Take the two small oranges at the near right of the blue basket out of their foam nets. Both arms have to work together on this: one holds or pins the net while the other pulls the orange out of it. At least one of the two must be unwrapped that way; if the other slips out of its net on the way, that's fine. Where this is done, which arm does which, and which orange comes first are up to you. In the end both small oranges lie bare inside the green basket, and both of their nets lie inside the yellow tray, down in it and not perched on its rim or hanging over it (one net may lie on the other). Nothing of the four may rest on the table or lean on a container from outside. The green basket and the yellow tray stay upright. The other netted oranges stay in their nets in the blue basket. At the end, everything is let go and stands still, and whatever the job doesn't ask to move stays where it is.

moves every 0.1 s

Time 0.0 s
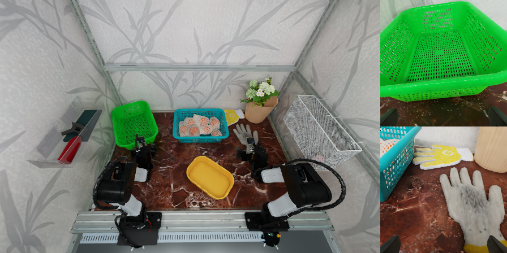C551 R583700379497540591599492507094 L426697375464533587593507536094

R496485501499494495472
R491471502498488489472
R486455505498482485486
R485450507497480483500
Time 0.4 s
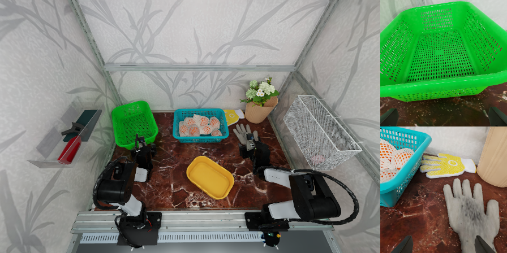C551 R580689381491539592597483516066 L426697375464533587593507536094

R483463503493479481500
R482475500490478479500
R477484500489477479500
R473485503490477479500
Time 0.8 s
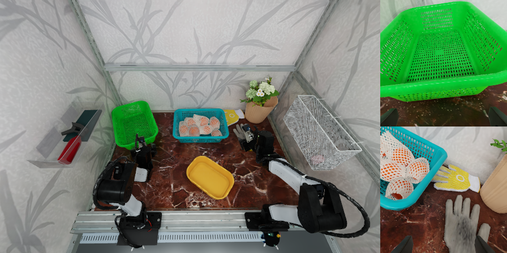C551 R574676384482545587588467535066 L426697375464533587593507536094

R468489507492477479500
R462496510492476479500
R458504512492476480500
R458506514492477480500
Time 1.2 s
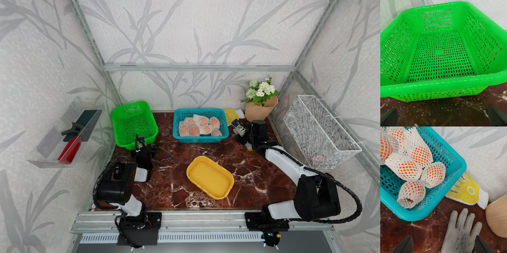C551 R563674389474555579571455555066 L426697375464533587593507536094

R470504509495483486500
R470503510496483486500
R468502512496482485500
R470500512497485488500
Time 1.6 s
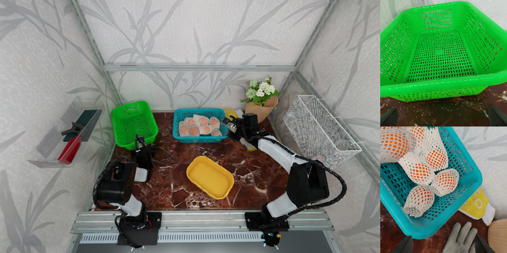C551 R553675394469562572554449567066 L426697375464533587593507536094

R468501512497484487500
R468503511496483485500
R473501511497486488500
R471503511497485487500
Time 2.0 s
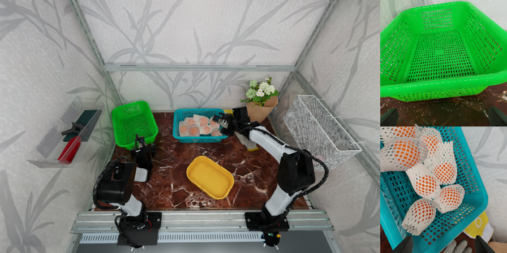C551 R543675399466567566538446575066 L426697375464533587593507536094

R470506511496484485500
R473504512497486487500
R470509511496485485500
R470513511495484484500
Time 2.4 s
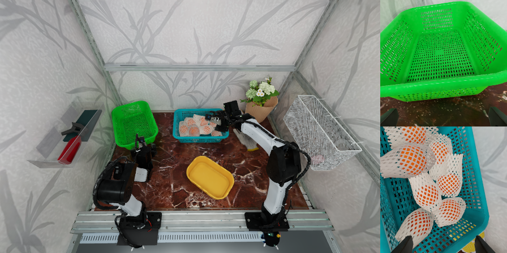C551 R533675404466572560521443580066 L426697375464533587593507536094

R475511510496486486500
R478519507495485485500
R482523503494485484500
R484519505495486486500
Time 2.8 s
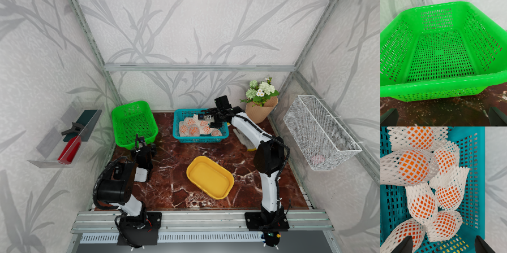C551 R525678410467577554503443582066 L426697375464533587593507536094

R486522502495487487500
R490521498495489489500
R491519499496490490500
R492517498496492492500
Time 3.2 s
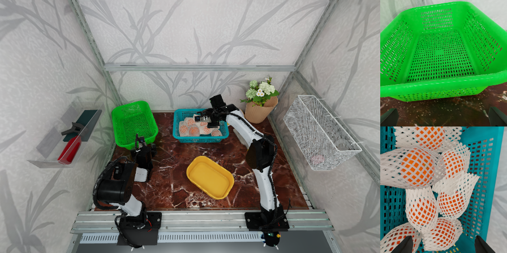C551 R523683411469581550492446583066 L426697375464533587593507536094

R492515498497493493500
R493514497497494494500
R493514498497494494500
R492513499497494494500
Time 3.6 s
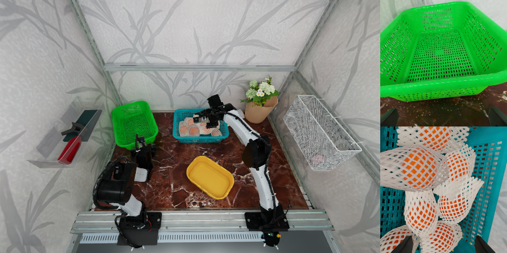C551 R521685413470583548485447583066 L426697375464533587593507536094

R493513499497494494500
R495513495497495495500
R497512493496496496500
R498509493497497497500
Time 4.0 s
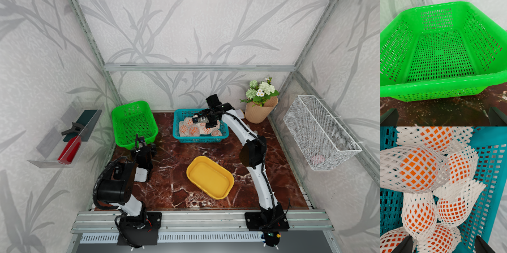C551 R520687413471584546481448583066 L426697375464533587593507536094

R497508494497498498500
R497508495498498498500
R497508495498498498500
R497507496498498498500
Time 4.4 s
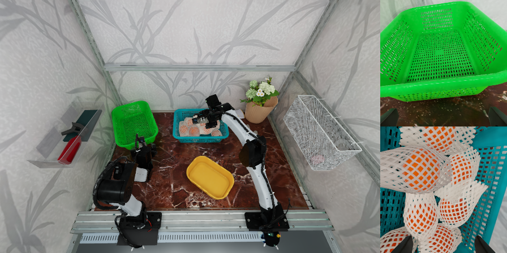C551 R519687413471584545480448583066 L426697375464533587593507536094

R498507497498498498500
R499505498
hold
R501496501
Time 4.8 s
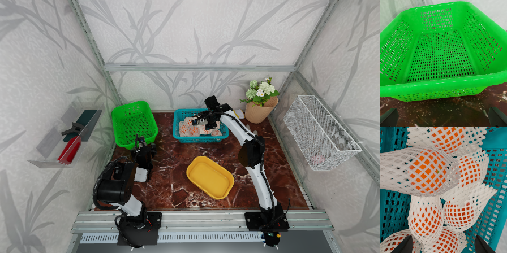C551 R519690412472586543478451584066 L426697375464533587593507536094

R500496501
R500496501
R500496501
R500496501
R500496501
R500497501
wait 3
R498513503497501502500
R495527506495502504500
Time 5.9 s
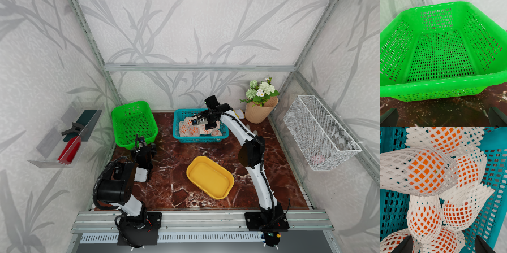C551 R519690412472586543478450584066 L426697375464533587593507536094

R493539507493502506500
R493547507490502507500
R494538504492502506500
R495533504493502506500
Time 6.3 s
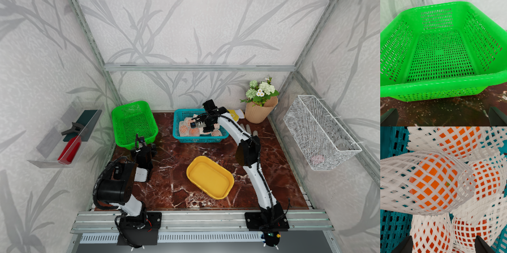C551 R516700413470588538479455587066 L426697375464533587593507536094

R497525504495502505500
R497525504495501505500
R499527503494501504500
R500527502493501503500
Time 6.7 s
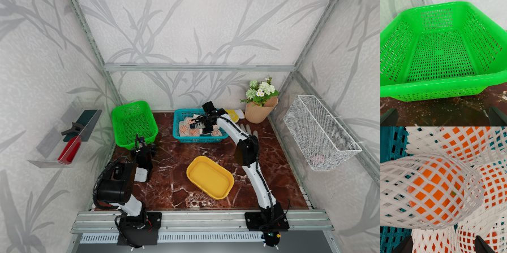C551 R515704413468588536480457588066 L426697375464533587593507536094

R500521502495501504500
R500516502495502504500
R501516500495502503500
R501517500495502503500
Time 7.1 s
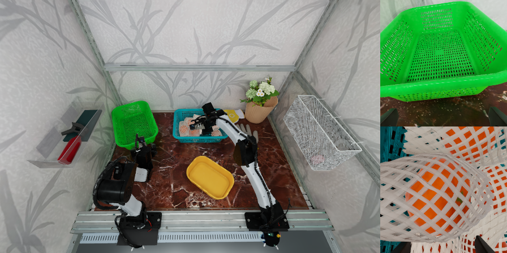C551 R514708414467588534480458589066 L426697375464533587593507536094

R501520500494501503500
R501517500495501503500
R502515500495501503500
R503512499496502502500
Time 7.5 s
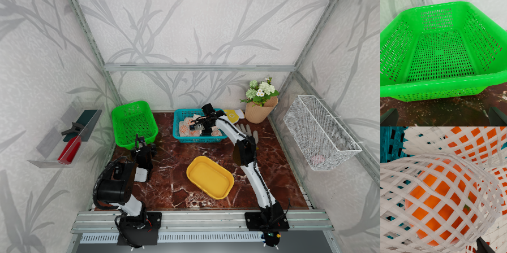C551 R514710414466588533480459589066 L426697375464533587593507536094

R503510499496502502500
R503511499496502502500
R503510500496502502500
R503510499496501502500
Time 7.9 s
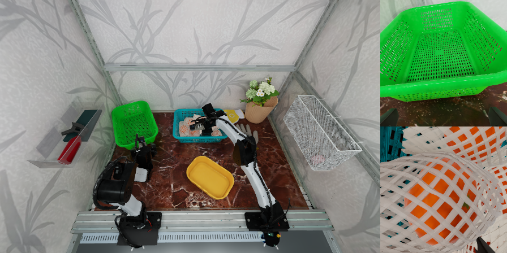C551 R514711414465588532481460590066 L426697375464533587593507536094

R503510499497501501500
R501505499
R499501499
R498499500
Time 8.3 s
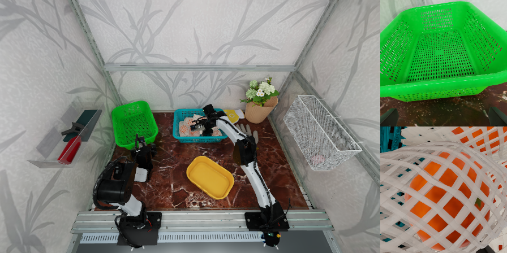C551 R515713414465589530482462591066 L426697375464533587593507536094

hold
hold
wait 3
R499498501
R500498501
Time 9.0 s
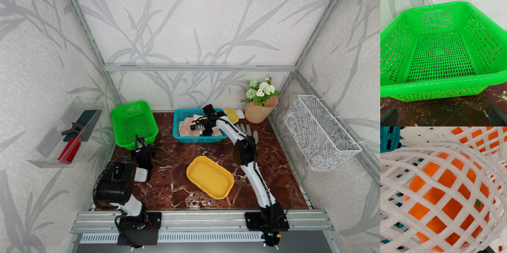C551 R515713414465589530482462591066 L426697375464533587593507536094

hold
hold
hold
R500500499500500500460 L500500500500500500487
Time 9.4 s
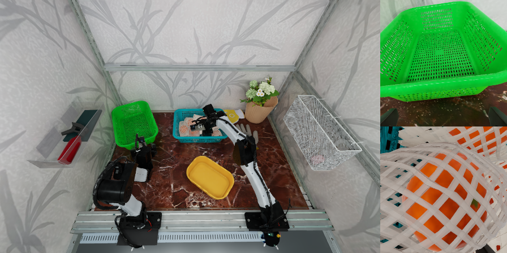C551 R515713414465588530482462591059 L426697375464533587593507536091

R501500499500500500460 L500500500500500500487
R501500499500500500460 L500500500500500500493
R501500499500500500460
R500499499500500499460
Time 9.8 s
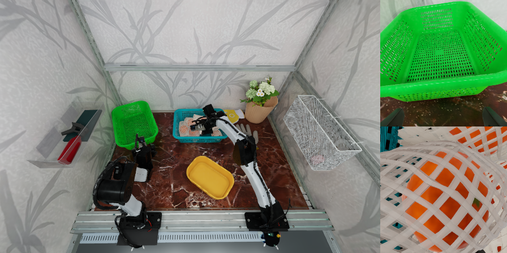C551 R515713414465588530482462591051 L426697375464533587593507536081

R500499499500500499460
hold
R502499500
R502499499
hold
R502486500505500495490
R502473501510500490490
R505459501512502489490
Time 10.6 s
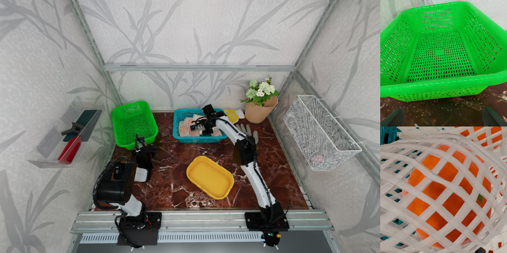C551 R516713414470590532481461590051 L426697375464533587593507536081

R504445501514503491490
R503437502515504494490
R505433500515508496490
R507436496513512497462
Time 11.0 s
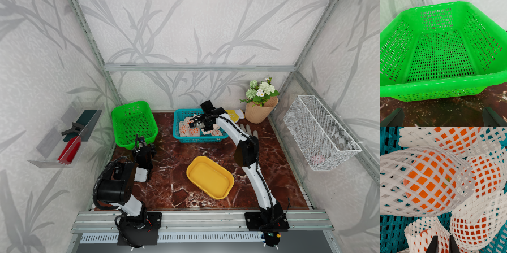C551 R517698413478587543482453586006 L426697375464533587593507536081

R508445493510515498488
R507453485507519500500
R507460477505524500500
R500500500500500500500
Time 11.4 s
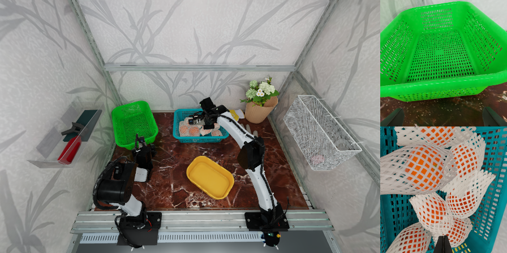C551 R518687409487586550493449586000 L426697375464533587593507536081

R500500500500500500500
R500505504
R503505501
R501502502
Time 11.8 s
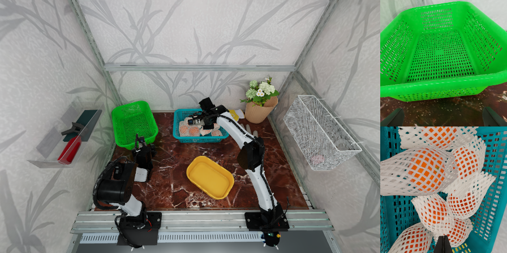C551 R518688409486586549492450586000 L426697375464533587593507536081

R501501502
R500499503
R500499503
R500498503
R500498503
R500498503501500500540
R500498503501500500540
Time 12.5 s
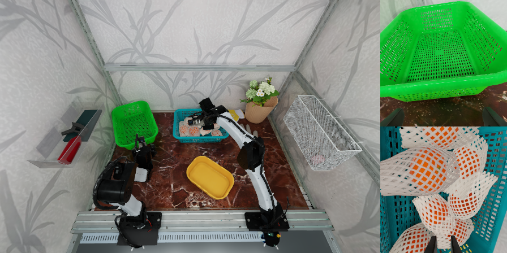C551 R518688408486586549492450586026 L426697375464533587593507536081

R500498503501500501540
R500498503501500500533
R500498503501500500525
R499499502501500500509
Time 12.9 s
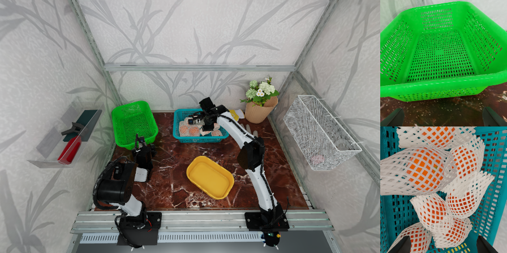C551 R518687409486586550492449586071 L426697375464533587593507536081

hold
R500504500
R500504500
R503510504499498497500
R507517508499496495500
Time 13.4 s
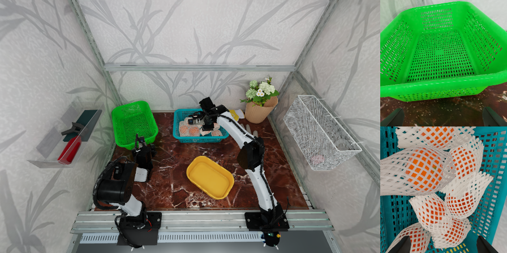C551 R518688410486586550491449585071 L426697375464533587593507536081

R510521510499495494500
R512519509499494493500
R509513509500495494500
R505508505500496496500
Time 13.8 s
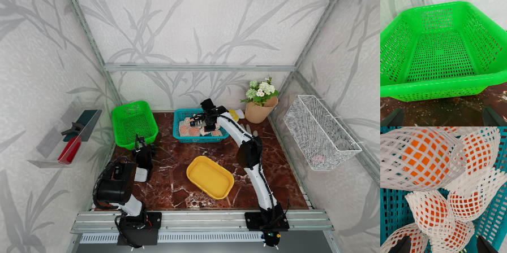C551 R522694413489587548484451586071 L426697375464533587593507536081

R503506504500496497500
R504505503500497497500
R505506504500497497500
R505508504499497497500
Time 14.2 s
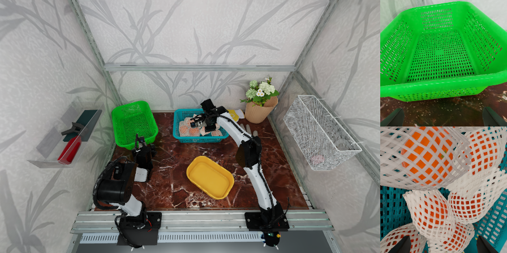C551 R522696414490587548480451585071 L426697375464533587593507536081

R505507505499497497500
R504506504499498497500
R504504500499499497500
R504504497498499498500
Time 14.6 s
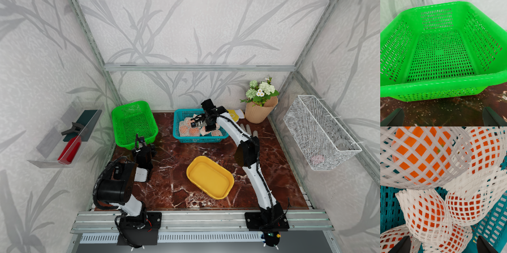C551 R523697416490587549478451584071 L426697375464533587593507536081

R503502496
R503502496
R503502496
R503502496
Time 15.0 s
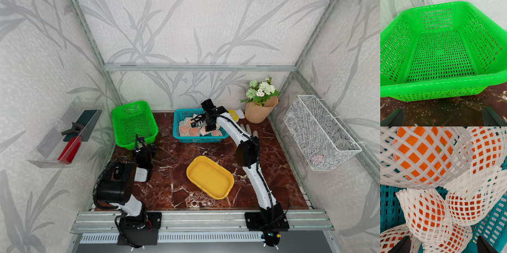C551 R523698416490587548477451584071 L426697375464533587593507536081

R503502496
R502502497
R501501498
R501501498
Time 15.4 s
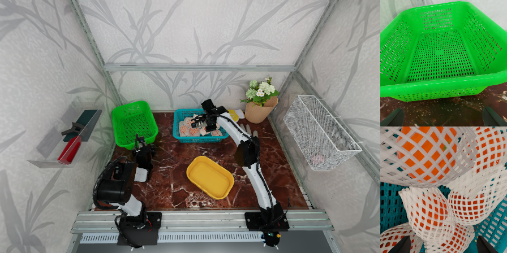C551 R524698415491588547477452585071 L426697375464533587593507536081

hold
hold
R500498500
R500496501
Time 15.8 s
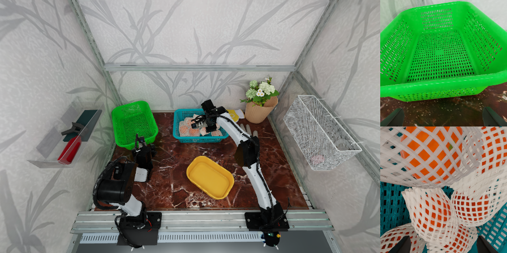C551 R524699415491588546477453585071 L426697375464533587593507536081

R500496501
R499496501
R499496501
R499496501
R499496501
R499496501
R499496501
R499496501
R499496501
R499496501
R499496501
R500497501
R500498500
hold
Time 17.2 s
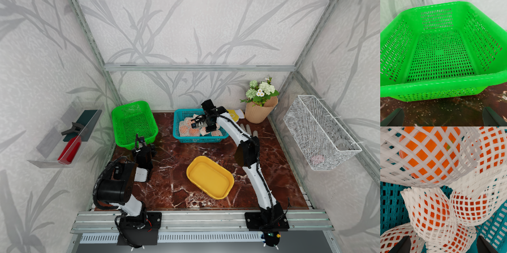C551 R524699415491588547477453585071 L426697375464533587593507536081

hold
R498509501500501498500
R496520501499502497500
R495528501498501496500
R495535502497501495500
R494538501496500495500
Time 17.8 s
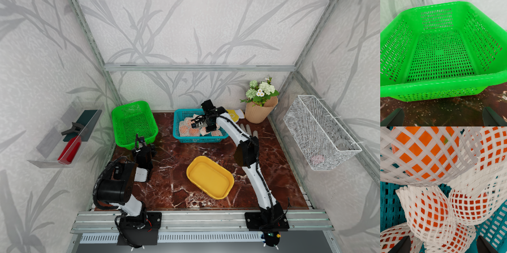C551 R524700416494588548477452585071 L426697375464533587593507536081

R493539500496499495500
R492535497497498495500
R492530497498497495500
R492529498498497496500
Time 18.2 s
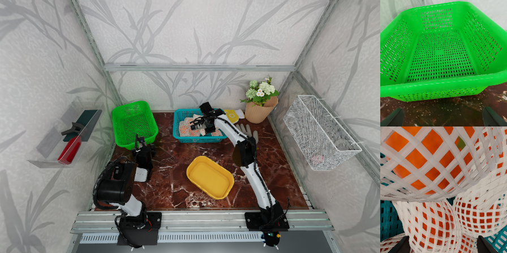C551 R524705417496588548475453585071 L426697375464533587593507536081

R493529497498498495500
R494531498498498495500
R494534497497498495500
R493536497497498495500
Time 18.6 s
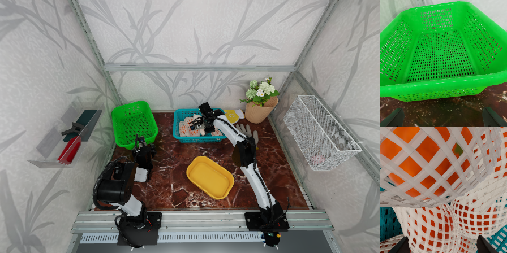C551 R523705418497587550474451583071 L426697375464533587593507536081

R494536496496498495500
R495535495495498495500
R495535494495498496500
R495531495495498496500
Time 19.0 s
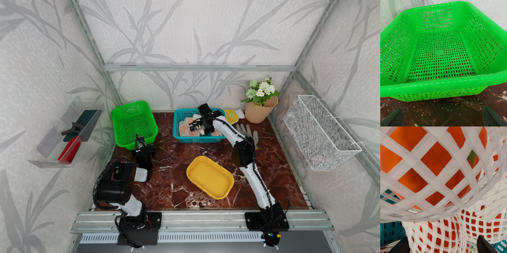C551 R523708418498587550473452583071 L426697375464533587593507536081

R495527495496498497500
R495526495496499497500
R496522494496499497500
R498514495497499498500
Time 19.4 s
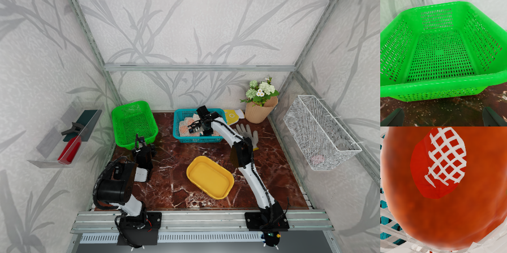C551 R521712417499588548471454584071 L426697375464533587593507536081

R502509498
R505504500
R504501500
R503501500
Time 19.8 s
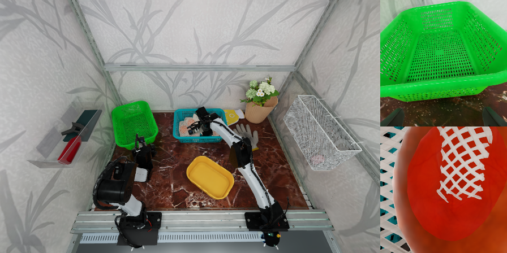C551 R521714416499588547470455584071 L426697375464533587593507536081

R503501499
R503502500500501500481
R503504500500501500481
R503504499499500500490
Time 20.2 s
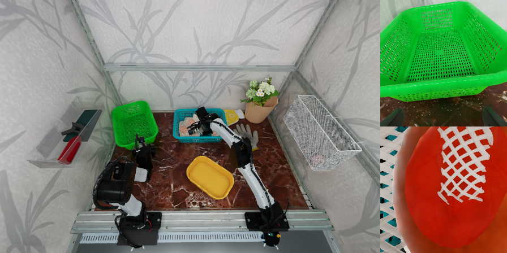C551 R520714417499588547469455584058 L426697375464533587593507536081

R503503499499501500495
R503503499499501500495
R503503498
R503503499499501500506
R503503499
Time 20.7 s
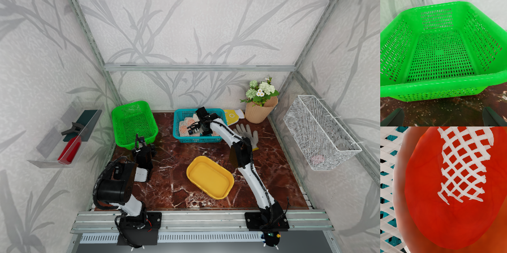C551 R520714417499588548469454584057 L426697375464533587593507536081

R503503499
R503503499
R503503499
R503503498
R502503498
R502503498
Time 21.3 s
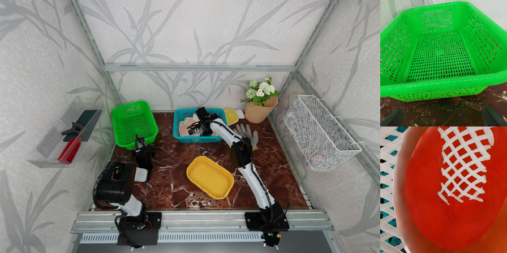C551 R520714417499588548469454583057 L426697375464533587593507536081

R502503498
R502503499
R503498499499501500490
R503492499
R504486499500501501504
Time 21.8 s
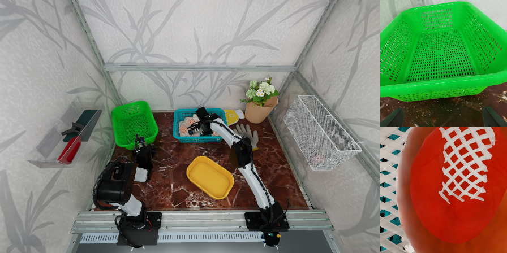C551 R521714416499588547469455584056 L426697375464533587593507536081

R505480499
R507472500503502502500
R509464499503503503500
R511455498504503503500
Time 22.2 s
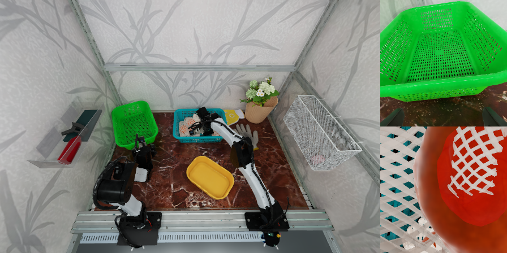C551 R523714415501589545469458585056 L426697375464533587593507536081

R510446499506504503500
R505448501507503504500
R501454502507502504500
R499463503507502504500
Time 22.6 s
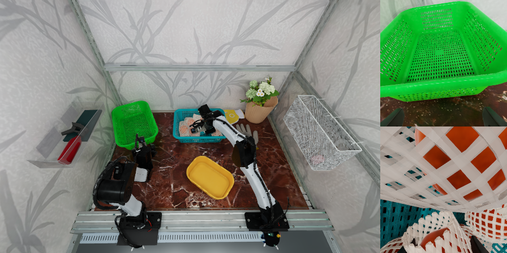C551 R525709414502589545470457585056 L426697375464533587593507536081

R498468503506502504500
R498469504506502504500
R497467505507502504500
R497468505507501504500
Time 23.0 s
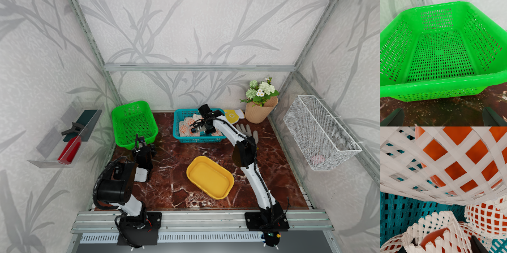C551 R526706414502589546472456585056 L426697375464533587593507536081

R497473505506501504500
R497483504504500503500
R497496503
R498505502
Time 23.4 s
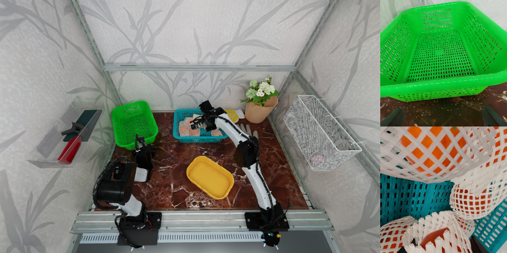C551 R525699415500586550474451583056 L426697375464533587593507536081

R498507501
R498507501
R498507501
R499507500
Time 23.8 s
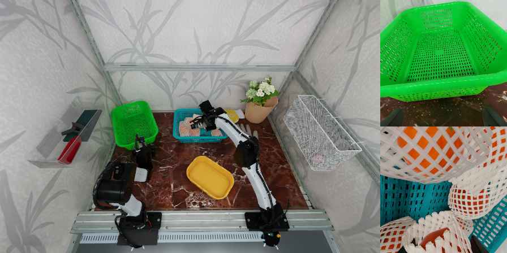C551 R525699416500586551474451583056 L426697375464533587593507536081

R499507499
R500507499
R500507499
R500507499
R501507499
R501507499
R500506499
R500505499
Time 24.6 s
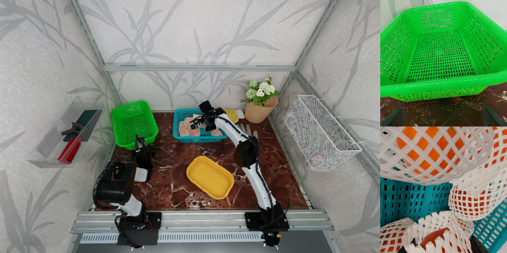C551 R525700416500586551474451583056 L426697375464533587593507536081

R501504499
hold
hold
hold
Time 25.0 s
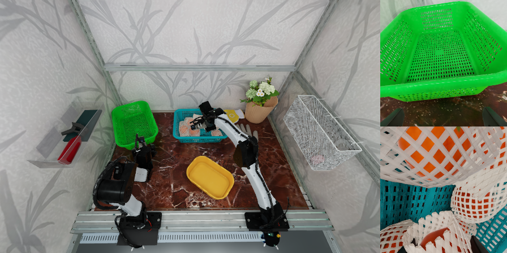C551 R525701415500587550474452583056 L426697375464533587593507536081

hold
R500498500
R500497500
R500497500
R500497500
R499482499504500500500 L500500500500500500495
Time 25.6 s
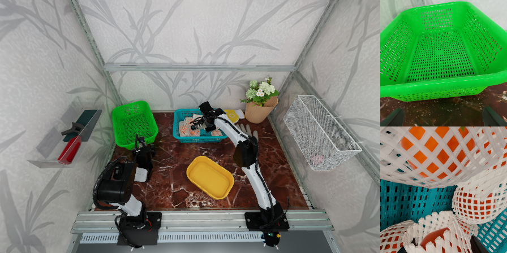C551 R525701415500587550473452584056 L426697375464533587593507536081

R498467497507501501500 L500500500500500500495
R498466497507501501500
R498451493510505502500
R495442488511509503500
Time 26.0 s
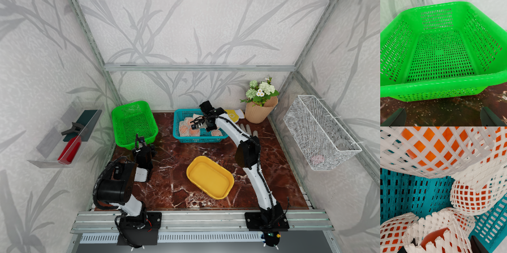C551 R526698415502586551474451583056 L426697375464533587593507536077

R495445484510510503500
R497449475508515503500
R503455467506520503500
R511466459502525502500
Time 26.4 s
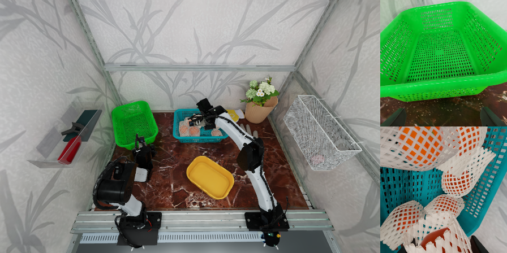C551 R524684408507582557487444582056 L426697375464533587593507536077

R516474454500527501500
R516482462500523501500
R519488461499524500500
R520491460499526500500
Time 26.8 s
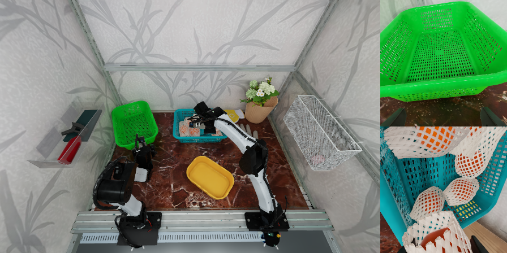C551 R527682398519583552505446584056 L426697375464533587593507536077

R522494457499528501500
R523496454499529501500
R524500455500530502500
R525503459501531503500
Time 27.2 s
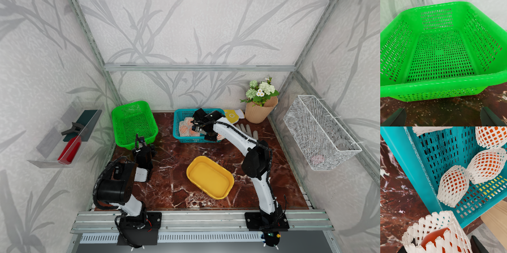C551 R533685386531585542527450582056 L426697375464533587593507536077

R524506461501531503500
R523507465501531503500
R520505468501531503500
R518504469501530504500
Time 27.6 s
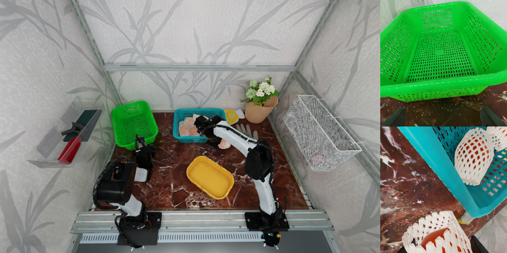C551 R540691378540586531551451571056 L426697375464533587593507536077

R516503470499529506500
R516502471497529508500
R515500474495528509500
R515499476494528509500
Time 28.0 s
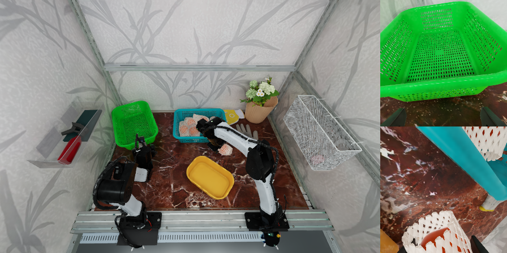C551 R543695372540589520568456559056 L426697375464533587593507536077

R514497478493529509500
R512496479492528509500
R509495481493525508500 L507487497501504500500
R506494484493522508500 L513473494501507499500
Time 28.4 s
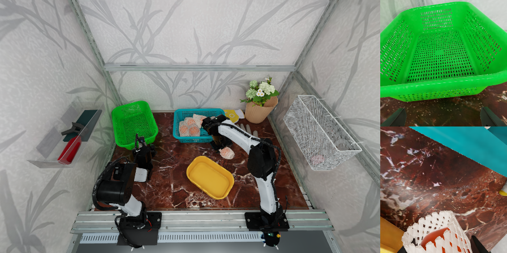C551 R547697369534594503586468539056 L426695375465532588593507535077

R503493487494521507500 L519462491502510499500
R502492489495515505500 L515474493500509499500
R501492490496515505500 L520485492496510500500
R501494490495516506500 L524489490494512500500
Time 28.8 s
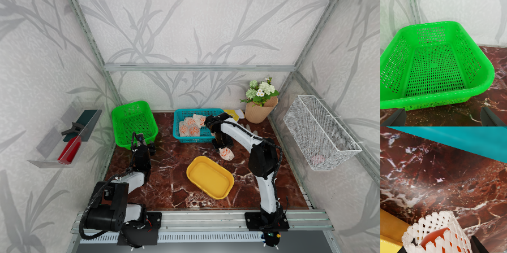C551 R548696368527596495593475526056 L431684372472528592596504528077

R502494491495516506500 L527480489496513500500
R502492492495518507500 L532477488499514499500
R500491493496519508500 L537484486498515500500
R498490493496518508500 L538494485497515500500
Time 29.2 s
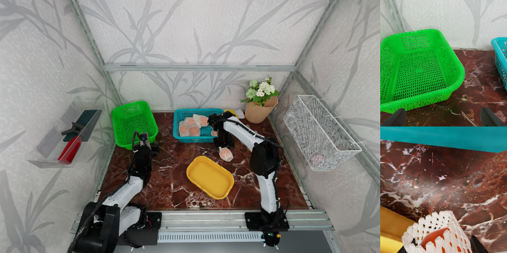C551 R548696368520598490597482513056 L439677369483526595599502517077

R497489494496517508500 L538499484497514500500
R496488495497517508500 L539503483498513500500
R496487495497518509500 L541506481498513500500
R497488495497513506500 L526509485498509500500
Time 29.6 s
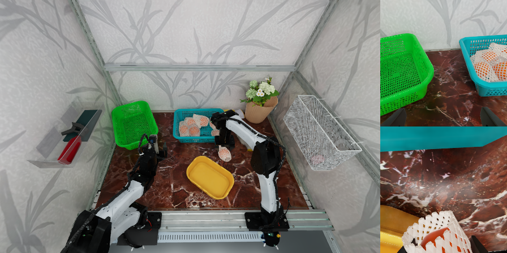C551 R548696368509598484599490496056 L456674364503525597600501497077

R496487496498513507500 L522509484498507500500
R495485496498514507500 L525508483499507499500
R494484497498517509500 L535507480499510499500
R496485498499513507500 L523506486499506499500
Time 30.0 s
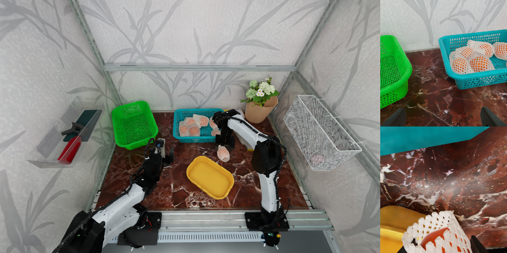C551 R547696367502598481599495485056 L465674360513525596599500486077

R495483499500514507500 L521506487500505499500
R494482498500515507500 L524506485500506499500
R493481498501517508500 L533505481501509499500
R495483498501513506500 L522502487501506499500
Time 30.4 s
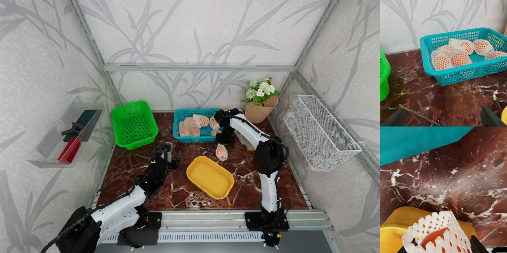C551 R546694368493598482596501471056 L477675354526524594596500473077

R495484497501514506500 L521502489501505498500
R495486497501515505500 L525503488501506498500
R494486497501518505500 L535503484502509498500
R496487497501514504500 L524502488502506498500
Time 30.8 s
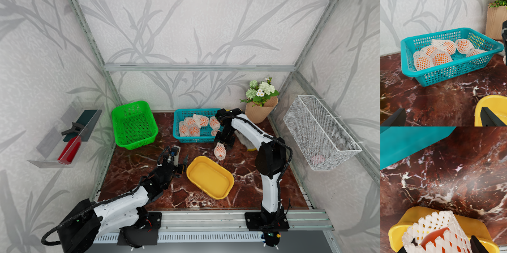C551 R544693368487598485591506459056 L487676350536523590593500463077

R495486498501515505500 L523500490502505497500
R495486498501516505500 L527499490502506497500
R494486498501517506500 L535500487502509497500
R495486499501514505500 L528497491502507497500
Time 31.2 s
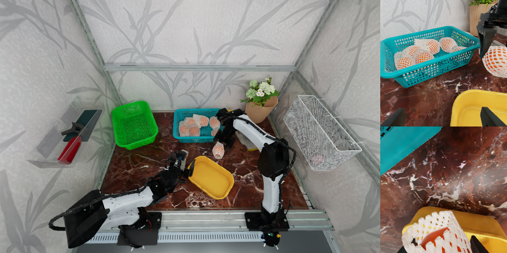C551 R543691369481598488584510447056 L497679345544524586589500454077

R494485499502515505500 L529493498504506495500
R493485500502517505500 L534492502504506495500
R492485499502518505500 L539493502504507495500
R493486499502514504500 L529489501504506494500
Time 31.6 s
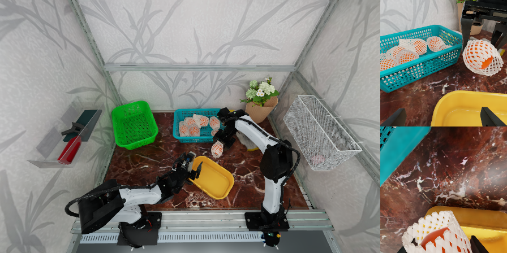C551 R542690369477597493575513435056 L506681345550523584586500449077

R494487499502512504500 L524487504504505494500
R494489498501510504500 L522489506504504495500
R493489496501509504500 L524492507504505496500
R493488496501508504500 L521494505503505497500
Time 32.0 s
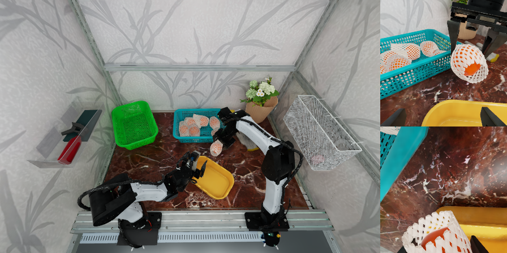C551 R542689370474597497568516428056 L512681347553520583584498447077

R494488496501507503500 L518493504503504497500
R494489496501505503500 L516492503503504497500
R494490495501505503500 L515494503503503498500
R494490494501504502500 L514495502502503498500
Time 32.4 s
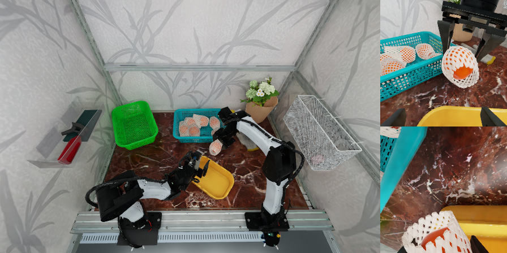C551 R541688370473596499563517424056 L515681348555519582583498445077

R494489494501504502500 L514496503502503498500
R494489495501503502500 L514495502502504498500
R496490495501502502500 L511495501502503499500
R497491495 L508495500502503499500
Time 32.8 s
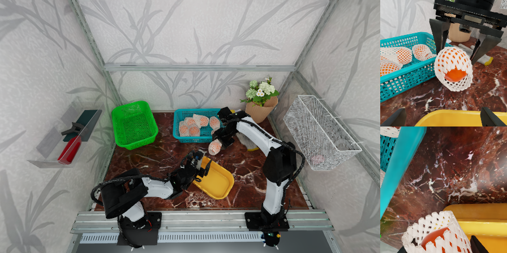C551 R540688370472596500561518422056 L518682349556518581582497443077

R497491494 L506494500
R497491494 L506495500
R498492495 L505496501
R499495496 L505496501
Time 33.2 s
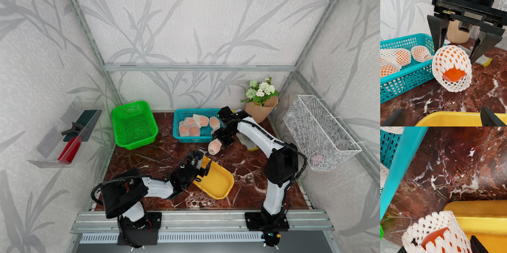C551 R540685369470596502560520423056 L518681349557517580582497443077

R500499497 L504497500
R500502497 L502498500
R500502498
R501502498
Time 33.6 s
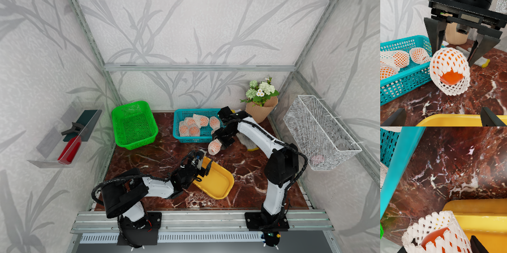C551 R539685369470596501560520422056 L519680349558516580581498442077

R501501499
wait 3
R500500501501500499500 L505501505500499499500
L510502509501499499500
R500500501502500498500 L513503512502498498500
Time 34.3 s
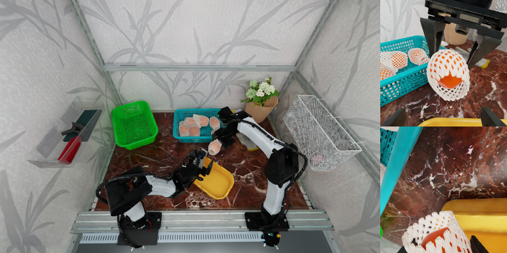C551 R540685369471596501560519422056 L521681350558516580581498441077

R500499501503500498500 L513502513503498498500
R500499501504500497500 L512500513503498497500
R501498502505501497500 L512498514504498496500
R501497504505501498500 L511497514504498496500
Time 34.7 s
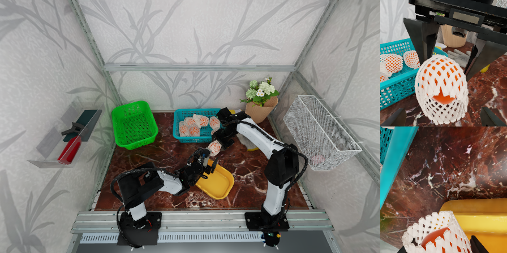C551 R539686367473596502561519423056 L527683354559513580581497441077

R501497505505501498500 L508498513503497497500
R501498505504501498500 L505498512503497498500
R501498504504501499500 L500498509502497498500
R500498504503501499500 L499500509502497499500
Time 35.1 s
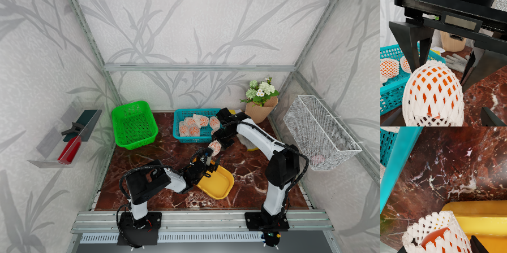C551 R539685368474596504561520423056 L531683356559510580581497441077

R500498504503500499500 L499501509501497499500
R500498503 L501501511501497499500
R499498502 L501501511501497499500
R499498501502500500500 L499502509501497500500
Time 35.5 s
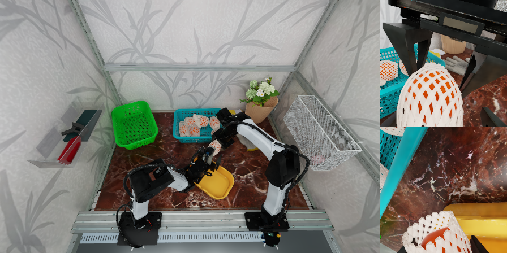C551 R540685368475597506561521423056 L533683358558508581581497442077

R499498501 L497502507501497500500
L496502505
L495502505
L495502505
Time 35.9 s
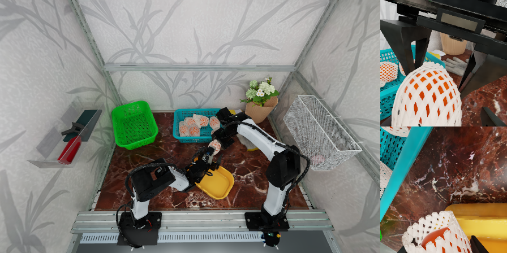C551 R539684369475597508561522424056 L533683358558507581581497442077

L495502504
L495502504
L496502503
L498502502
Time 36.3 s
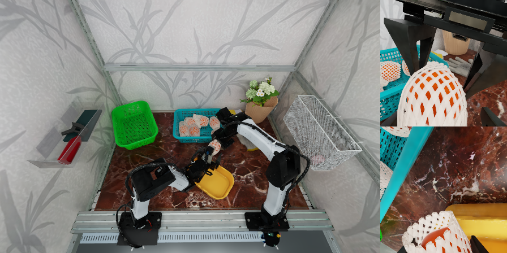C551 R539684369475596508561522424056 L532683359557507582582497443077

hold
hold
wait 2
L496500497
L493501495
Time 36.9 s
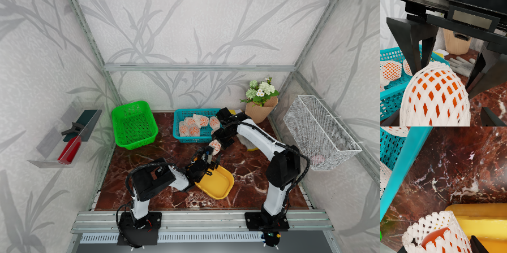C551 R539685369475597508561522424056 L532683360556507582583497444077

L490501494
L490501494
L490498494
L490494494
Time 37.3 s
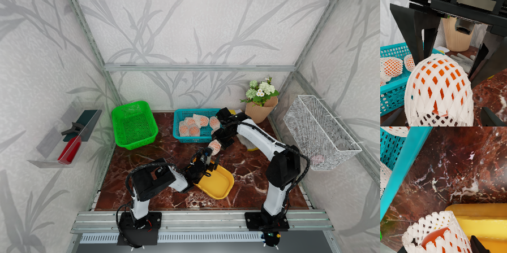C551 R539685369475597508561522424056 L530685358556509582583498444077

L488493493
L488492493
L490492494
L493492496
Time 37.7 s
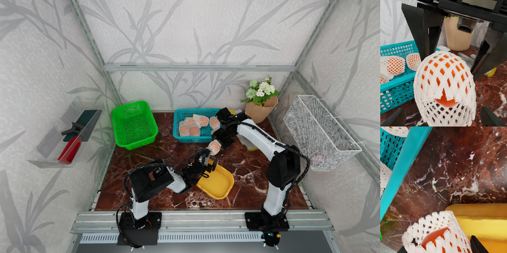C551 R539685369475597508561522424056 L528685357556509582583498444077

L495492497
L496493497
L496493497
L496493497
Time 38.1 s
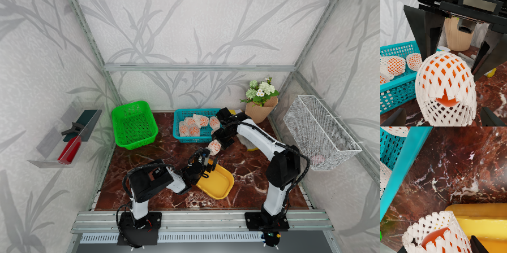C551 R539685369475597508561522424056 L527685357556509582583498444077

L497494498
L498496499
hold
hold
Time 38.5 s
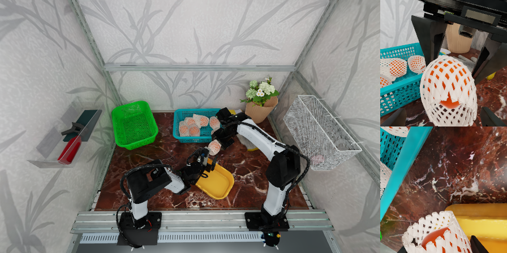C551 R539685369475597508561522424056 L526683357556507583583497444077

hold
hold
hold
L500501499500500500460
L500501500500500500460
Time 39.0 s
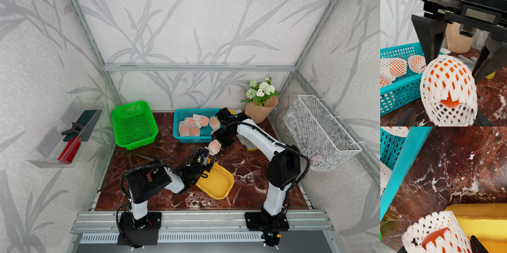C551 R539685369475597508561522424056 L526683357556508583583497444047

L500500500500500500478
hold
hold
hold
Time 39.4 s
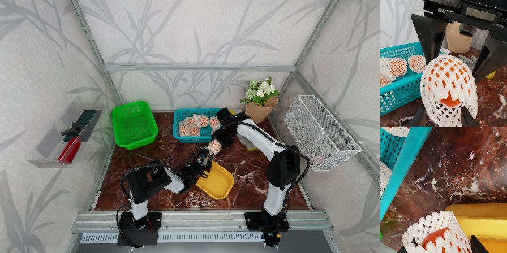C551 R539685369475597508561522424056 L526683357556508583583497444035

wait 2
R500499500503500497500
R500497499506500495500
R500495500509500493500
R502494503511501492500
R503494506513502492500
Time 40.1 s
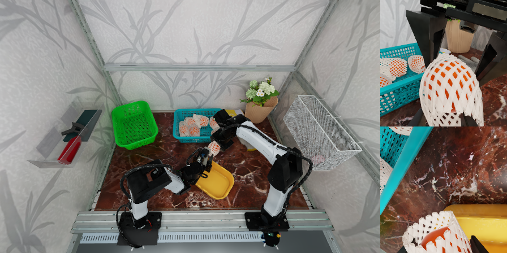C551 R538683367480597514564524426056 L526683357556507583583497444035

R503495506512502492500
R503494506513502492500
R503494506512502491500
R502494506513502491500
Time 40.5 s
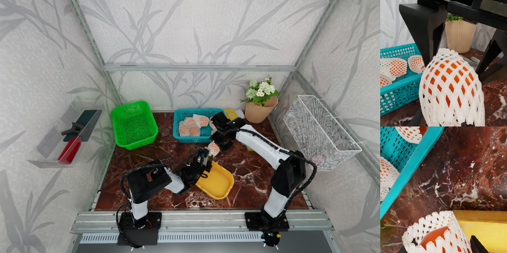C551 R538681367487596524566527429056 L526683357556507583583497444035

R502494506513502491500
R503495505513502491500
R503494506513502491500
R503496506510502493500
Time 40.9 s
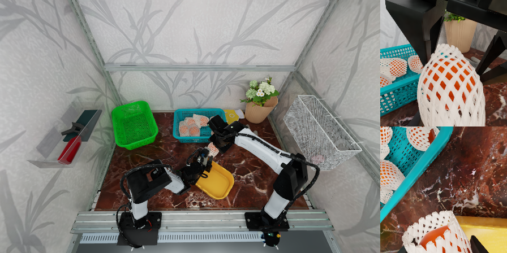C551 R538679366494594535568529433056 L526683357556507583583497444035

R504497507506502496500
R504499507504503497500
R504499507503502498500
R504499507503502498500
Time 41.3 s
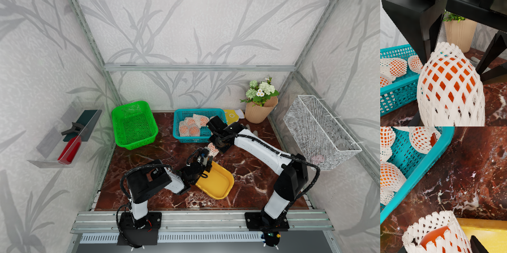C551 R538679366496593537568529433056 L526683357556507583583497444035

R503499506503502498500
R503499506503502498500
R502500505
R500500503
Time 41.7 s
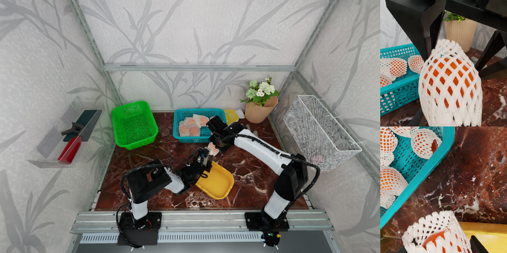C551 R539678367498592539568530433056 L526683357556507583583497444035

R500501502
hold
R499502500
R499502500
R499502500
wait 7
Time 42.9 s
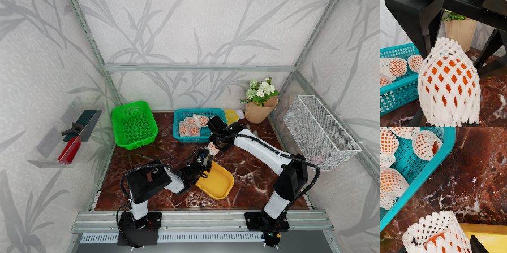C551 R539678368498592540568530433056 L526684357556508583583497444035

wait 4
L500499497
L499498495
L499498492
L498498490
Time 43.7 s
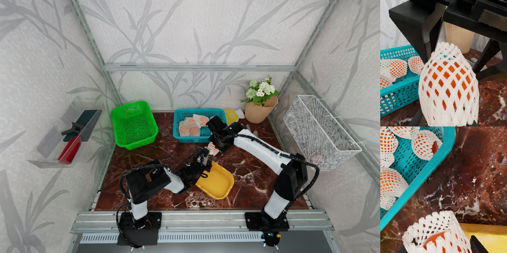C551 R539678368498592539568530433056 L526682357556507583583497444035

L497502491
L496505491
L496508493
L496508494
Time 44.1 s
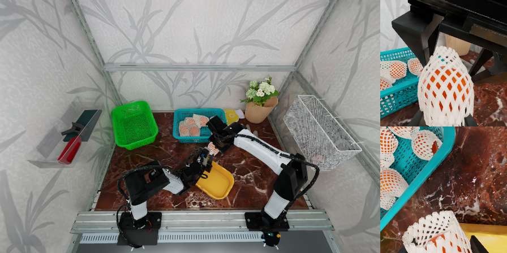C551 R539678368498592539568530433056 L526681356556506583583496444035

L496507495
L496507494
R500501500496500503500 L496507495
R500502500493500505500 L497507496
R501503501489500508500 L498504498
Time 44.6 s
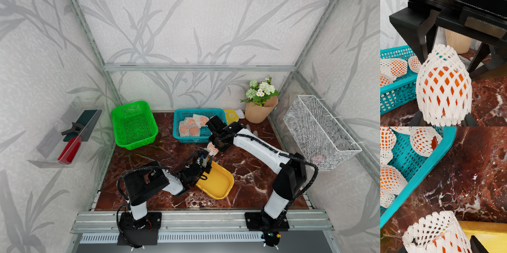C551 R538679368496593536567529432056 L525682354556507583583497444035

R502502501486500511500 L499502499
R503503500484500512500
R502504497483498512500
R500504495483497512500
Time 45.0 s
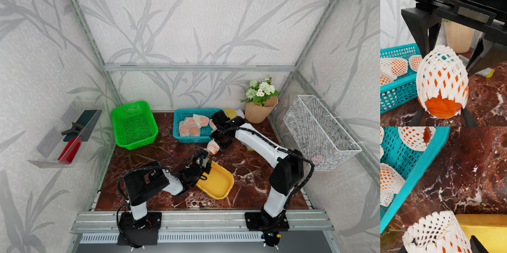C551 R539681369486596523562527426056 L525683354556507583583497444035

R500504493483497511500
R499503493485497511500
R499502493486497510500
R499500493490497507500
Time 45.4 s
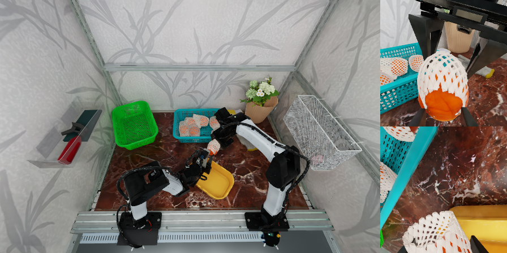C551 R539684370477597511559522423056 L525683354556507583583497444035

R499498493493497505500
R500497493496497503500
R500496494497497503500
R500496495497497503500
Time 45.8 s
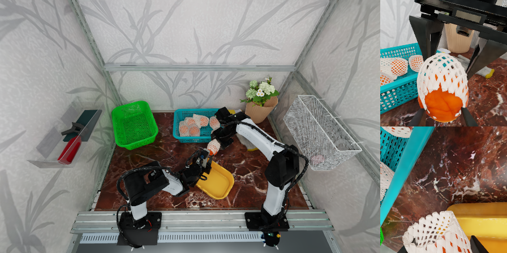C551 R539684369476597508560522423056 L525682354556507583583497444035

R501496495497497502500
R500497496498498502500
R500498496 L500502500
R499500496 L500502500
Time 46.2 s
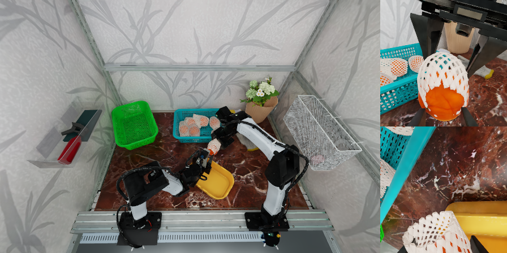C551 R539683369474596507561522423056 L525682354556507583583497444035

R499500497 L500502500
R500500498 L500502500
R500500499 L500502500
L500502500
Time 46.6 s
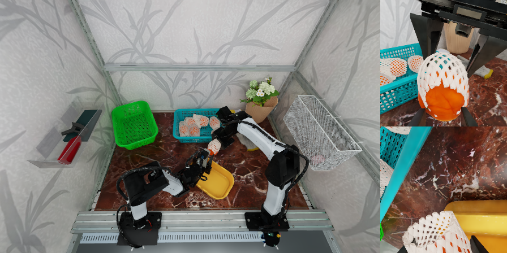C551 R539683369474596506560521423056 L526682354556507582583497444035

L500502500
hold
L500502500
L500502500
L500502500
L500502500
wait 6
R500500500499500501500 L500500501
R501501500497500502500 L501499501
R501501501496500503500 L502498502
R500502501495500504500 L503497503
R499502500494499504500 L503496504
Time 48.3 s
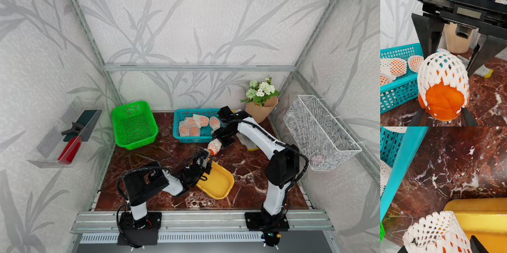C551 R539684369471596503559521422056 L526682354556507582583497444035

R499502501494499504500 L504495505
R499502501494499504500 L505493507
R500501501494499505500 L506491508
R499501501493498505500 L506491509
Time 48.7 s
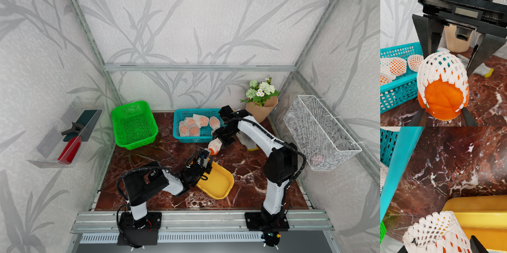C551 R540685369468595499558518421056 L526682354556508582583498444035

R499502500492498506500 L505491509
R498502499494498504500 L504492508
R499502497496498503500 L504493507
R499501498498498501500 L504493506
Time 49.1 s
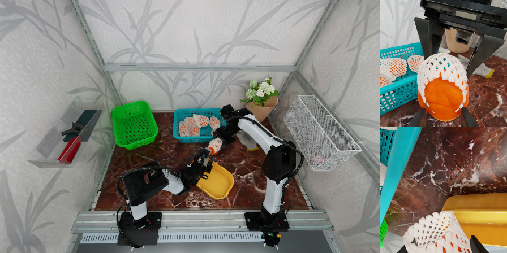C551 R540685370464593495557517420056 L527682355556508583583498444035

R499501498 L503493506
R499501498 L503493506
R499501498 L503492506
R499500498 L503494505
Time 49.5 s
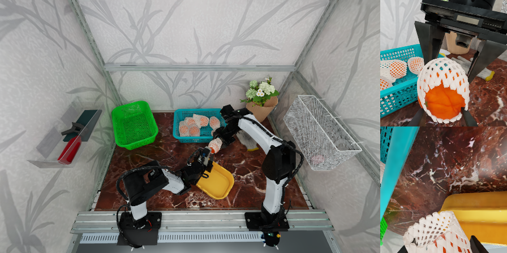C551 R539685369463593493558517420056 L527681356556508583583497444035

L502497502
R501502502 L501498500
R502503503
R502502503 L500497500
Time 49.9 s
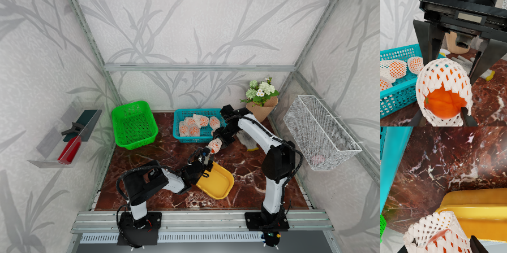C551 R539685369463592491559516421056 L527681356556508583583498444035

R502502503 L500497500
R502502503 L500497500
R502502503 L500497500
R502502503 L500497500
R501501502 L500497500
L500497500
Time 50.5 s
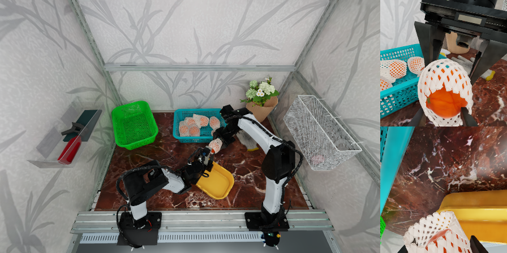C551 R540685369464593492559516421056 L527681356556508583583498444035

L501497500
L500497500
L500497500
L500498500
hold
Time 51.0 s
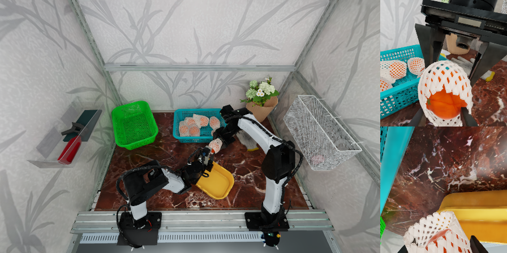C551 R540685369464593492559516421056 L527681356556508583583497444035

hold
hold
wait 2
L500500500500500500509
L500500500500500500509
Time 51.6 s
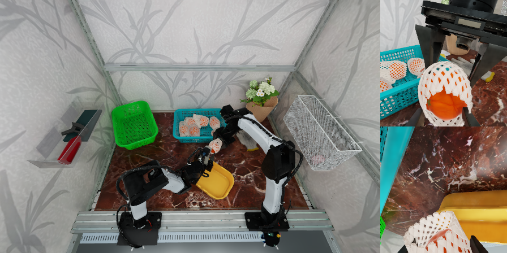C551 R540685369464593492559516421056 L527680356556507583583497444041

L500500500500500500506
hold
hold
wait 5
L500500500500500500530
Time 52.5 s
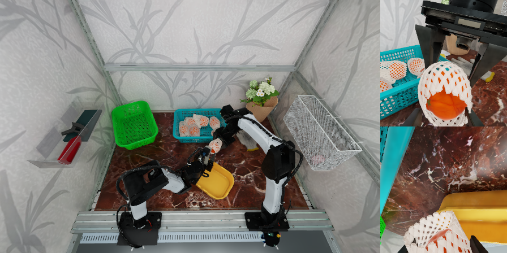C551 R540685369464593492559516421056 L527680357556507583583497444051

L500500500500500500530
L500500500500500500515
hold
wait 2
L503500503496500503500
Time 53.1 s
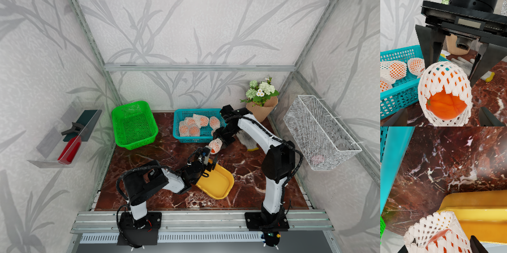C551 R540685369464593492559516421055 L527680357556508583583497444073

L505500505493500504500
L506500507491500506500
L504502506491500507500
L503507505490500508500
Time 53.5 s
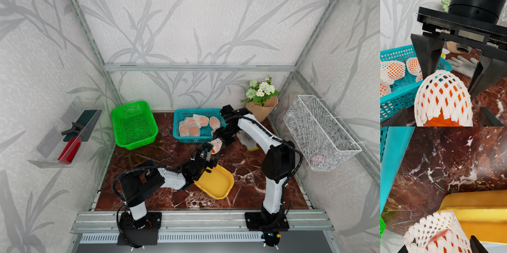C551 R540685369464593492559516421055 L530678359555514582583497445073

L503510504489500509500
L502510503490500508500
L500507500492500505500
L498506499495500504500
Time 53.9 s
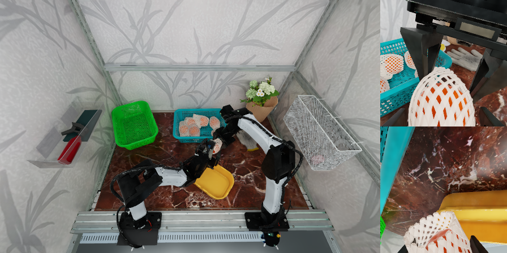C551 R540685369464593492559516421055 L531680361554523581583497445073

L498504498497500502500
L498500499
L499498499
L499498499
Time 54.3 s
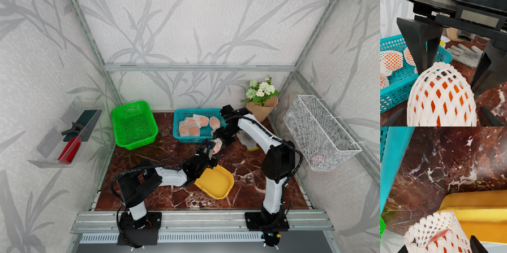C551 R540685369464593492559516421055 L531681361554525580583498445073

L499497499
L499496499
L500497500
hold
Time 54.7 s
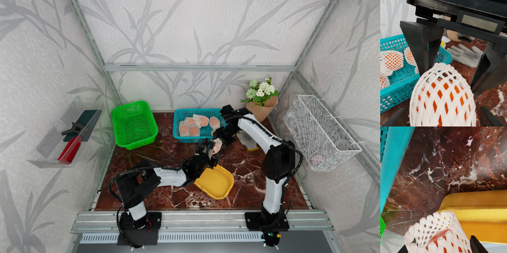C551 R540685369464593492559516421055 L530680360554525580583497445073

hold
hold
L500501500500500500465
L500501500500500500465
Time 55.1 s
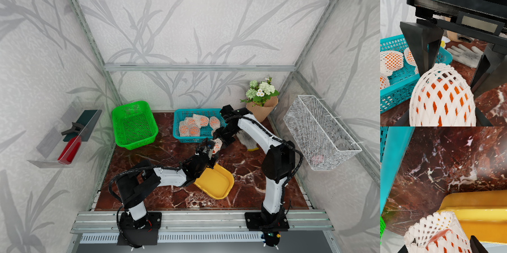C551 R540685369464593492559516421055 L531680360554525580583497445051

L500501500500500500482
L500501500500500500495
L500501500500501500495
L500501500500500500495
L500501500500500500505
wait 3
L495499493
L491497486
L484493476
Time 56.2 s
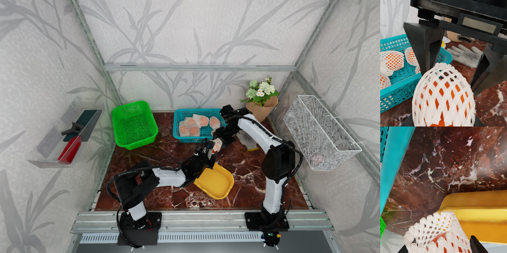C551 R540685369464593492559516421055 L530680360554525580583497445044

L479492470
L476490466
L473491465
L476496473499498503500
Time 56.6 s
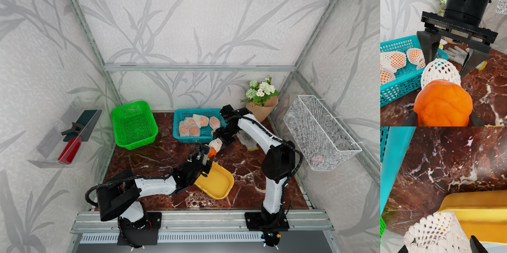C551 R540685369464593492559516421055 L523673349557522579582495443044

L468499482496495504500
L460503490494493505500
L465508494494493505500
L463512504493492505500
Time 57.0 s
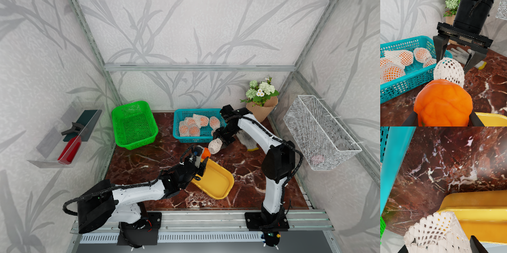C551 R540685369464593492559516421055 L515668345555523580583493445044

L461518514491490507500
L455520519489489507500
L455516518488490505500
L458514516488491504500
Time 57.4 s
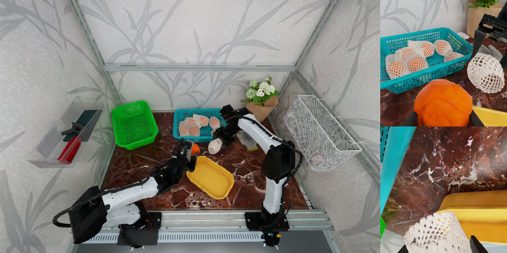C551 R540685369464593492559516421055 L501670352542532585590492458044

L460512516488492504500
L474508510491495503500
L475503511491496502500
L473502512491495501500
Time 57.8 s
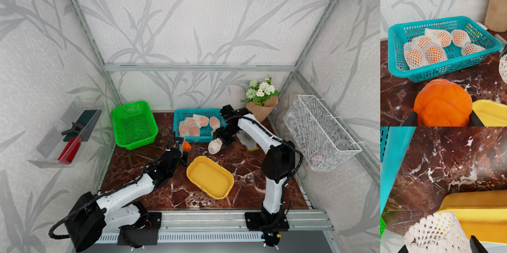C551 R540685369464593492559516421055 L490673357534541585594491467044

L465500517491493501500
L475500511493495501500
L476501511493496501500
L474501513492495501500
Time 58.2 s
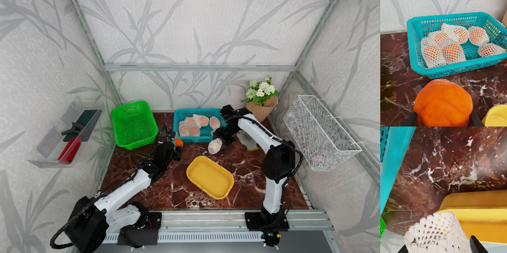C551 R540685369464593492559516421055 L479673363526547584596489476044

L465500519491493501500
L476501513493496501500
L478506513492496502500
L476509514490496503500
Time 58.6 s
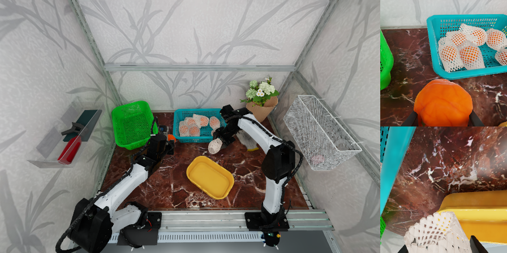C551 R540685369464593492559516421055 L469672368519553583598487486044

L468507521489494503500
L476504515492496502500
L478505515493497502500
L477507516492498502500
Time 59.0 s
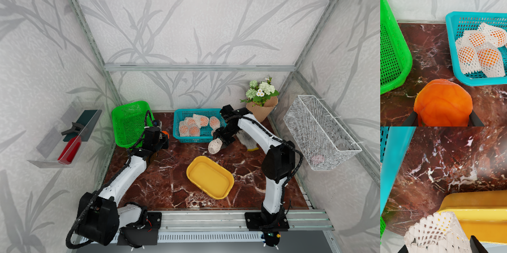C551 R540685369464593492559516421055 L460673375512559580599486495044

L469507523492496503500
L478505517494498502500
L480505517494499502500
L478506519494498502500
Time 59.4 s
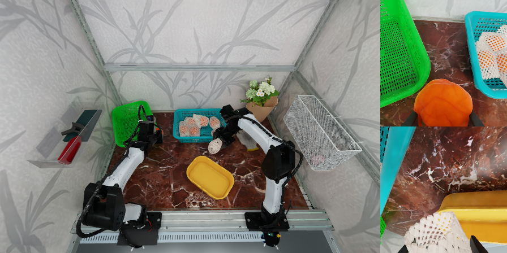C551 R540685369464593492559516421055 L450674382506563577599487502044

L471506526493496502500
L478506518494498502500
R496503492501498499500 L480507518494499502500
R492505485503495499500 L478507520493498502500
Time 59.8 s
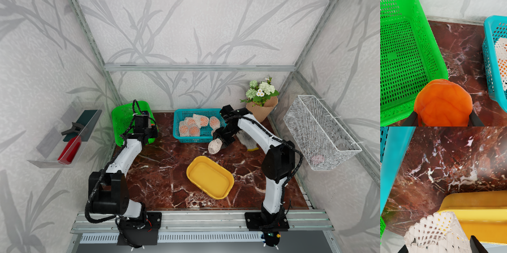C551 R539686368464593491559515421055 L442674389502567574599488509044

R488506477505493498500 L472508527493497502500
R489498482506493499500 L478508519494498502500
R488493485509493500500 L479509517493498502500
R489494486509493500500 L478509519492498501500
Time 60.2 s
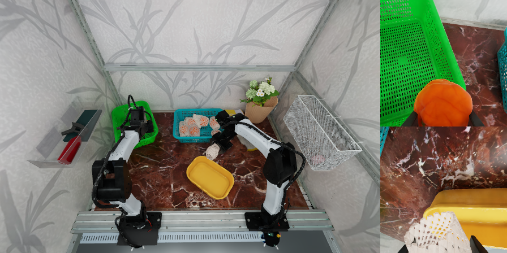C551 R535689362467594491565516426055 L433675397497570571598489514044

R488499480509492498500 L471509527492496501500
R490497485507494499500 L477511518493497501500
R490497486508494499500 L478513516492497501500
R491498485509494499500 L478513518491497501500
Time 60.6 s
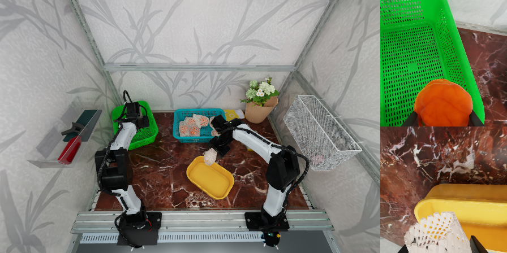C551 R532691356470595493571517432055 L425676405493573568597490520044

R489500480509492498500 L471511526491496502500
R490497485508494499500 L477512516492497502500
R491499489508494500500 L478518513491496502500
R492503489509493499500 L478522514490495501500
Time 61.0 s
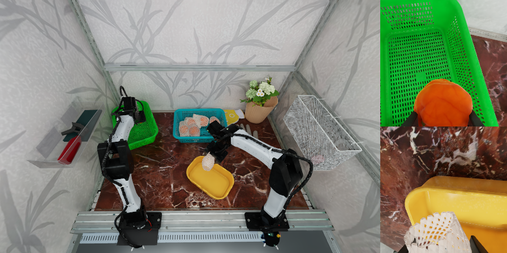C551 R529692351473596495576519438055 L418677413491576565596491525044

R492504486509492499500 L475521520490495502500
R490506486508493499500 L472529519490494502500
R491508490508494500500 L473535516490495502500
R493508494507496501500 L478535513491496501500
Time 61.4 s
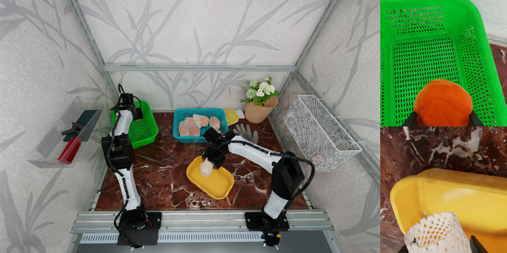C551 R526697345475597497581519445055 L410682422487579560595493530044

R495511495507496501500 L481539513492496501500
R495512497507497501500 L483542513492496502500
R495510498507497501500 L485539512493496502500
R494510500507497502500 L485539511494496502500
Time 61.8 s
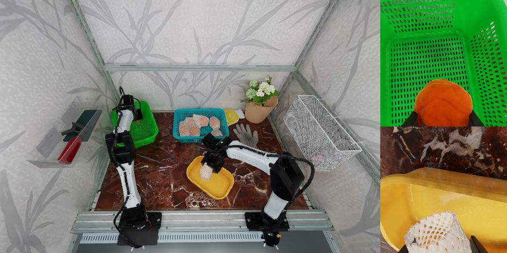C551 R525703343477597498583519448055 L406693428485581556594494532044

R494509501506497502500 L486536508494496501500
R495509501506497501500 L486532507495496501500
R495507501505497501500 L488529506495496501500
R496507501505497501500 L491527502495497501500
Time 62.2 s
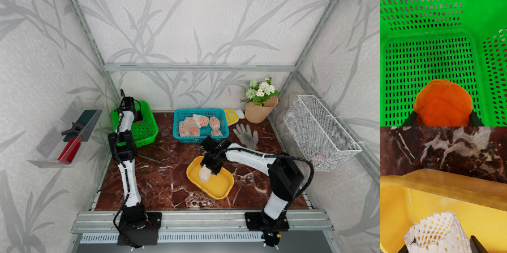C551 R524706343476597501584521449055 L403700431484582554594495535044

R498507501504498501500 L493525500496498501500
R499507500503498500500 L494523498496498501500
R499506500503498500500 L494521499497498501500
R498506500502498500500 L494523499497498501500
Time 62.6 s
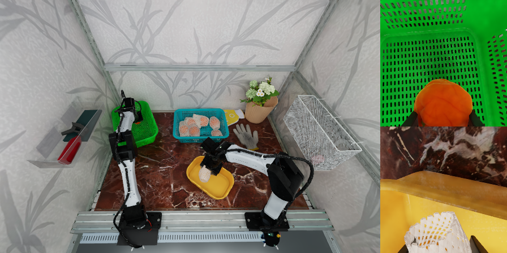C551 R524708343475597502584522450055 L402702432484583554594495535044

R499507499 L495525499497498501500
R499508499 L495526498497498501500
R500508499 L495525497496498501500
R500507499 L495525495495498501500
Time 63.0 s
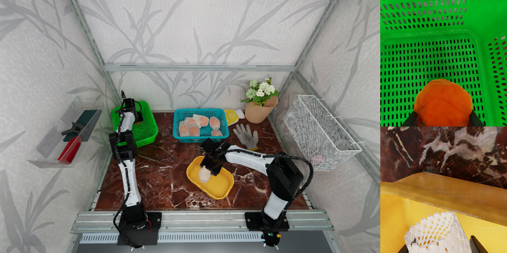C551 R524709343475597503583523450055 L402704433484582555594495535044

R500505499 L495523495495498501500
R500504498 L496520495496499501500
R500504498 L496518495496499501500
R500503498 L496518495496499501500
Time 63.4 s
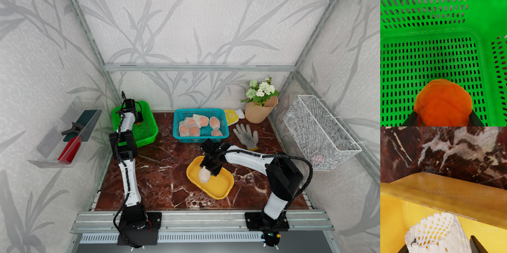C551 R524710343475597503584523450055 L402705433483582554593496535044

L497518495496499501500
L498515495496499501500
L499509497
hold
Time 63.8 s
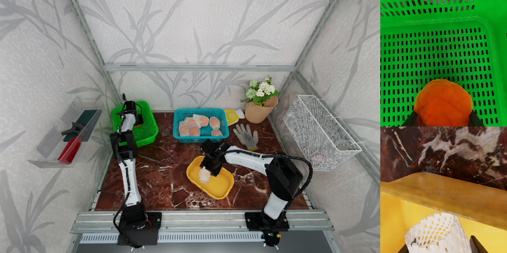C551 R523710343476597503584523451055 L401710432482584551593498537044

L500498500
L501497500
L501497500
L501497500
L501497500
L501497500
L501497500
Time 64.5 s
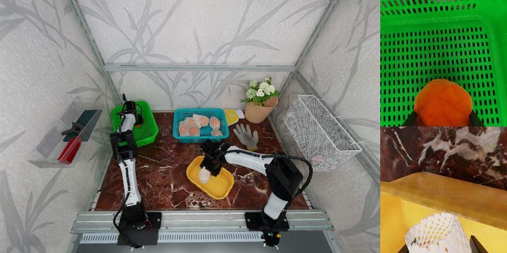C551 R523710343476597503584523452055 L401710431482584551593498537044

L500497501
L501497501
L500496501
L500496501
L500497501
L500497501
L500497501
L500497501
L500497501
R500500500500500500515 L500497501501500500533
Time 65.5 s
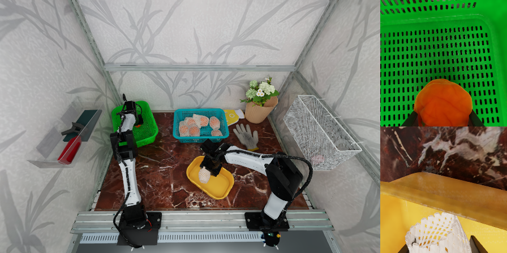C551 R523710343476597503584523452055 L401710431482584550593498537044

R500500500500500500515 L500497501501500500533
R500500500500500500510 L500497501501500500518
L500497501
L500497501
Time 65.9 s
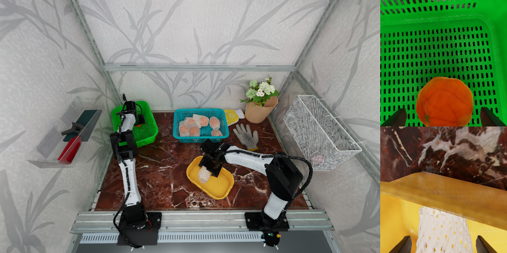C551 R523710343476597503584523452069 L401710431482584551593498537076

L500497501
R500487500 L503484496
R500473500 L505470491
R501461503501499500500 L509456484501501500500
R500451508503499500500 L513448479501502500500
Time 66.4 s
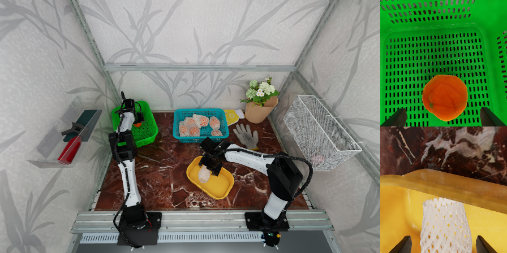C551 R523706343477597502585521452069 L401701430481583553593498537076

R504454514504496497500 L519453474501506501500
R509459519506495494500 L523464472501509502500
R512468521506494492500 L524477472501511502500
R516477525506493489500 L527479476503513503500
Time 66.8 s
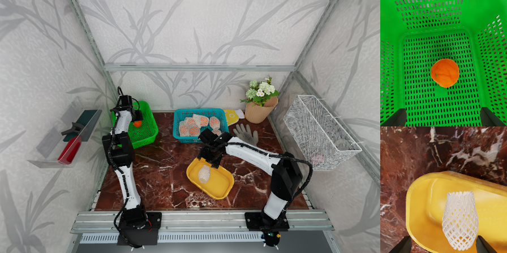C551 R522693349479598507588522458069 L405687421482581556595500531076

R519482529505492487500 L529476479505515503500
R519482530506492487500 L528474481506515504500
R519480533507491487500 L531474481507516504500
R520480534508490486500 L535477480508516504500
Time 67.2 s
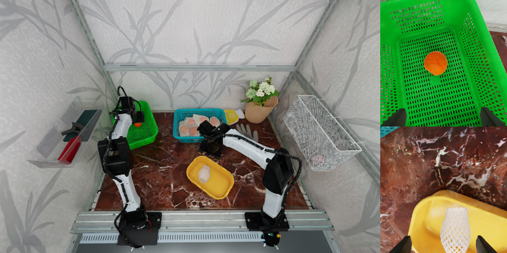C551 R524688358489599512593514467069 L413679413486577562598502519076

R519482533507491487500 L535484480506516504500
R521485534507491486500 L537489480507516504500
R522486535507491486500 L538492480508517504500
R521487536507491487500 L539496479507517504500
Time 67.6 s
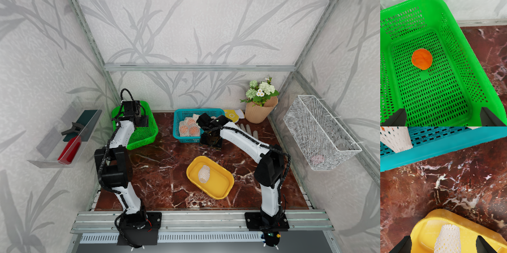C551 R527685368498598517597506476069 L422675406491573568600506507076

R522488538507491487500 L540495480508517504500
R522489539508491486500 L541495481509517504500
R522491539508491487500 L540497480509517504500
R522492539508491486500 L541498480509517504500
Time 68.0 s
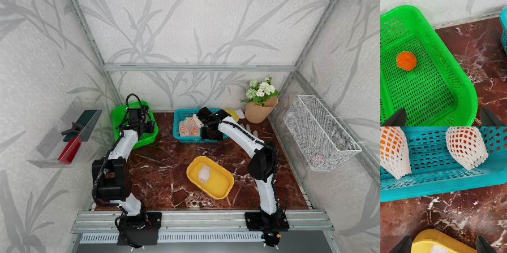C551 R531683380508596525599496486069 L435674397500567574599511490076

R522493541508491486500 L542497480509517505500
R521494542508491487500 L541498479508516504500
R521497540507491487500 L541497479508517504500
R521498539507492488500 L540498478508516504500
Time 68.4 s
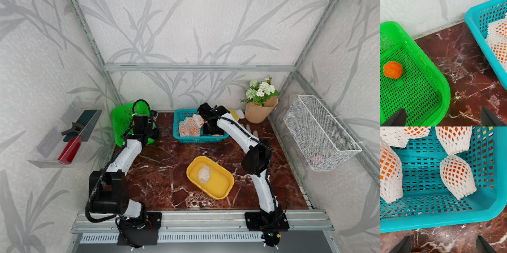C551 R534683392516593533599485495069 L447672390509562578595517475076

R519499537507493489500 L539500478508516504500
R516503533506495492500 L540501477508516505500
R513506530505497495500 L539500477508516505500
R510507528505498497500 L536500479507515504500
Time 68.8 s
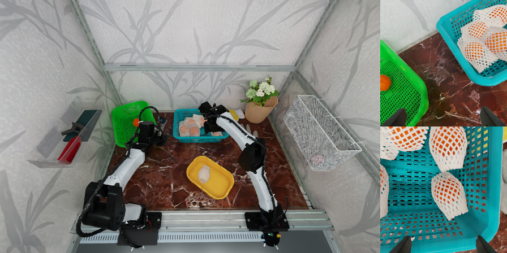C551 R537687400521591536597477501069 L459671382519556581589524462076

R507503523505499499500 L525501485505511503500
R506502520505500500500 L521502488504509503500
R504501518505501500500 L520504488503508503500
R504503517504501500500 L520505487503508502500
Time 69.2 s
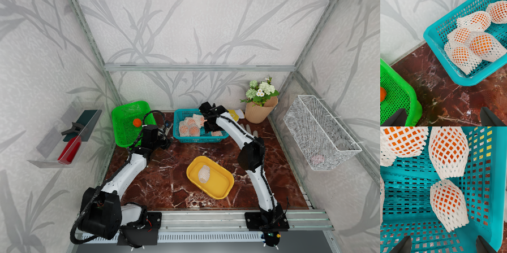C551 R537690403522590537597476502069 L466670378526553581584529455076

R505506516503502500500 L517505489503507502500
R506503515504502501500 L513505491502505502500
R506499514504502501500 L512505493502505502500
R505498513504502501500 L510505493501504501500
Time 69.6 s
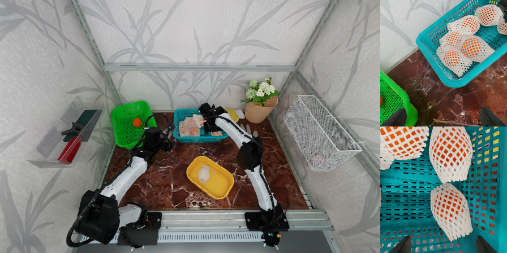C551 R537693405522590537597476502069 L470670375529551581581531451076

R506500511503502501500 L509505493501504501500
R505501511503502501500 L509506493501504501500
R506502511503502501500 L509506494501503501500
R506502510 L507507495
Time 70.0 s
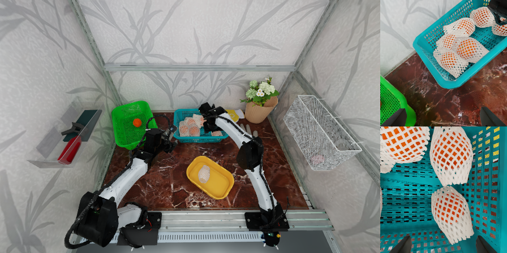C551 R537693406521590538597476502069 L473670373532550581579533449076

R507502508 L504506497
R506500508 L502506498
R506500508 L502506498
R506500507 L502507498
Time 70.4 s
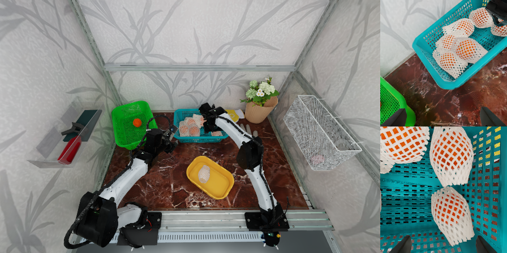C551 R537693406521590538597476502069 L473670373532550581579533449076

R506500507 L502507498
R506499507 L501506498
R504499505 L501503499
R501499503
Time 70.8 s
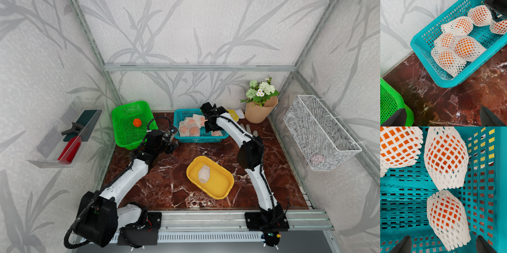C551 R539694408522590539597476500069 L473671373532550581579533448076

R499498501
R498497500
R498497500
R498497500
R499497500
R499497500
R499497500
R499497500
hold
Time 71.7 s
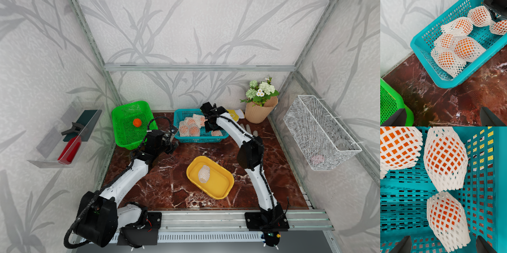C551 R539693408522589539597477499069 L473671373532550581579533448076

hold
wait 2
R502512501498501498500
R504524503496502496500
R505534503493503494500
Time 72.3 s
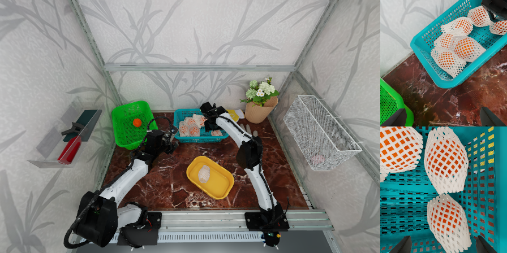C551 R539694409522589540597476499069 L473671373532550581579533448076

R506540500491503493500
R507531496492503494500
R509524493493503495500
R509517495495503497500
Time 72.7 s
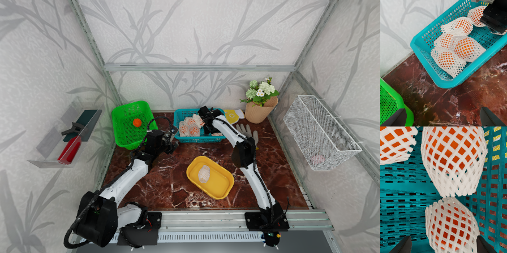C551 R539705410528590533595470500069 L473671373532550581579533448076

R509517497496503498500
R508517498496503498500
R509520497496503498500
R508521497495503497500
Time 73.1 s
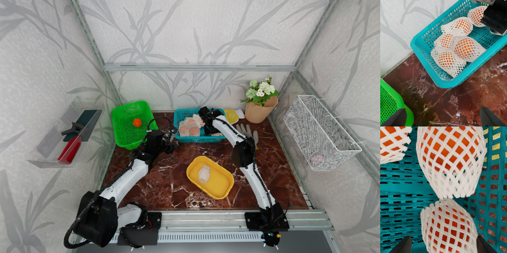C551 R540706410529590533595469500069 L473671373532550581579533448076

R508522495495503498500
R508524494494503498500
R508526493493503498500
R507525492493503499500
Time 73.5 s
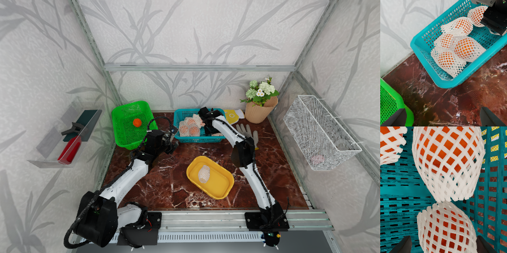C551 R541707411531589533594467499069 L473671373532550581579533448076

R506525492493503499500
R506523492493503500500
R504519492494502500500
R502517492494502500500
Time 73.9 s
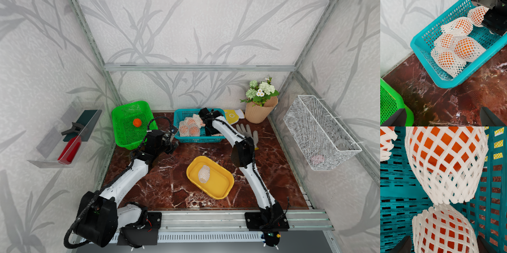C551 R542709411533589532594466499069 L473671373532550581579533448076

R502517492494502500500
R502515492495502501500
R499512493496501501500
R498508494497501501500
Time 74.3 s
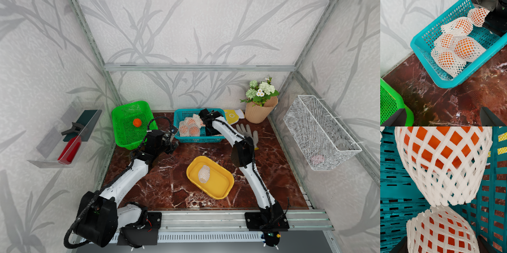C551 R544711411534589530594465498069 L473671373532550581579533448076

R498507494496501501500
R498507494496501501500
R498507495497500501486
R498506495497500502486
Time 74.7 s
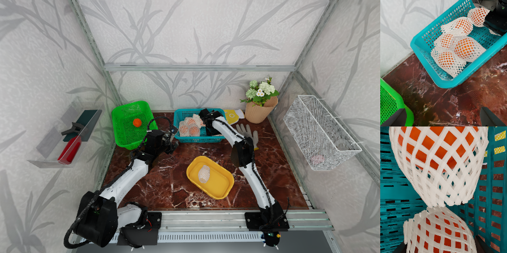C551 R544711411535589530593464497063 L473671373532550581579533448076

R497507495497500502492
R497507496497500502494
R496507496497499502495
R497507496497500502495
R497507496497500502505
R496507496497499502500
R496506496497499502500
R497507496497500502500
R494501501500500504500
R490496505503499506500
R486490509505499508500
R484484512507499509500
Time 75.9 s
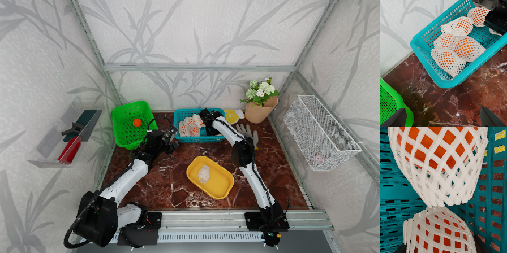C551 R544711411534589530594465497061 L473671373532550581579533448076

R480476516513498513500
R477468519520497516500
R475456522525495519500
R471443525529494521500
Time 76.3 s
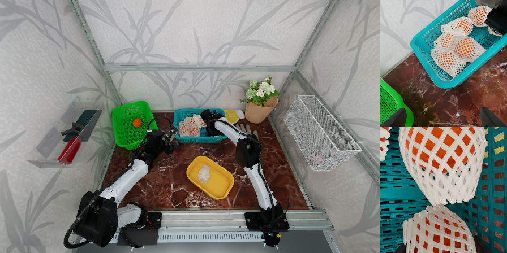C551 R542710410525590536597475495061 L473671373532550581579533448076

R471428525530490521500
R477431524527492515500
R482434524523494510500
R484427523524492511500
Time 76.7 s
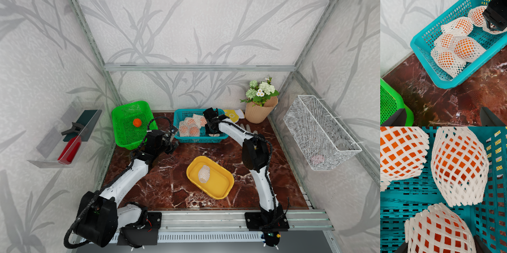C551 R537703412510587548599490498059 L473671373532550581579533448076

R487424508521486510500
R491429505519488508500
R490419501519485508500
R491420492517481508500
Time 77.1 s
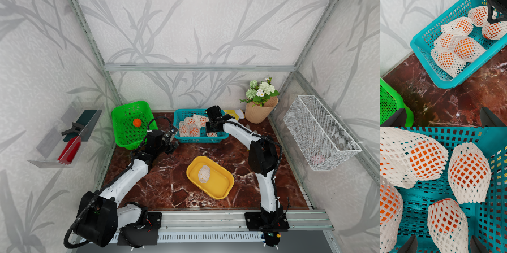C551 R534693408496585553600499510057 L473671373532550581579533448076

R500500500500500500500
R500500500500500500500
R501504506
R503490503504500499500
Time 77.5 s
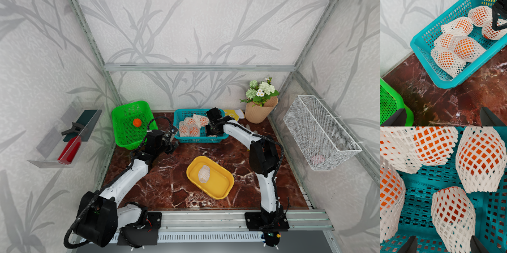C551 R533698405494588547599500513057 L473671373532550581579533448076

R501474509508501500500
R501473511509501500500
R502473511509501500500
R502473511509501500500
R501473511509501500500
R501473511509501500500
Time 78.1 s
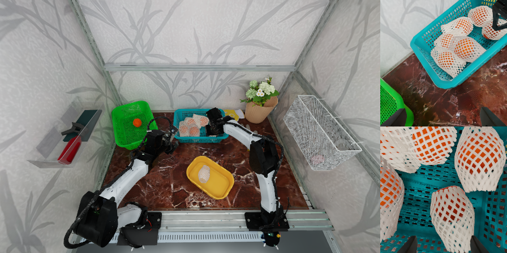C551 R533697405495588547599500512057 L473671373532550581579533448076

R500475510508500501500
R500481507506500501500
R500490504504499500500
hold
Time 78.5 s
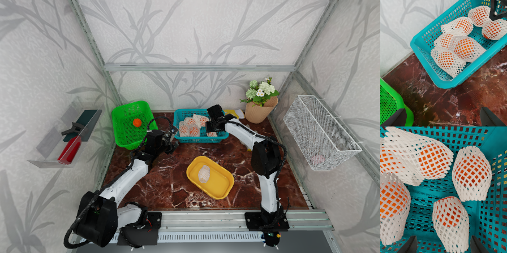C551 R533690408494584554599500511057 L473671373532550581579533448076

R500504499
R500506498
R500506498
R500506498
R500506498
R500505498
R501506498
R501505498
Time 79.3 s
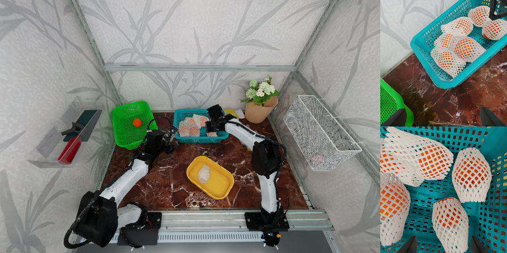C551 R533690408494584554599500512057 L473671373532550581579533448076

R501505498
R500502499
hold
hold
hold
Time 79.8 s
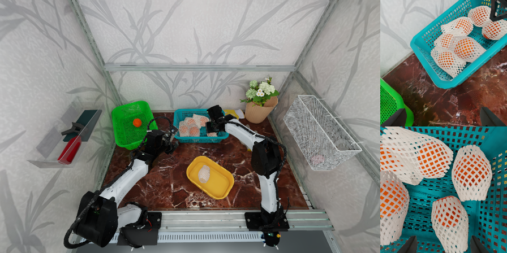C551 R534691408494584554599499512057 L473671373532550581579533448076

R501508501492501499519
R503515501485502497519
R504522502479503496510
R509533497473504494500
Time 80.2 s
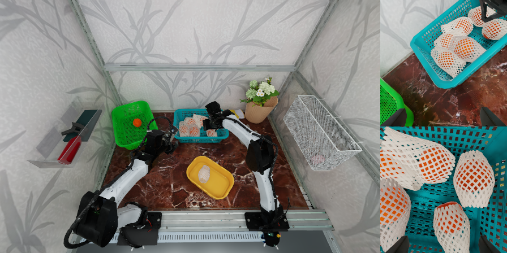C551 R532691412495588548599499512075 L473671373532550581579533448076

R512540489474504494500
R513542483477504494500
R512540479480503495500
R508533485485502496500
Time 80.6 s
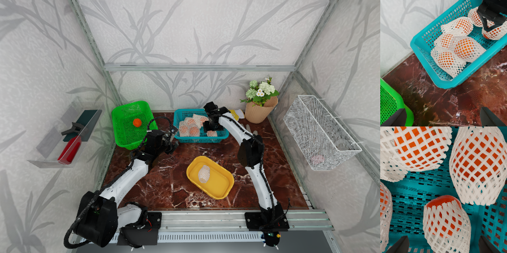C551 R534702411501595532599495511075 L473671373532550581579533448076

R505524490489502498500
R505522493492501498500
R505520495494500498500
R505520496494500498500
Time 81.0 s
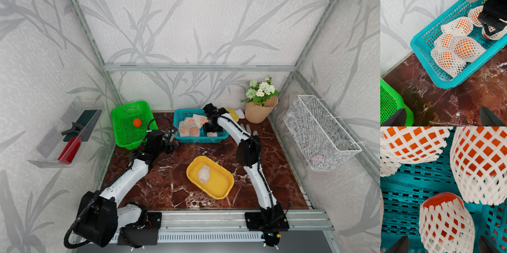C551 R535705410503596528599494511075 L473671373532550581579533448076

R504521496494500498500
R505523496494499497500
R504522496495499497500
R504519497495498497500
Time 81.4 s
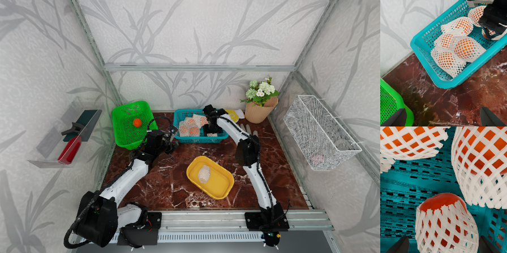C551 R535709410504597526599493512075 L473671373532550581579533448076

R504521497495498497500
R504520497495499497500
R504516497496499497500
R504512498497500498500
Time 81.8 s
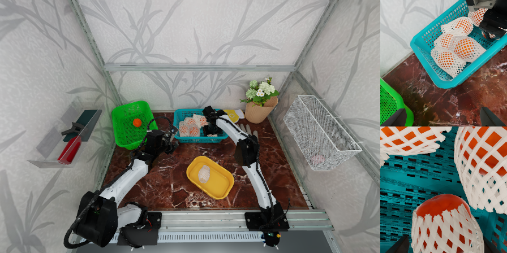C551 R535711409505597524599492514075 L473671373532550581579533448076

R504509498497500498500
R504509498498500498500
R504509498498500498500
R504509498
R504509498
R503508498
R503506498
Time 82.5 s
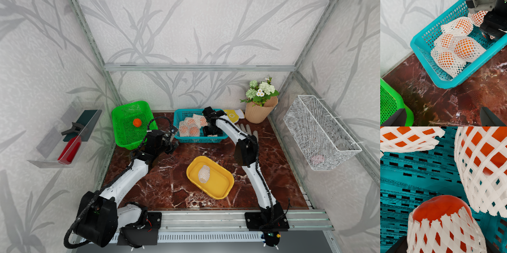C551 R535713409506597523599491514075 L473671373532550581579533448076

R502502498
hold
hold
R499498499
hold
hold
R499498499
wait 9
R500498501500500501495
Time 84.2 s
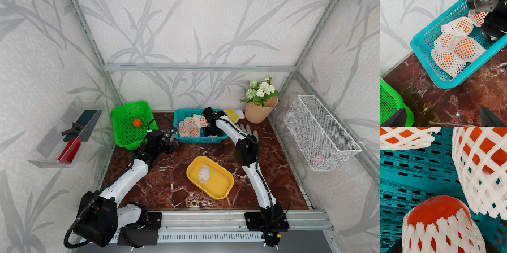C551 R536714409507597522599490514074 L473671373532550581579533448076

R500498501500500501495
R499498501500500501490
R499499500500500500490
R499500501500500501490
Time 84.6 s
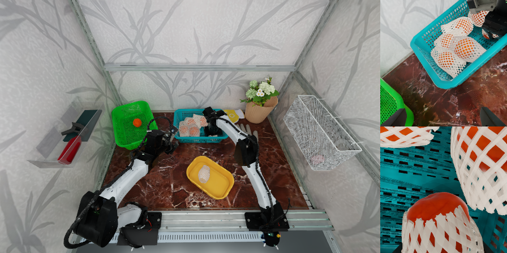C551 R536713409507597521598490514063 L473671373532550581579533448076

R499502501500500501490
R499502502500500501490
R499502502500500501490
R499502502500500501495
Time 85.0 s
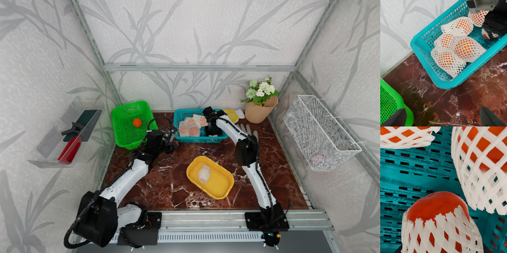C551 R536713409507597522599490514061 L473671373532550581579533448076

R499502501500500500495
R500503501500500500495
R500502501500500500505
hold
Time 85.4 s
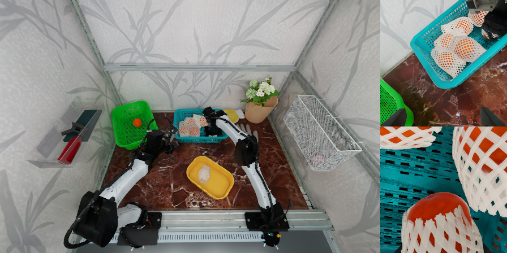C551 R536714409506597522599490514061 L473671373532550581579533448076

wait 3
R500498500501501501500
R499495500502501501500
R499492499503501502500
R499489499503502502500
R498486499503502503500
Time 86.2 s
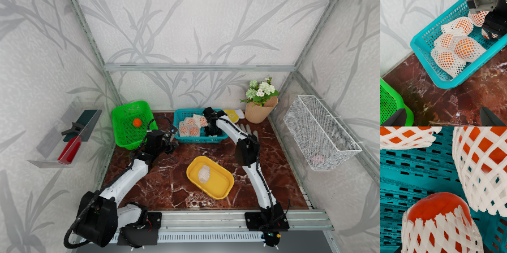C551 R536714409506597522599491514061 L473671373532550581579533448076

R498483498502503503500
R498481498502503503500
R498477497503503503500
R498477498503503503500
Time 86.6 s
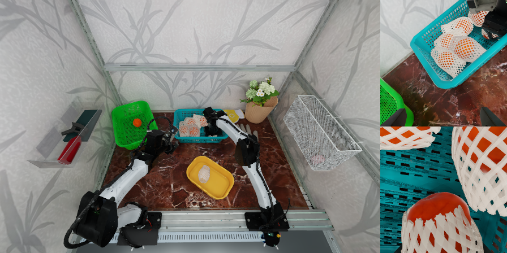C551 R536714409506597522599491513061 L473671373532550581579533448076

R498478498503503503500
R499478498503502503500
R499478498503502503500
R499478498503502502500
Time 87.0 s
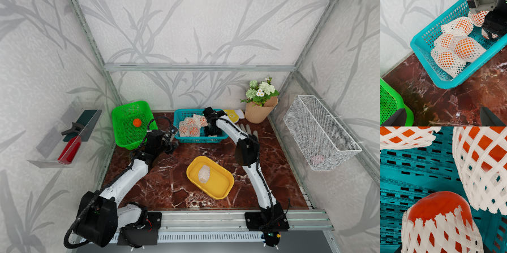C551 R536714409505597522599492513061 L473671373532550581579533448076

R499478498503502502500
R499480499503502502500
R499486498
R500496498
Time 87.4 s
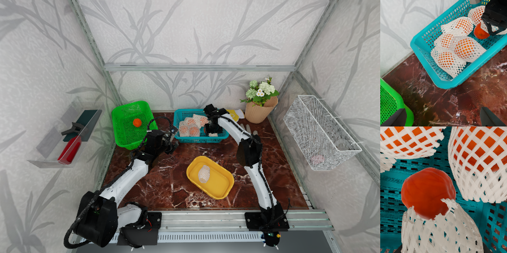C551 R535706409503597526599494510061 L473671373532550581579533448076

R500505498
R501508498
R501506498
R501506499
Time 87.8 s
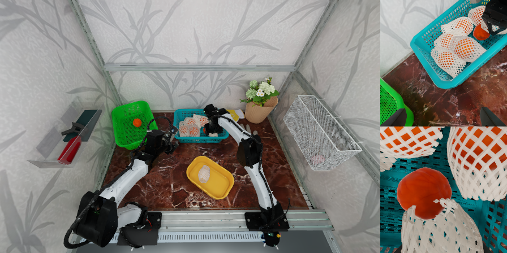C551 R536707409503597525599494510061 L473671373532550581579533448076

R500506499
R500504500
R500504500
R500504500
R500504500
R500504500
R500504500
R500504500
R500504500
R500503501
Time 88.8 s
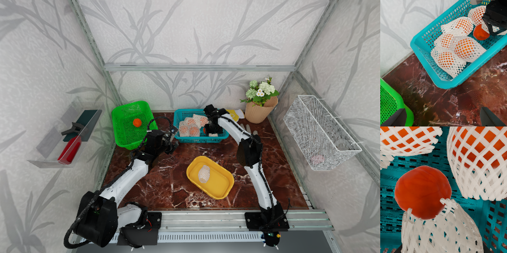C551 R536707408503597525599494510061 L473671373532550581579533448076

R500502501
hold
R500497501
R500496501
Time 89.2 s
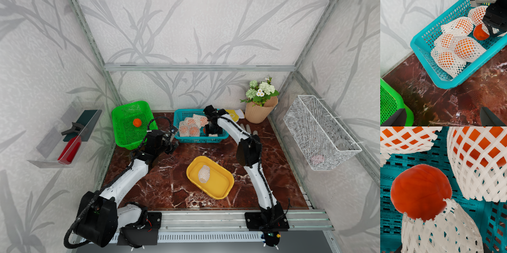C551 R536709408504597524599494510061 L473671373532550581579533448076

R500496501
R499484500504500501500
R498472500506501502500
R499459499509501503500
R498445500512501505500
R498435498514501506500
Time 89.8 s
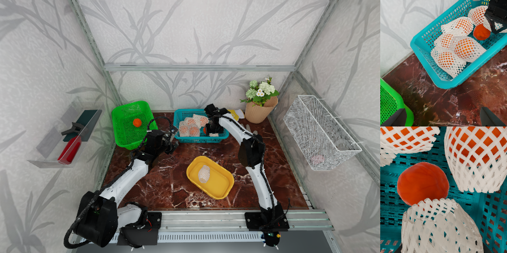C551 R536702407502596527599495510061 L473671373532550581579533448076

R496433498516501506500
R496451498512501504500
R496457491510500504500
R497460484508498504500
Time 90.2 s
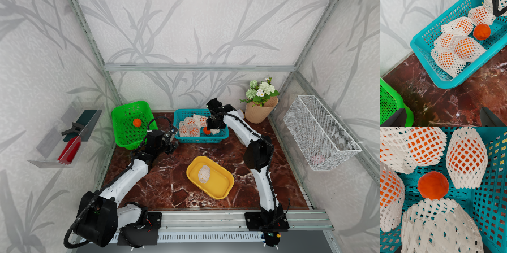C551 R536689405498593536600498509061 L473671373532550581579533448076

R499465484506498503500
R497461479505498504500
R496464471502496503500
R497472467499496502500
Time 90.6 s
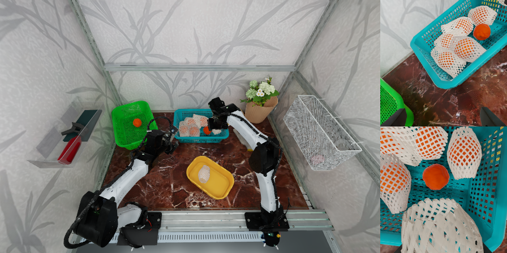C551 R536681399496593537599499511061 L473671373532550581579533448076

R497478459494495500500
R498484453491495499500
R500489447487495497500
R501491458490496498500
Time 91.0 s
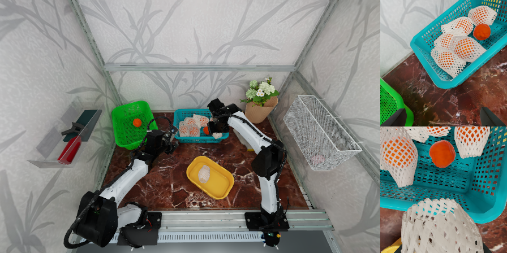C551 R535678388497596529599498516061 L473671373532550581579533448076

R502493458490497498500 L511500510499504503500
R503494457490497498500 L522500520499508505500
R502495450488496498500 L532497529499511507500
R500496447490496498500 L536492531500513507500
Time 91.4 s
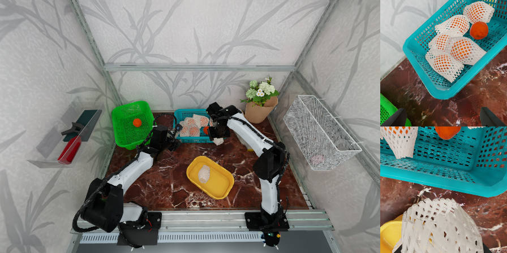C551 R535679377500598518598496520061 L479673379534554577574536443076

R501499446492497499500 L537490529500514506500
R502501447493498499500 L537492528499514506500
R501502451494499500500 L537496527498515507500
R499505454495499501500 L538498526497516508500
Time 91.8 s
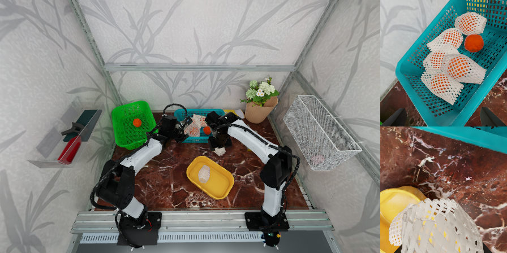C551 R536682361503600509597495524061 L491671390539557572563540434076

R499507457496499501500 L535499523497515508500
R498508458496499501500 L535502521497515508500
R497507458496499501500 L534505520496515508500
R497506462496500502500 L531507517496514507500
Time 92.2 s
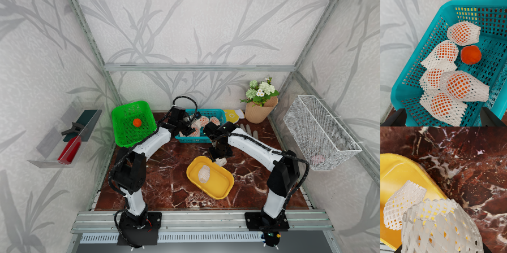C551 R536687348506600502596494527061 L502671400544561566551543426076

R497508462496500502500 L531511517496513506500
R498509462495500501500 L533514517496511506500
R499508466496499501500 L530513515496510504500
R499511469496499501500 L531516515496509504500
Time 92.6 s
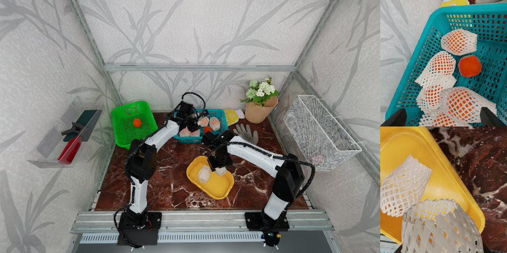C551 R535691337507600497596494529061 L511675407546565560541544420076

R499515471496500501500 L530518515496509504500
R499514476497500501500 L527515513497508504500
R499519480497500502500 L528519513497509504500
R499521483498500502500 L528520511496509504500
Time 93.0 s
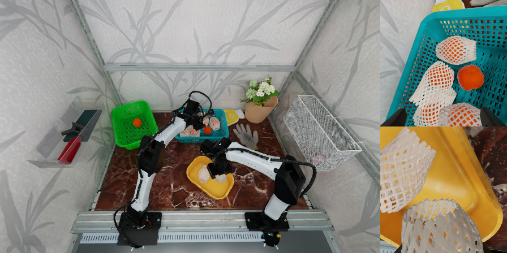C551 R536697331509599493595494530061 L519679413547568557535545418076

R499518486 L524516510497508503500
R497517488499500502500 L519520506496506503500
R496516491499500503500 L515522502496505503500
R498518491498500502500 L514520503497504502500
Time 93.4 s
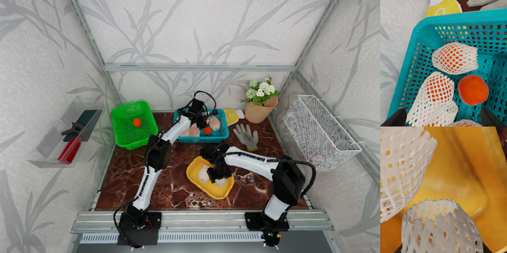C551 R536705328509599491595494530061 L526684417548570554529545416076

R499514492 L510517501497504501500
R499512493 L508515500497503500500
R499511493 L506513499498503500500
R500511493 L507511500
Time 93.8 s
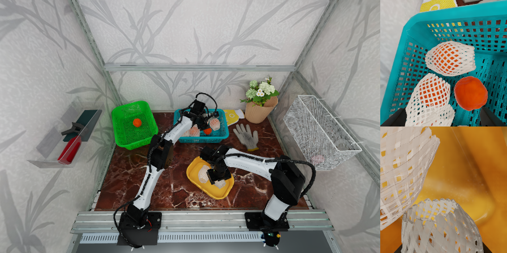C551 R535708327507599491595496530061 L527688418547571552527544414076

R501511493 L507512500
R502511493 L508513501
R502510493 L508513501
R502510493 L508514501
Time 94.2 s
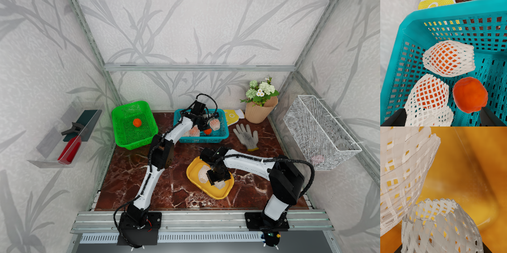C551 R535710327507599491595496530061 L527690418547571552527544414076

R502508494 L507511500
R502506493 L506511499
R502504493 L505510498
R502504493 L505511498
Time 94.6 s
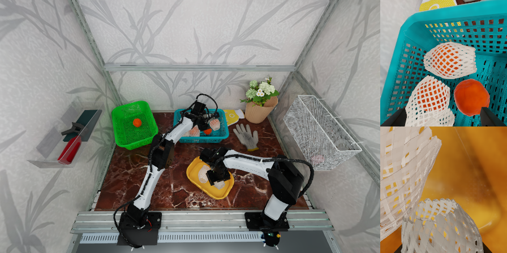C551 R535711327507599492595496530061 L528690419548571552527545415076

R503504493 L504511498
R503504493497499499500 L504512497
R503503494 L504511497
R502501496 L503508498
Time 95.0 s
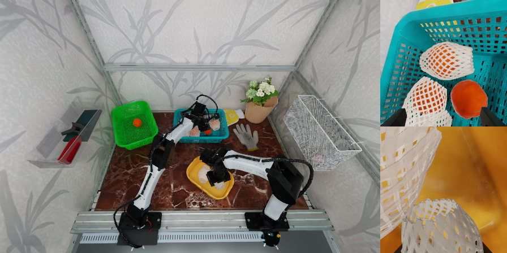C551 R535712326507599490595496530061 L529692418549571551526544414076

R501500497 L502503499
R501500498
R501500498 L500497501
R502500499 L499497501
L499497501
L500497501
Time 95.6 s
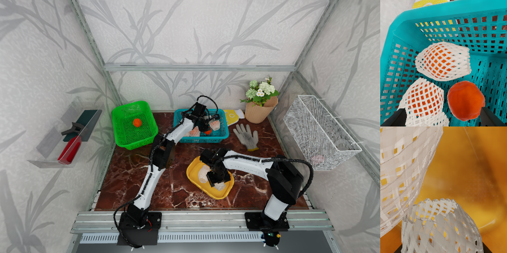C551 R535712326507599489595496531061 L529693418549572550525543413076

L500497501
L500497501
L500497501
L500497501
L500497500
L500497500
L500497500
L500498501
L500498501
L500498500
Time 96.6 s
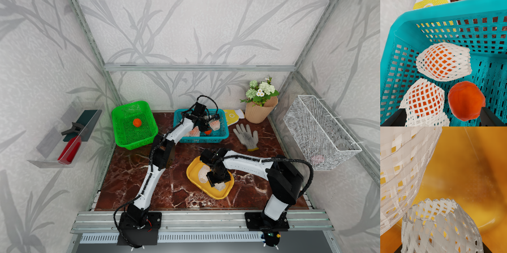C551 R536712325507599489595496531061 L529693418549571550525543413076

hold
hold
hold
R500500500500500500519
R500500500500500500519
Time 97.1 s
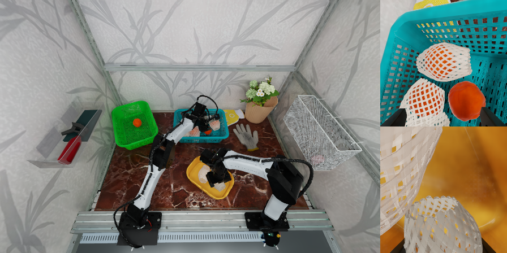C551 R536712325507599489595496531073 L529693418549571550525543413076

R500500500500500500512
hold
hold
hold
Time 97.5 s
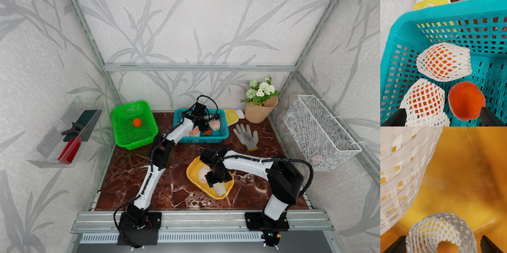C551 R536712325507599489595496531079 L529693418549571550525543413076

R501487500503500503500 L499512499499499501500
R501474501505500506500 L500524499497498501500
R502460501507500509500 L500533499496498502500
R502452502508500510500 L501538499496498502500
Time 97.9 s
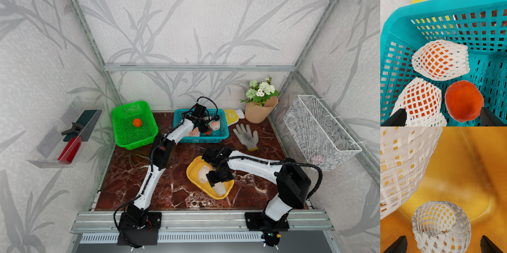C551 R536707325504600492595499531079 L529696418549572549525542413076

R505450502508502510500 L502541500495497502500
R506453503507503509500 L501543500495497502500
R506459504506504508500 L501537500496497502500
R505465504505504507500 L500529501497498501500
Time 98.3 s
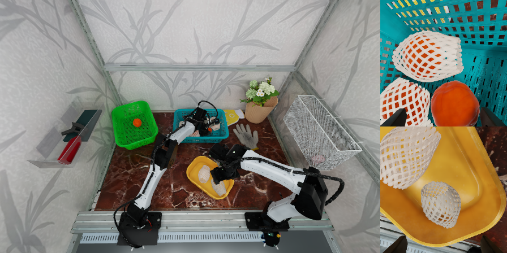C551 R539692325495600499595505530079 L530705418547574548525540412076

R504470504505503506500 L500523501497498501500
R503473504504503505500 L500521501497498501500
R501475505504503505500 L500521500497498501500
R500477506504503505500 L500518501497498501500
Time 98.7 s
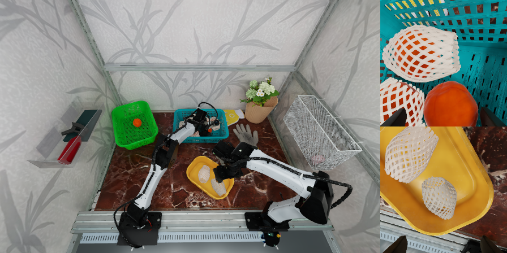C551 R541687324493600501596507529079 L530708418547575547525539412076

R500479505504503505500 L501515501498498501500
R499480505504502505500 L501514501
R499480505504502506500 L501513501
R499480506505503506500 L501512502
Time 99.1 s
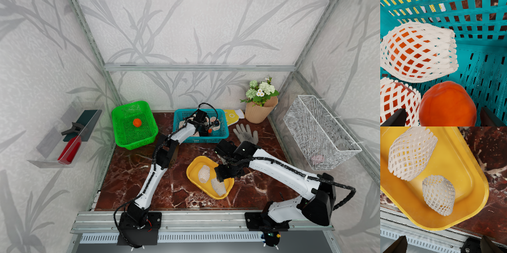C551 R542684324492600502596507528079 L530709418546575547525539412076

R498482506504502506500 L501512502
R497484506504502505500 L500513501
R496487506504502505500 L500512501
R496488506504502504500 L500512501
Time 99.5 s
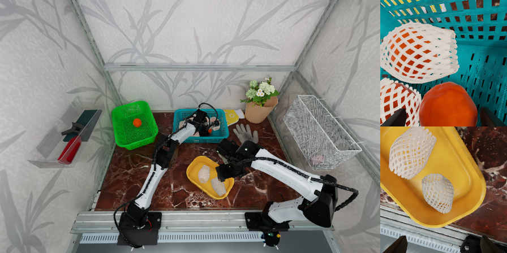C551 R542683324491600502596508527079 L530710418546575547525539412076

R495488506504502504500 L500512501
R495489506504501504500 L500510500
R496490505503501504500 L500506500
R497494504502501503500 L501499501
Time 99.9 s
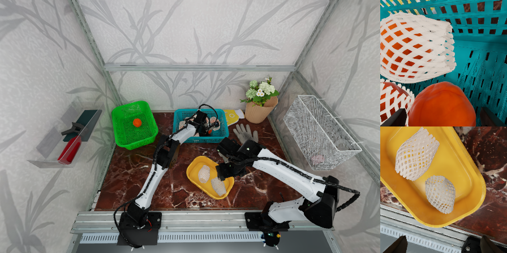C551 R542680325489599504596510527079 L530713418545576546526538411076

R498497503
R498499503
R498500502
R498500502
hold
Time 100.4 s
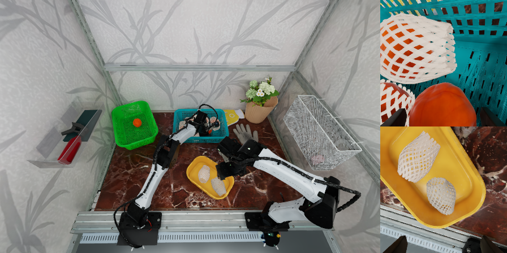C551 R541679325488599505596510527079 L530712418545576547527538412076

hold
hold
hold
hold
L500501500499500500462
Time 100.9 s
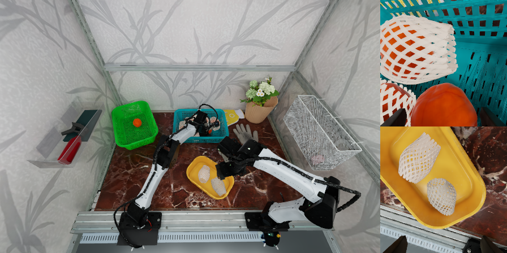C551 R541679326487599506596511527079 L530712418545576547527538412076

L500500500499500500462
L499501499499500500481
L499501498499500500493
L499501498499500500492
L499501498499500500492
L499501498
L499501498
L499501498
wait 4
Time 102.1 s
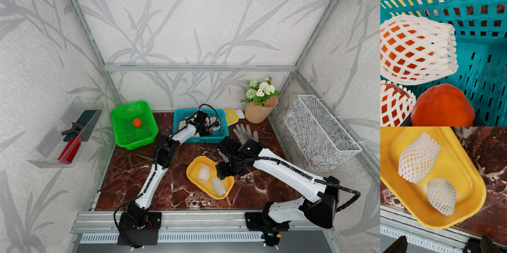C551 R541680326488599505596511527079 L531713418545576547527538412047

hold
hold
hold
hold
L499488498501501500490
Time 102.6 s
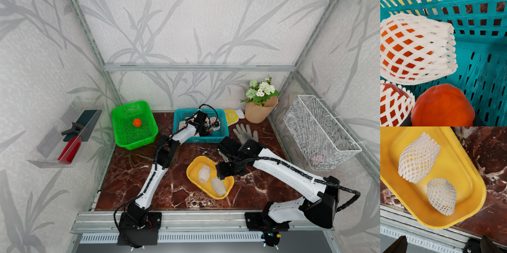C551 R541680326488599505596511527079 L530713418545576546527538412047

L498477498502501499490
L497465497503501499490
L497453498504502498490
L497441500507502497490
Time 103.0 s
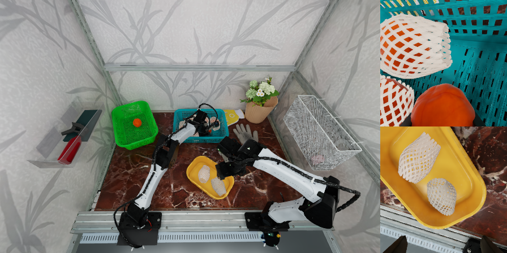C551 R541680326488599505596511527079 L529711416545578544526536410046

L497432502509503496490
L491426502509499495490
L484426501508496495490
L472430499505488494490
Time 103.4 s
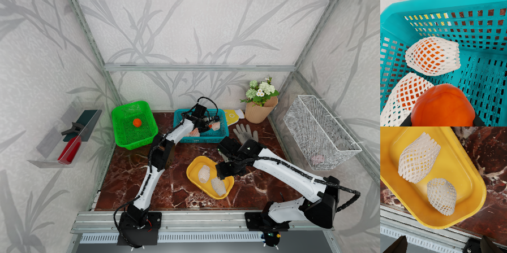C551 R541680326488599505596511527079 L528693413547574547528538412046

L463435498502481493490
L456448498501477493490
L453457501501475493490
L459468503502479495490
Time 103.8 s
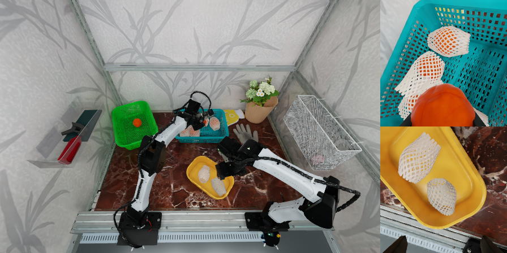C551 R541680326488599505596511527079 L516681409542574553545533417046

L458474507503479495490
L456479507503479495490
L455480506504480494490
L453477508505479493490
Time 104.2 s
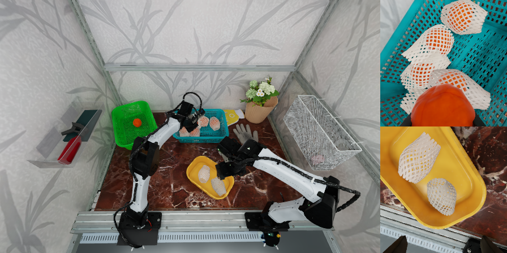C551 R541680326488599505596511527079 L502683407533577554560527425046

L453475510506479493490
L458474511507480494490
L457476510507480494490
L455479508507479494490
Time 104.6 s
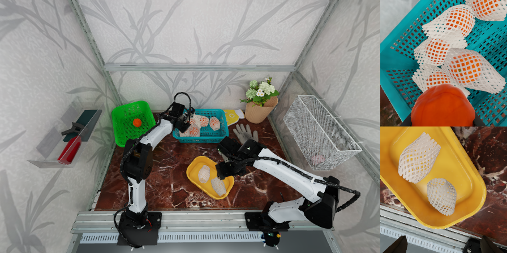C551 R541680326488599505596511527079 L489682405527577557574522436046

L456480508506480495490
L454479509506480495490
L454479509507480495490
L456481507506481495490
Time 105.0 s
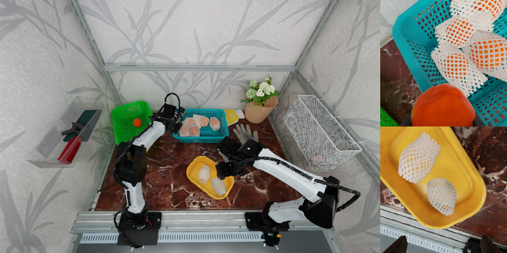C551 R541680326488599505596511527079 L476683404519578559585517451046

L454481507506480496490
L453481507506479496490
L455482506506480496490
L453483506505480496490
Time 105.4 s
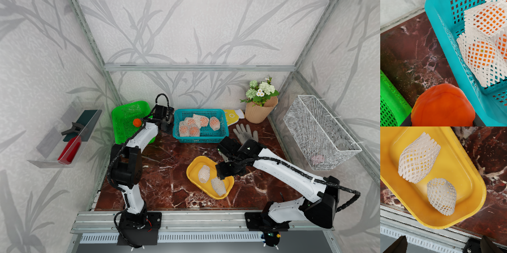C551 R541680326488599505596511527079 L463684402511579560594512467046

L452483505505480497490
L454484504504481497490
L453486502503480498490
L452487501503480498490
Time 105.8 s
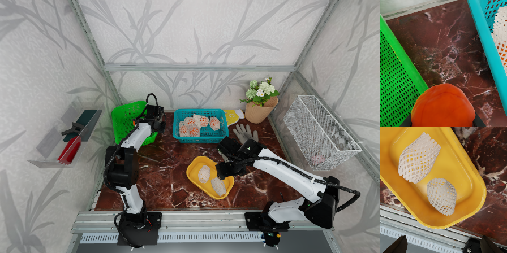C551 R541680326488599505596511527079 L450684402504580560598507484046

L454489500503481498490
L451490499502480498490
L450490499502480498490
L453489500502481499490
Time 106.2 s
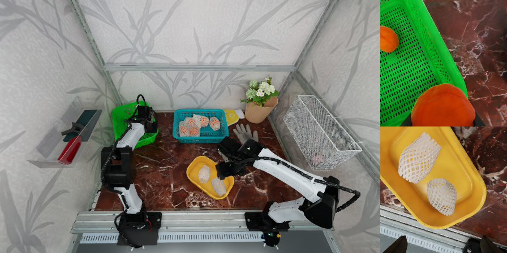C551 R541680326488599505596511527079 L436686400497582557600502502046

L453493502501480499490
L453498505501478498490
L461497508501482499490
L462506515502485500490
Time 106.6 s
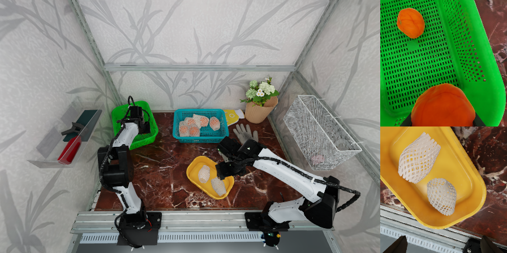C551 R541680326488599505596511527079 L425688398491584554598498520046

L463514519502488501490
L469511519503491502490
L472513525504492502490
L475513531506492503490
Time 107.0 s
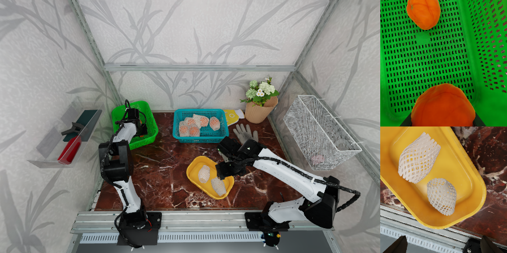C551 R541680326488599505596511527079 L419696399489587549596497528046

L477512533506493503490
L476515531506493503490
L476512529506493504490
L477508529507493504490
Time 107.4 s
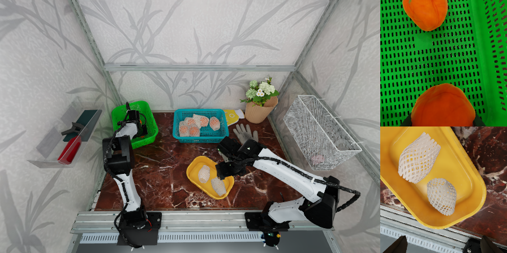C551 R541680326488599505596511527079 L416706404488587547595496532046

L479505528507494504490
L481503524507495504490
L482501521507496505490
L483500519506497505490
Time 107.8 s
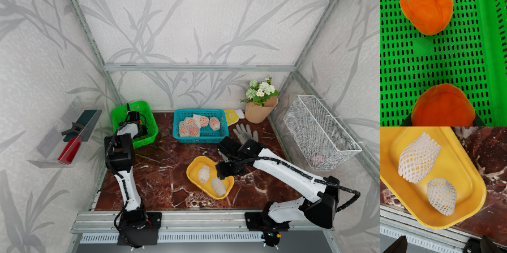C551 R541680326488599505596511527079 L414710407487587548594495534046

L484500518506497505490
L485502516505497505490
L485502515505497505490
L484502514505497505490
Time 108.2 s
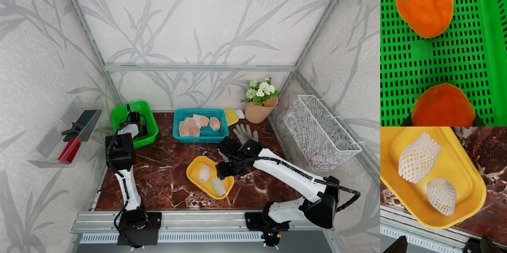C551 R541680326488599505596511527079 L414712408487586549594495534046

L485501513504497505490
L485500511504497505490
L485499510503497504490
L486498510503497504490
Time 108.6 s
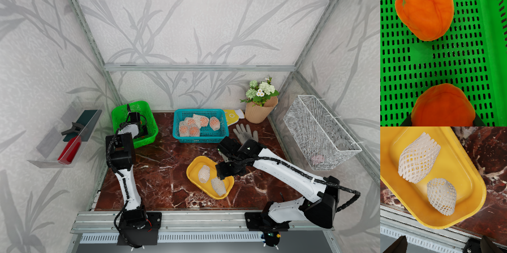C551 R541680326488599505596511527079 L413712409487586550594495534046

L486499509503497504490
L486498509503497504490
L488497509503497504490
L491497506502498504490
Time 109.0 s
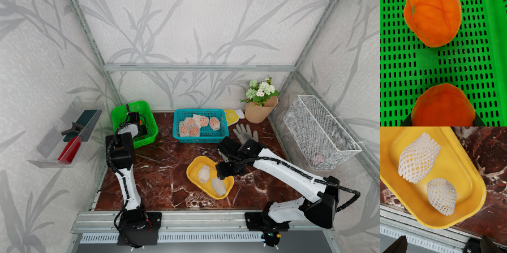C551 R541680326488599505596511527079 L411713411484584551593496536046

L495498504
L498498502
L500498501
hold
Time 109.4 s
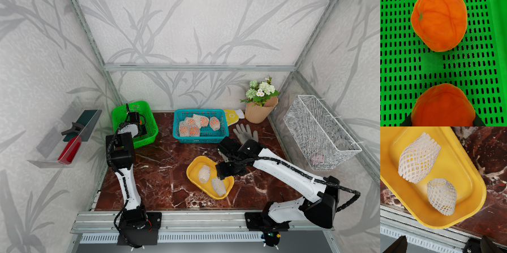C551 R541680326488599505596511527079 L410712411482584551593498537046

hold
hold
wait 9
L501499501500500499527
L501499501500500499527
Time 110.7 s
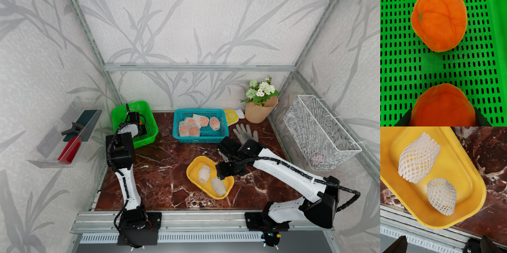C551 R541680326488599505596511527079 L410712411481584551593498537063

L501499501500500499517
hold
L501502498
L501502498
L503488493
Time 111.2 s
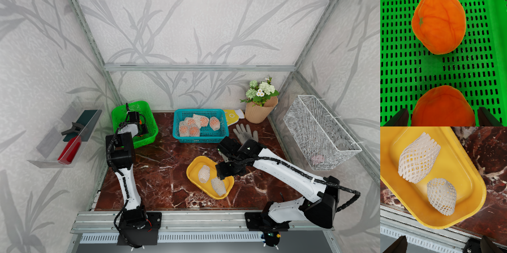C551 R541680326488599505596511527079 L410712412481584552593498537072

L505474488
L508457483
L510442481
L513433477
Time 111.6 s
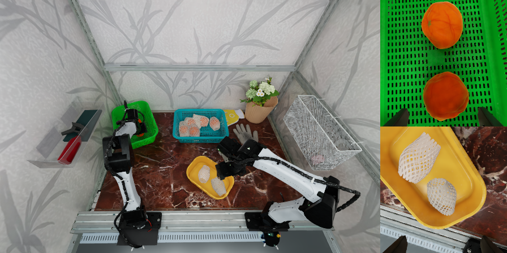C551 R541680326488599505596511527079 L411701407482584551593498537072

L514434473
L518435469
L519436466
L513457473
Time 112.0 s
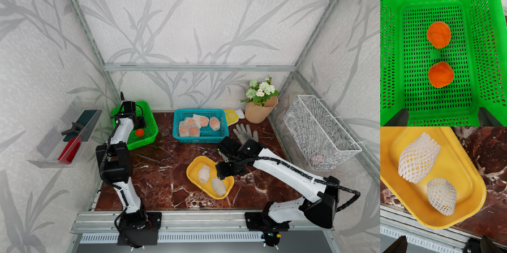C551 R541680326488599505596511527079 L416680401483583554593496536072

L506478481
L502498488496498500500
L501505491496498501500
L500502495
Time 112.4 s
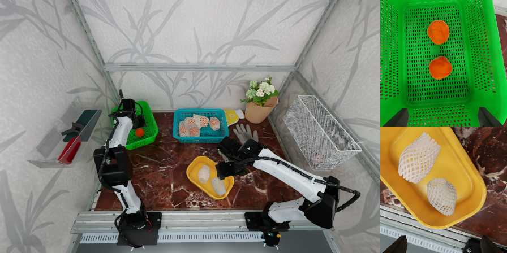C551 R541680326488599505596511527079 L417677398483584552593497536072

L499501496
L499501497
hold
hold
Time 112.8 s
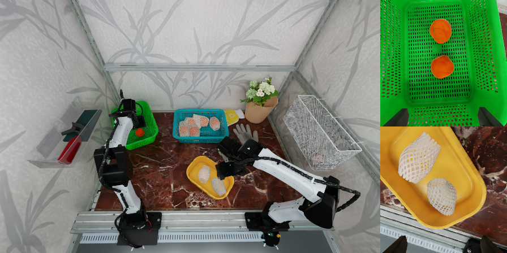C551 R541680326488599505596511527079 L416677397481584551593498537072

hold
hold
hold
hold
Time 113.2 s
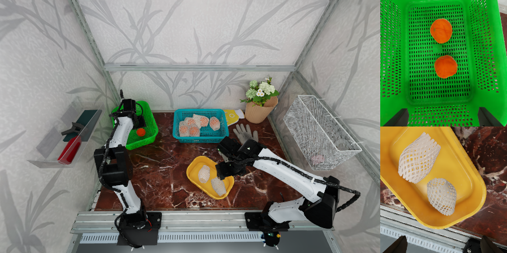C551 R541680326488599505596511527079 L416677397481584551593498537072

hold
hold
L501498500
L501497501
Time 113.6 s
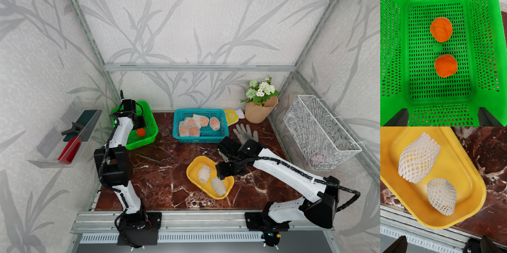C551 R541680326488599505596511527079 L417677397481584551593498537072

L500498501
hold
hold
hold
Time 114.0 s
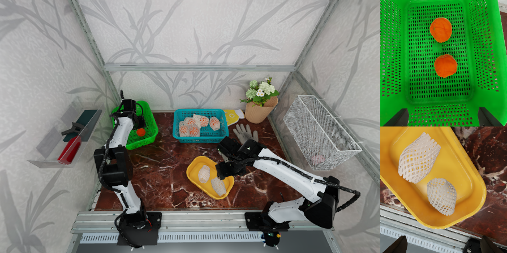C551 R541680326488599505596511527079 L417677397481584551593498537072

hold
hold
hold
hold
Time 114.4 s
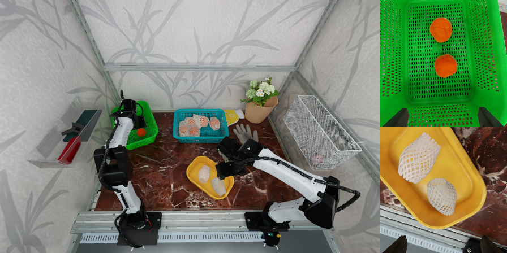C551 R541680326488599505596511527079 L417677397481584551593498537072

hold
hold
hold
hold
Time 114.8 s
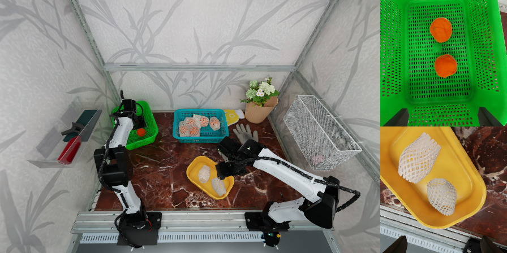C551 R541680326488599505596511527079 L417677397481584551593498537072

done
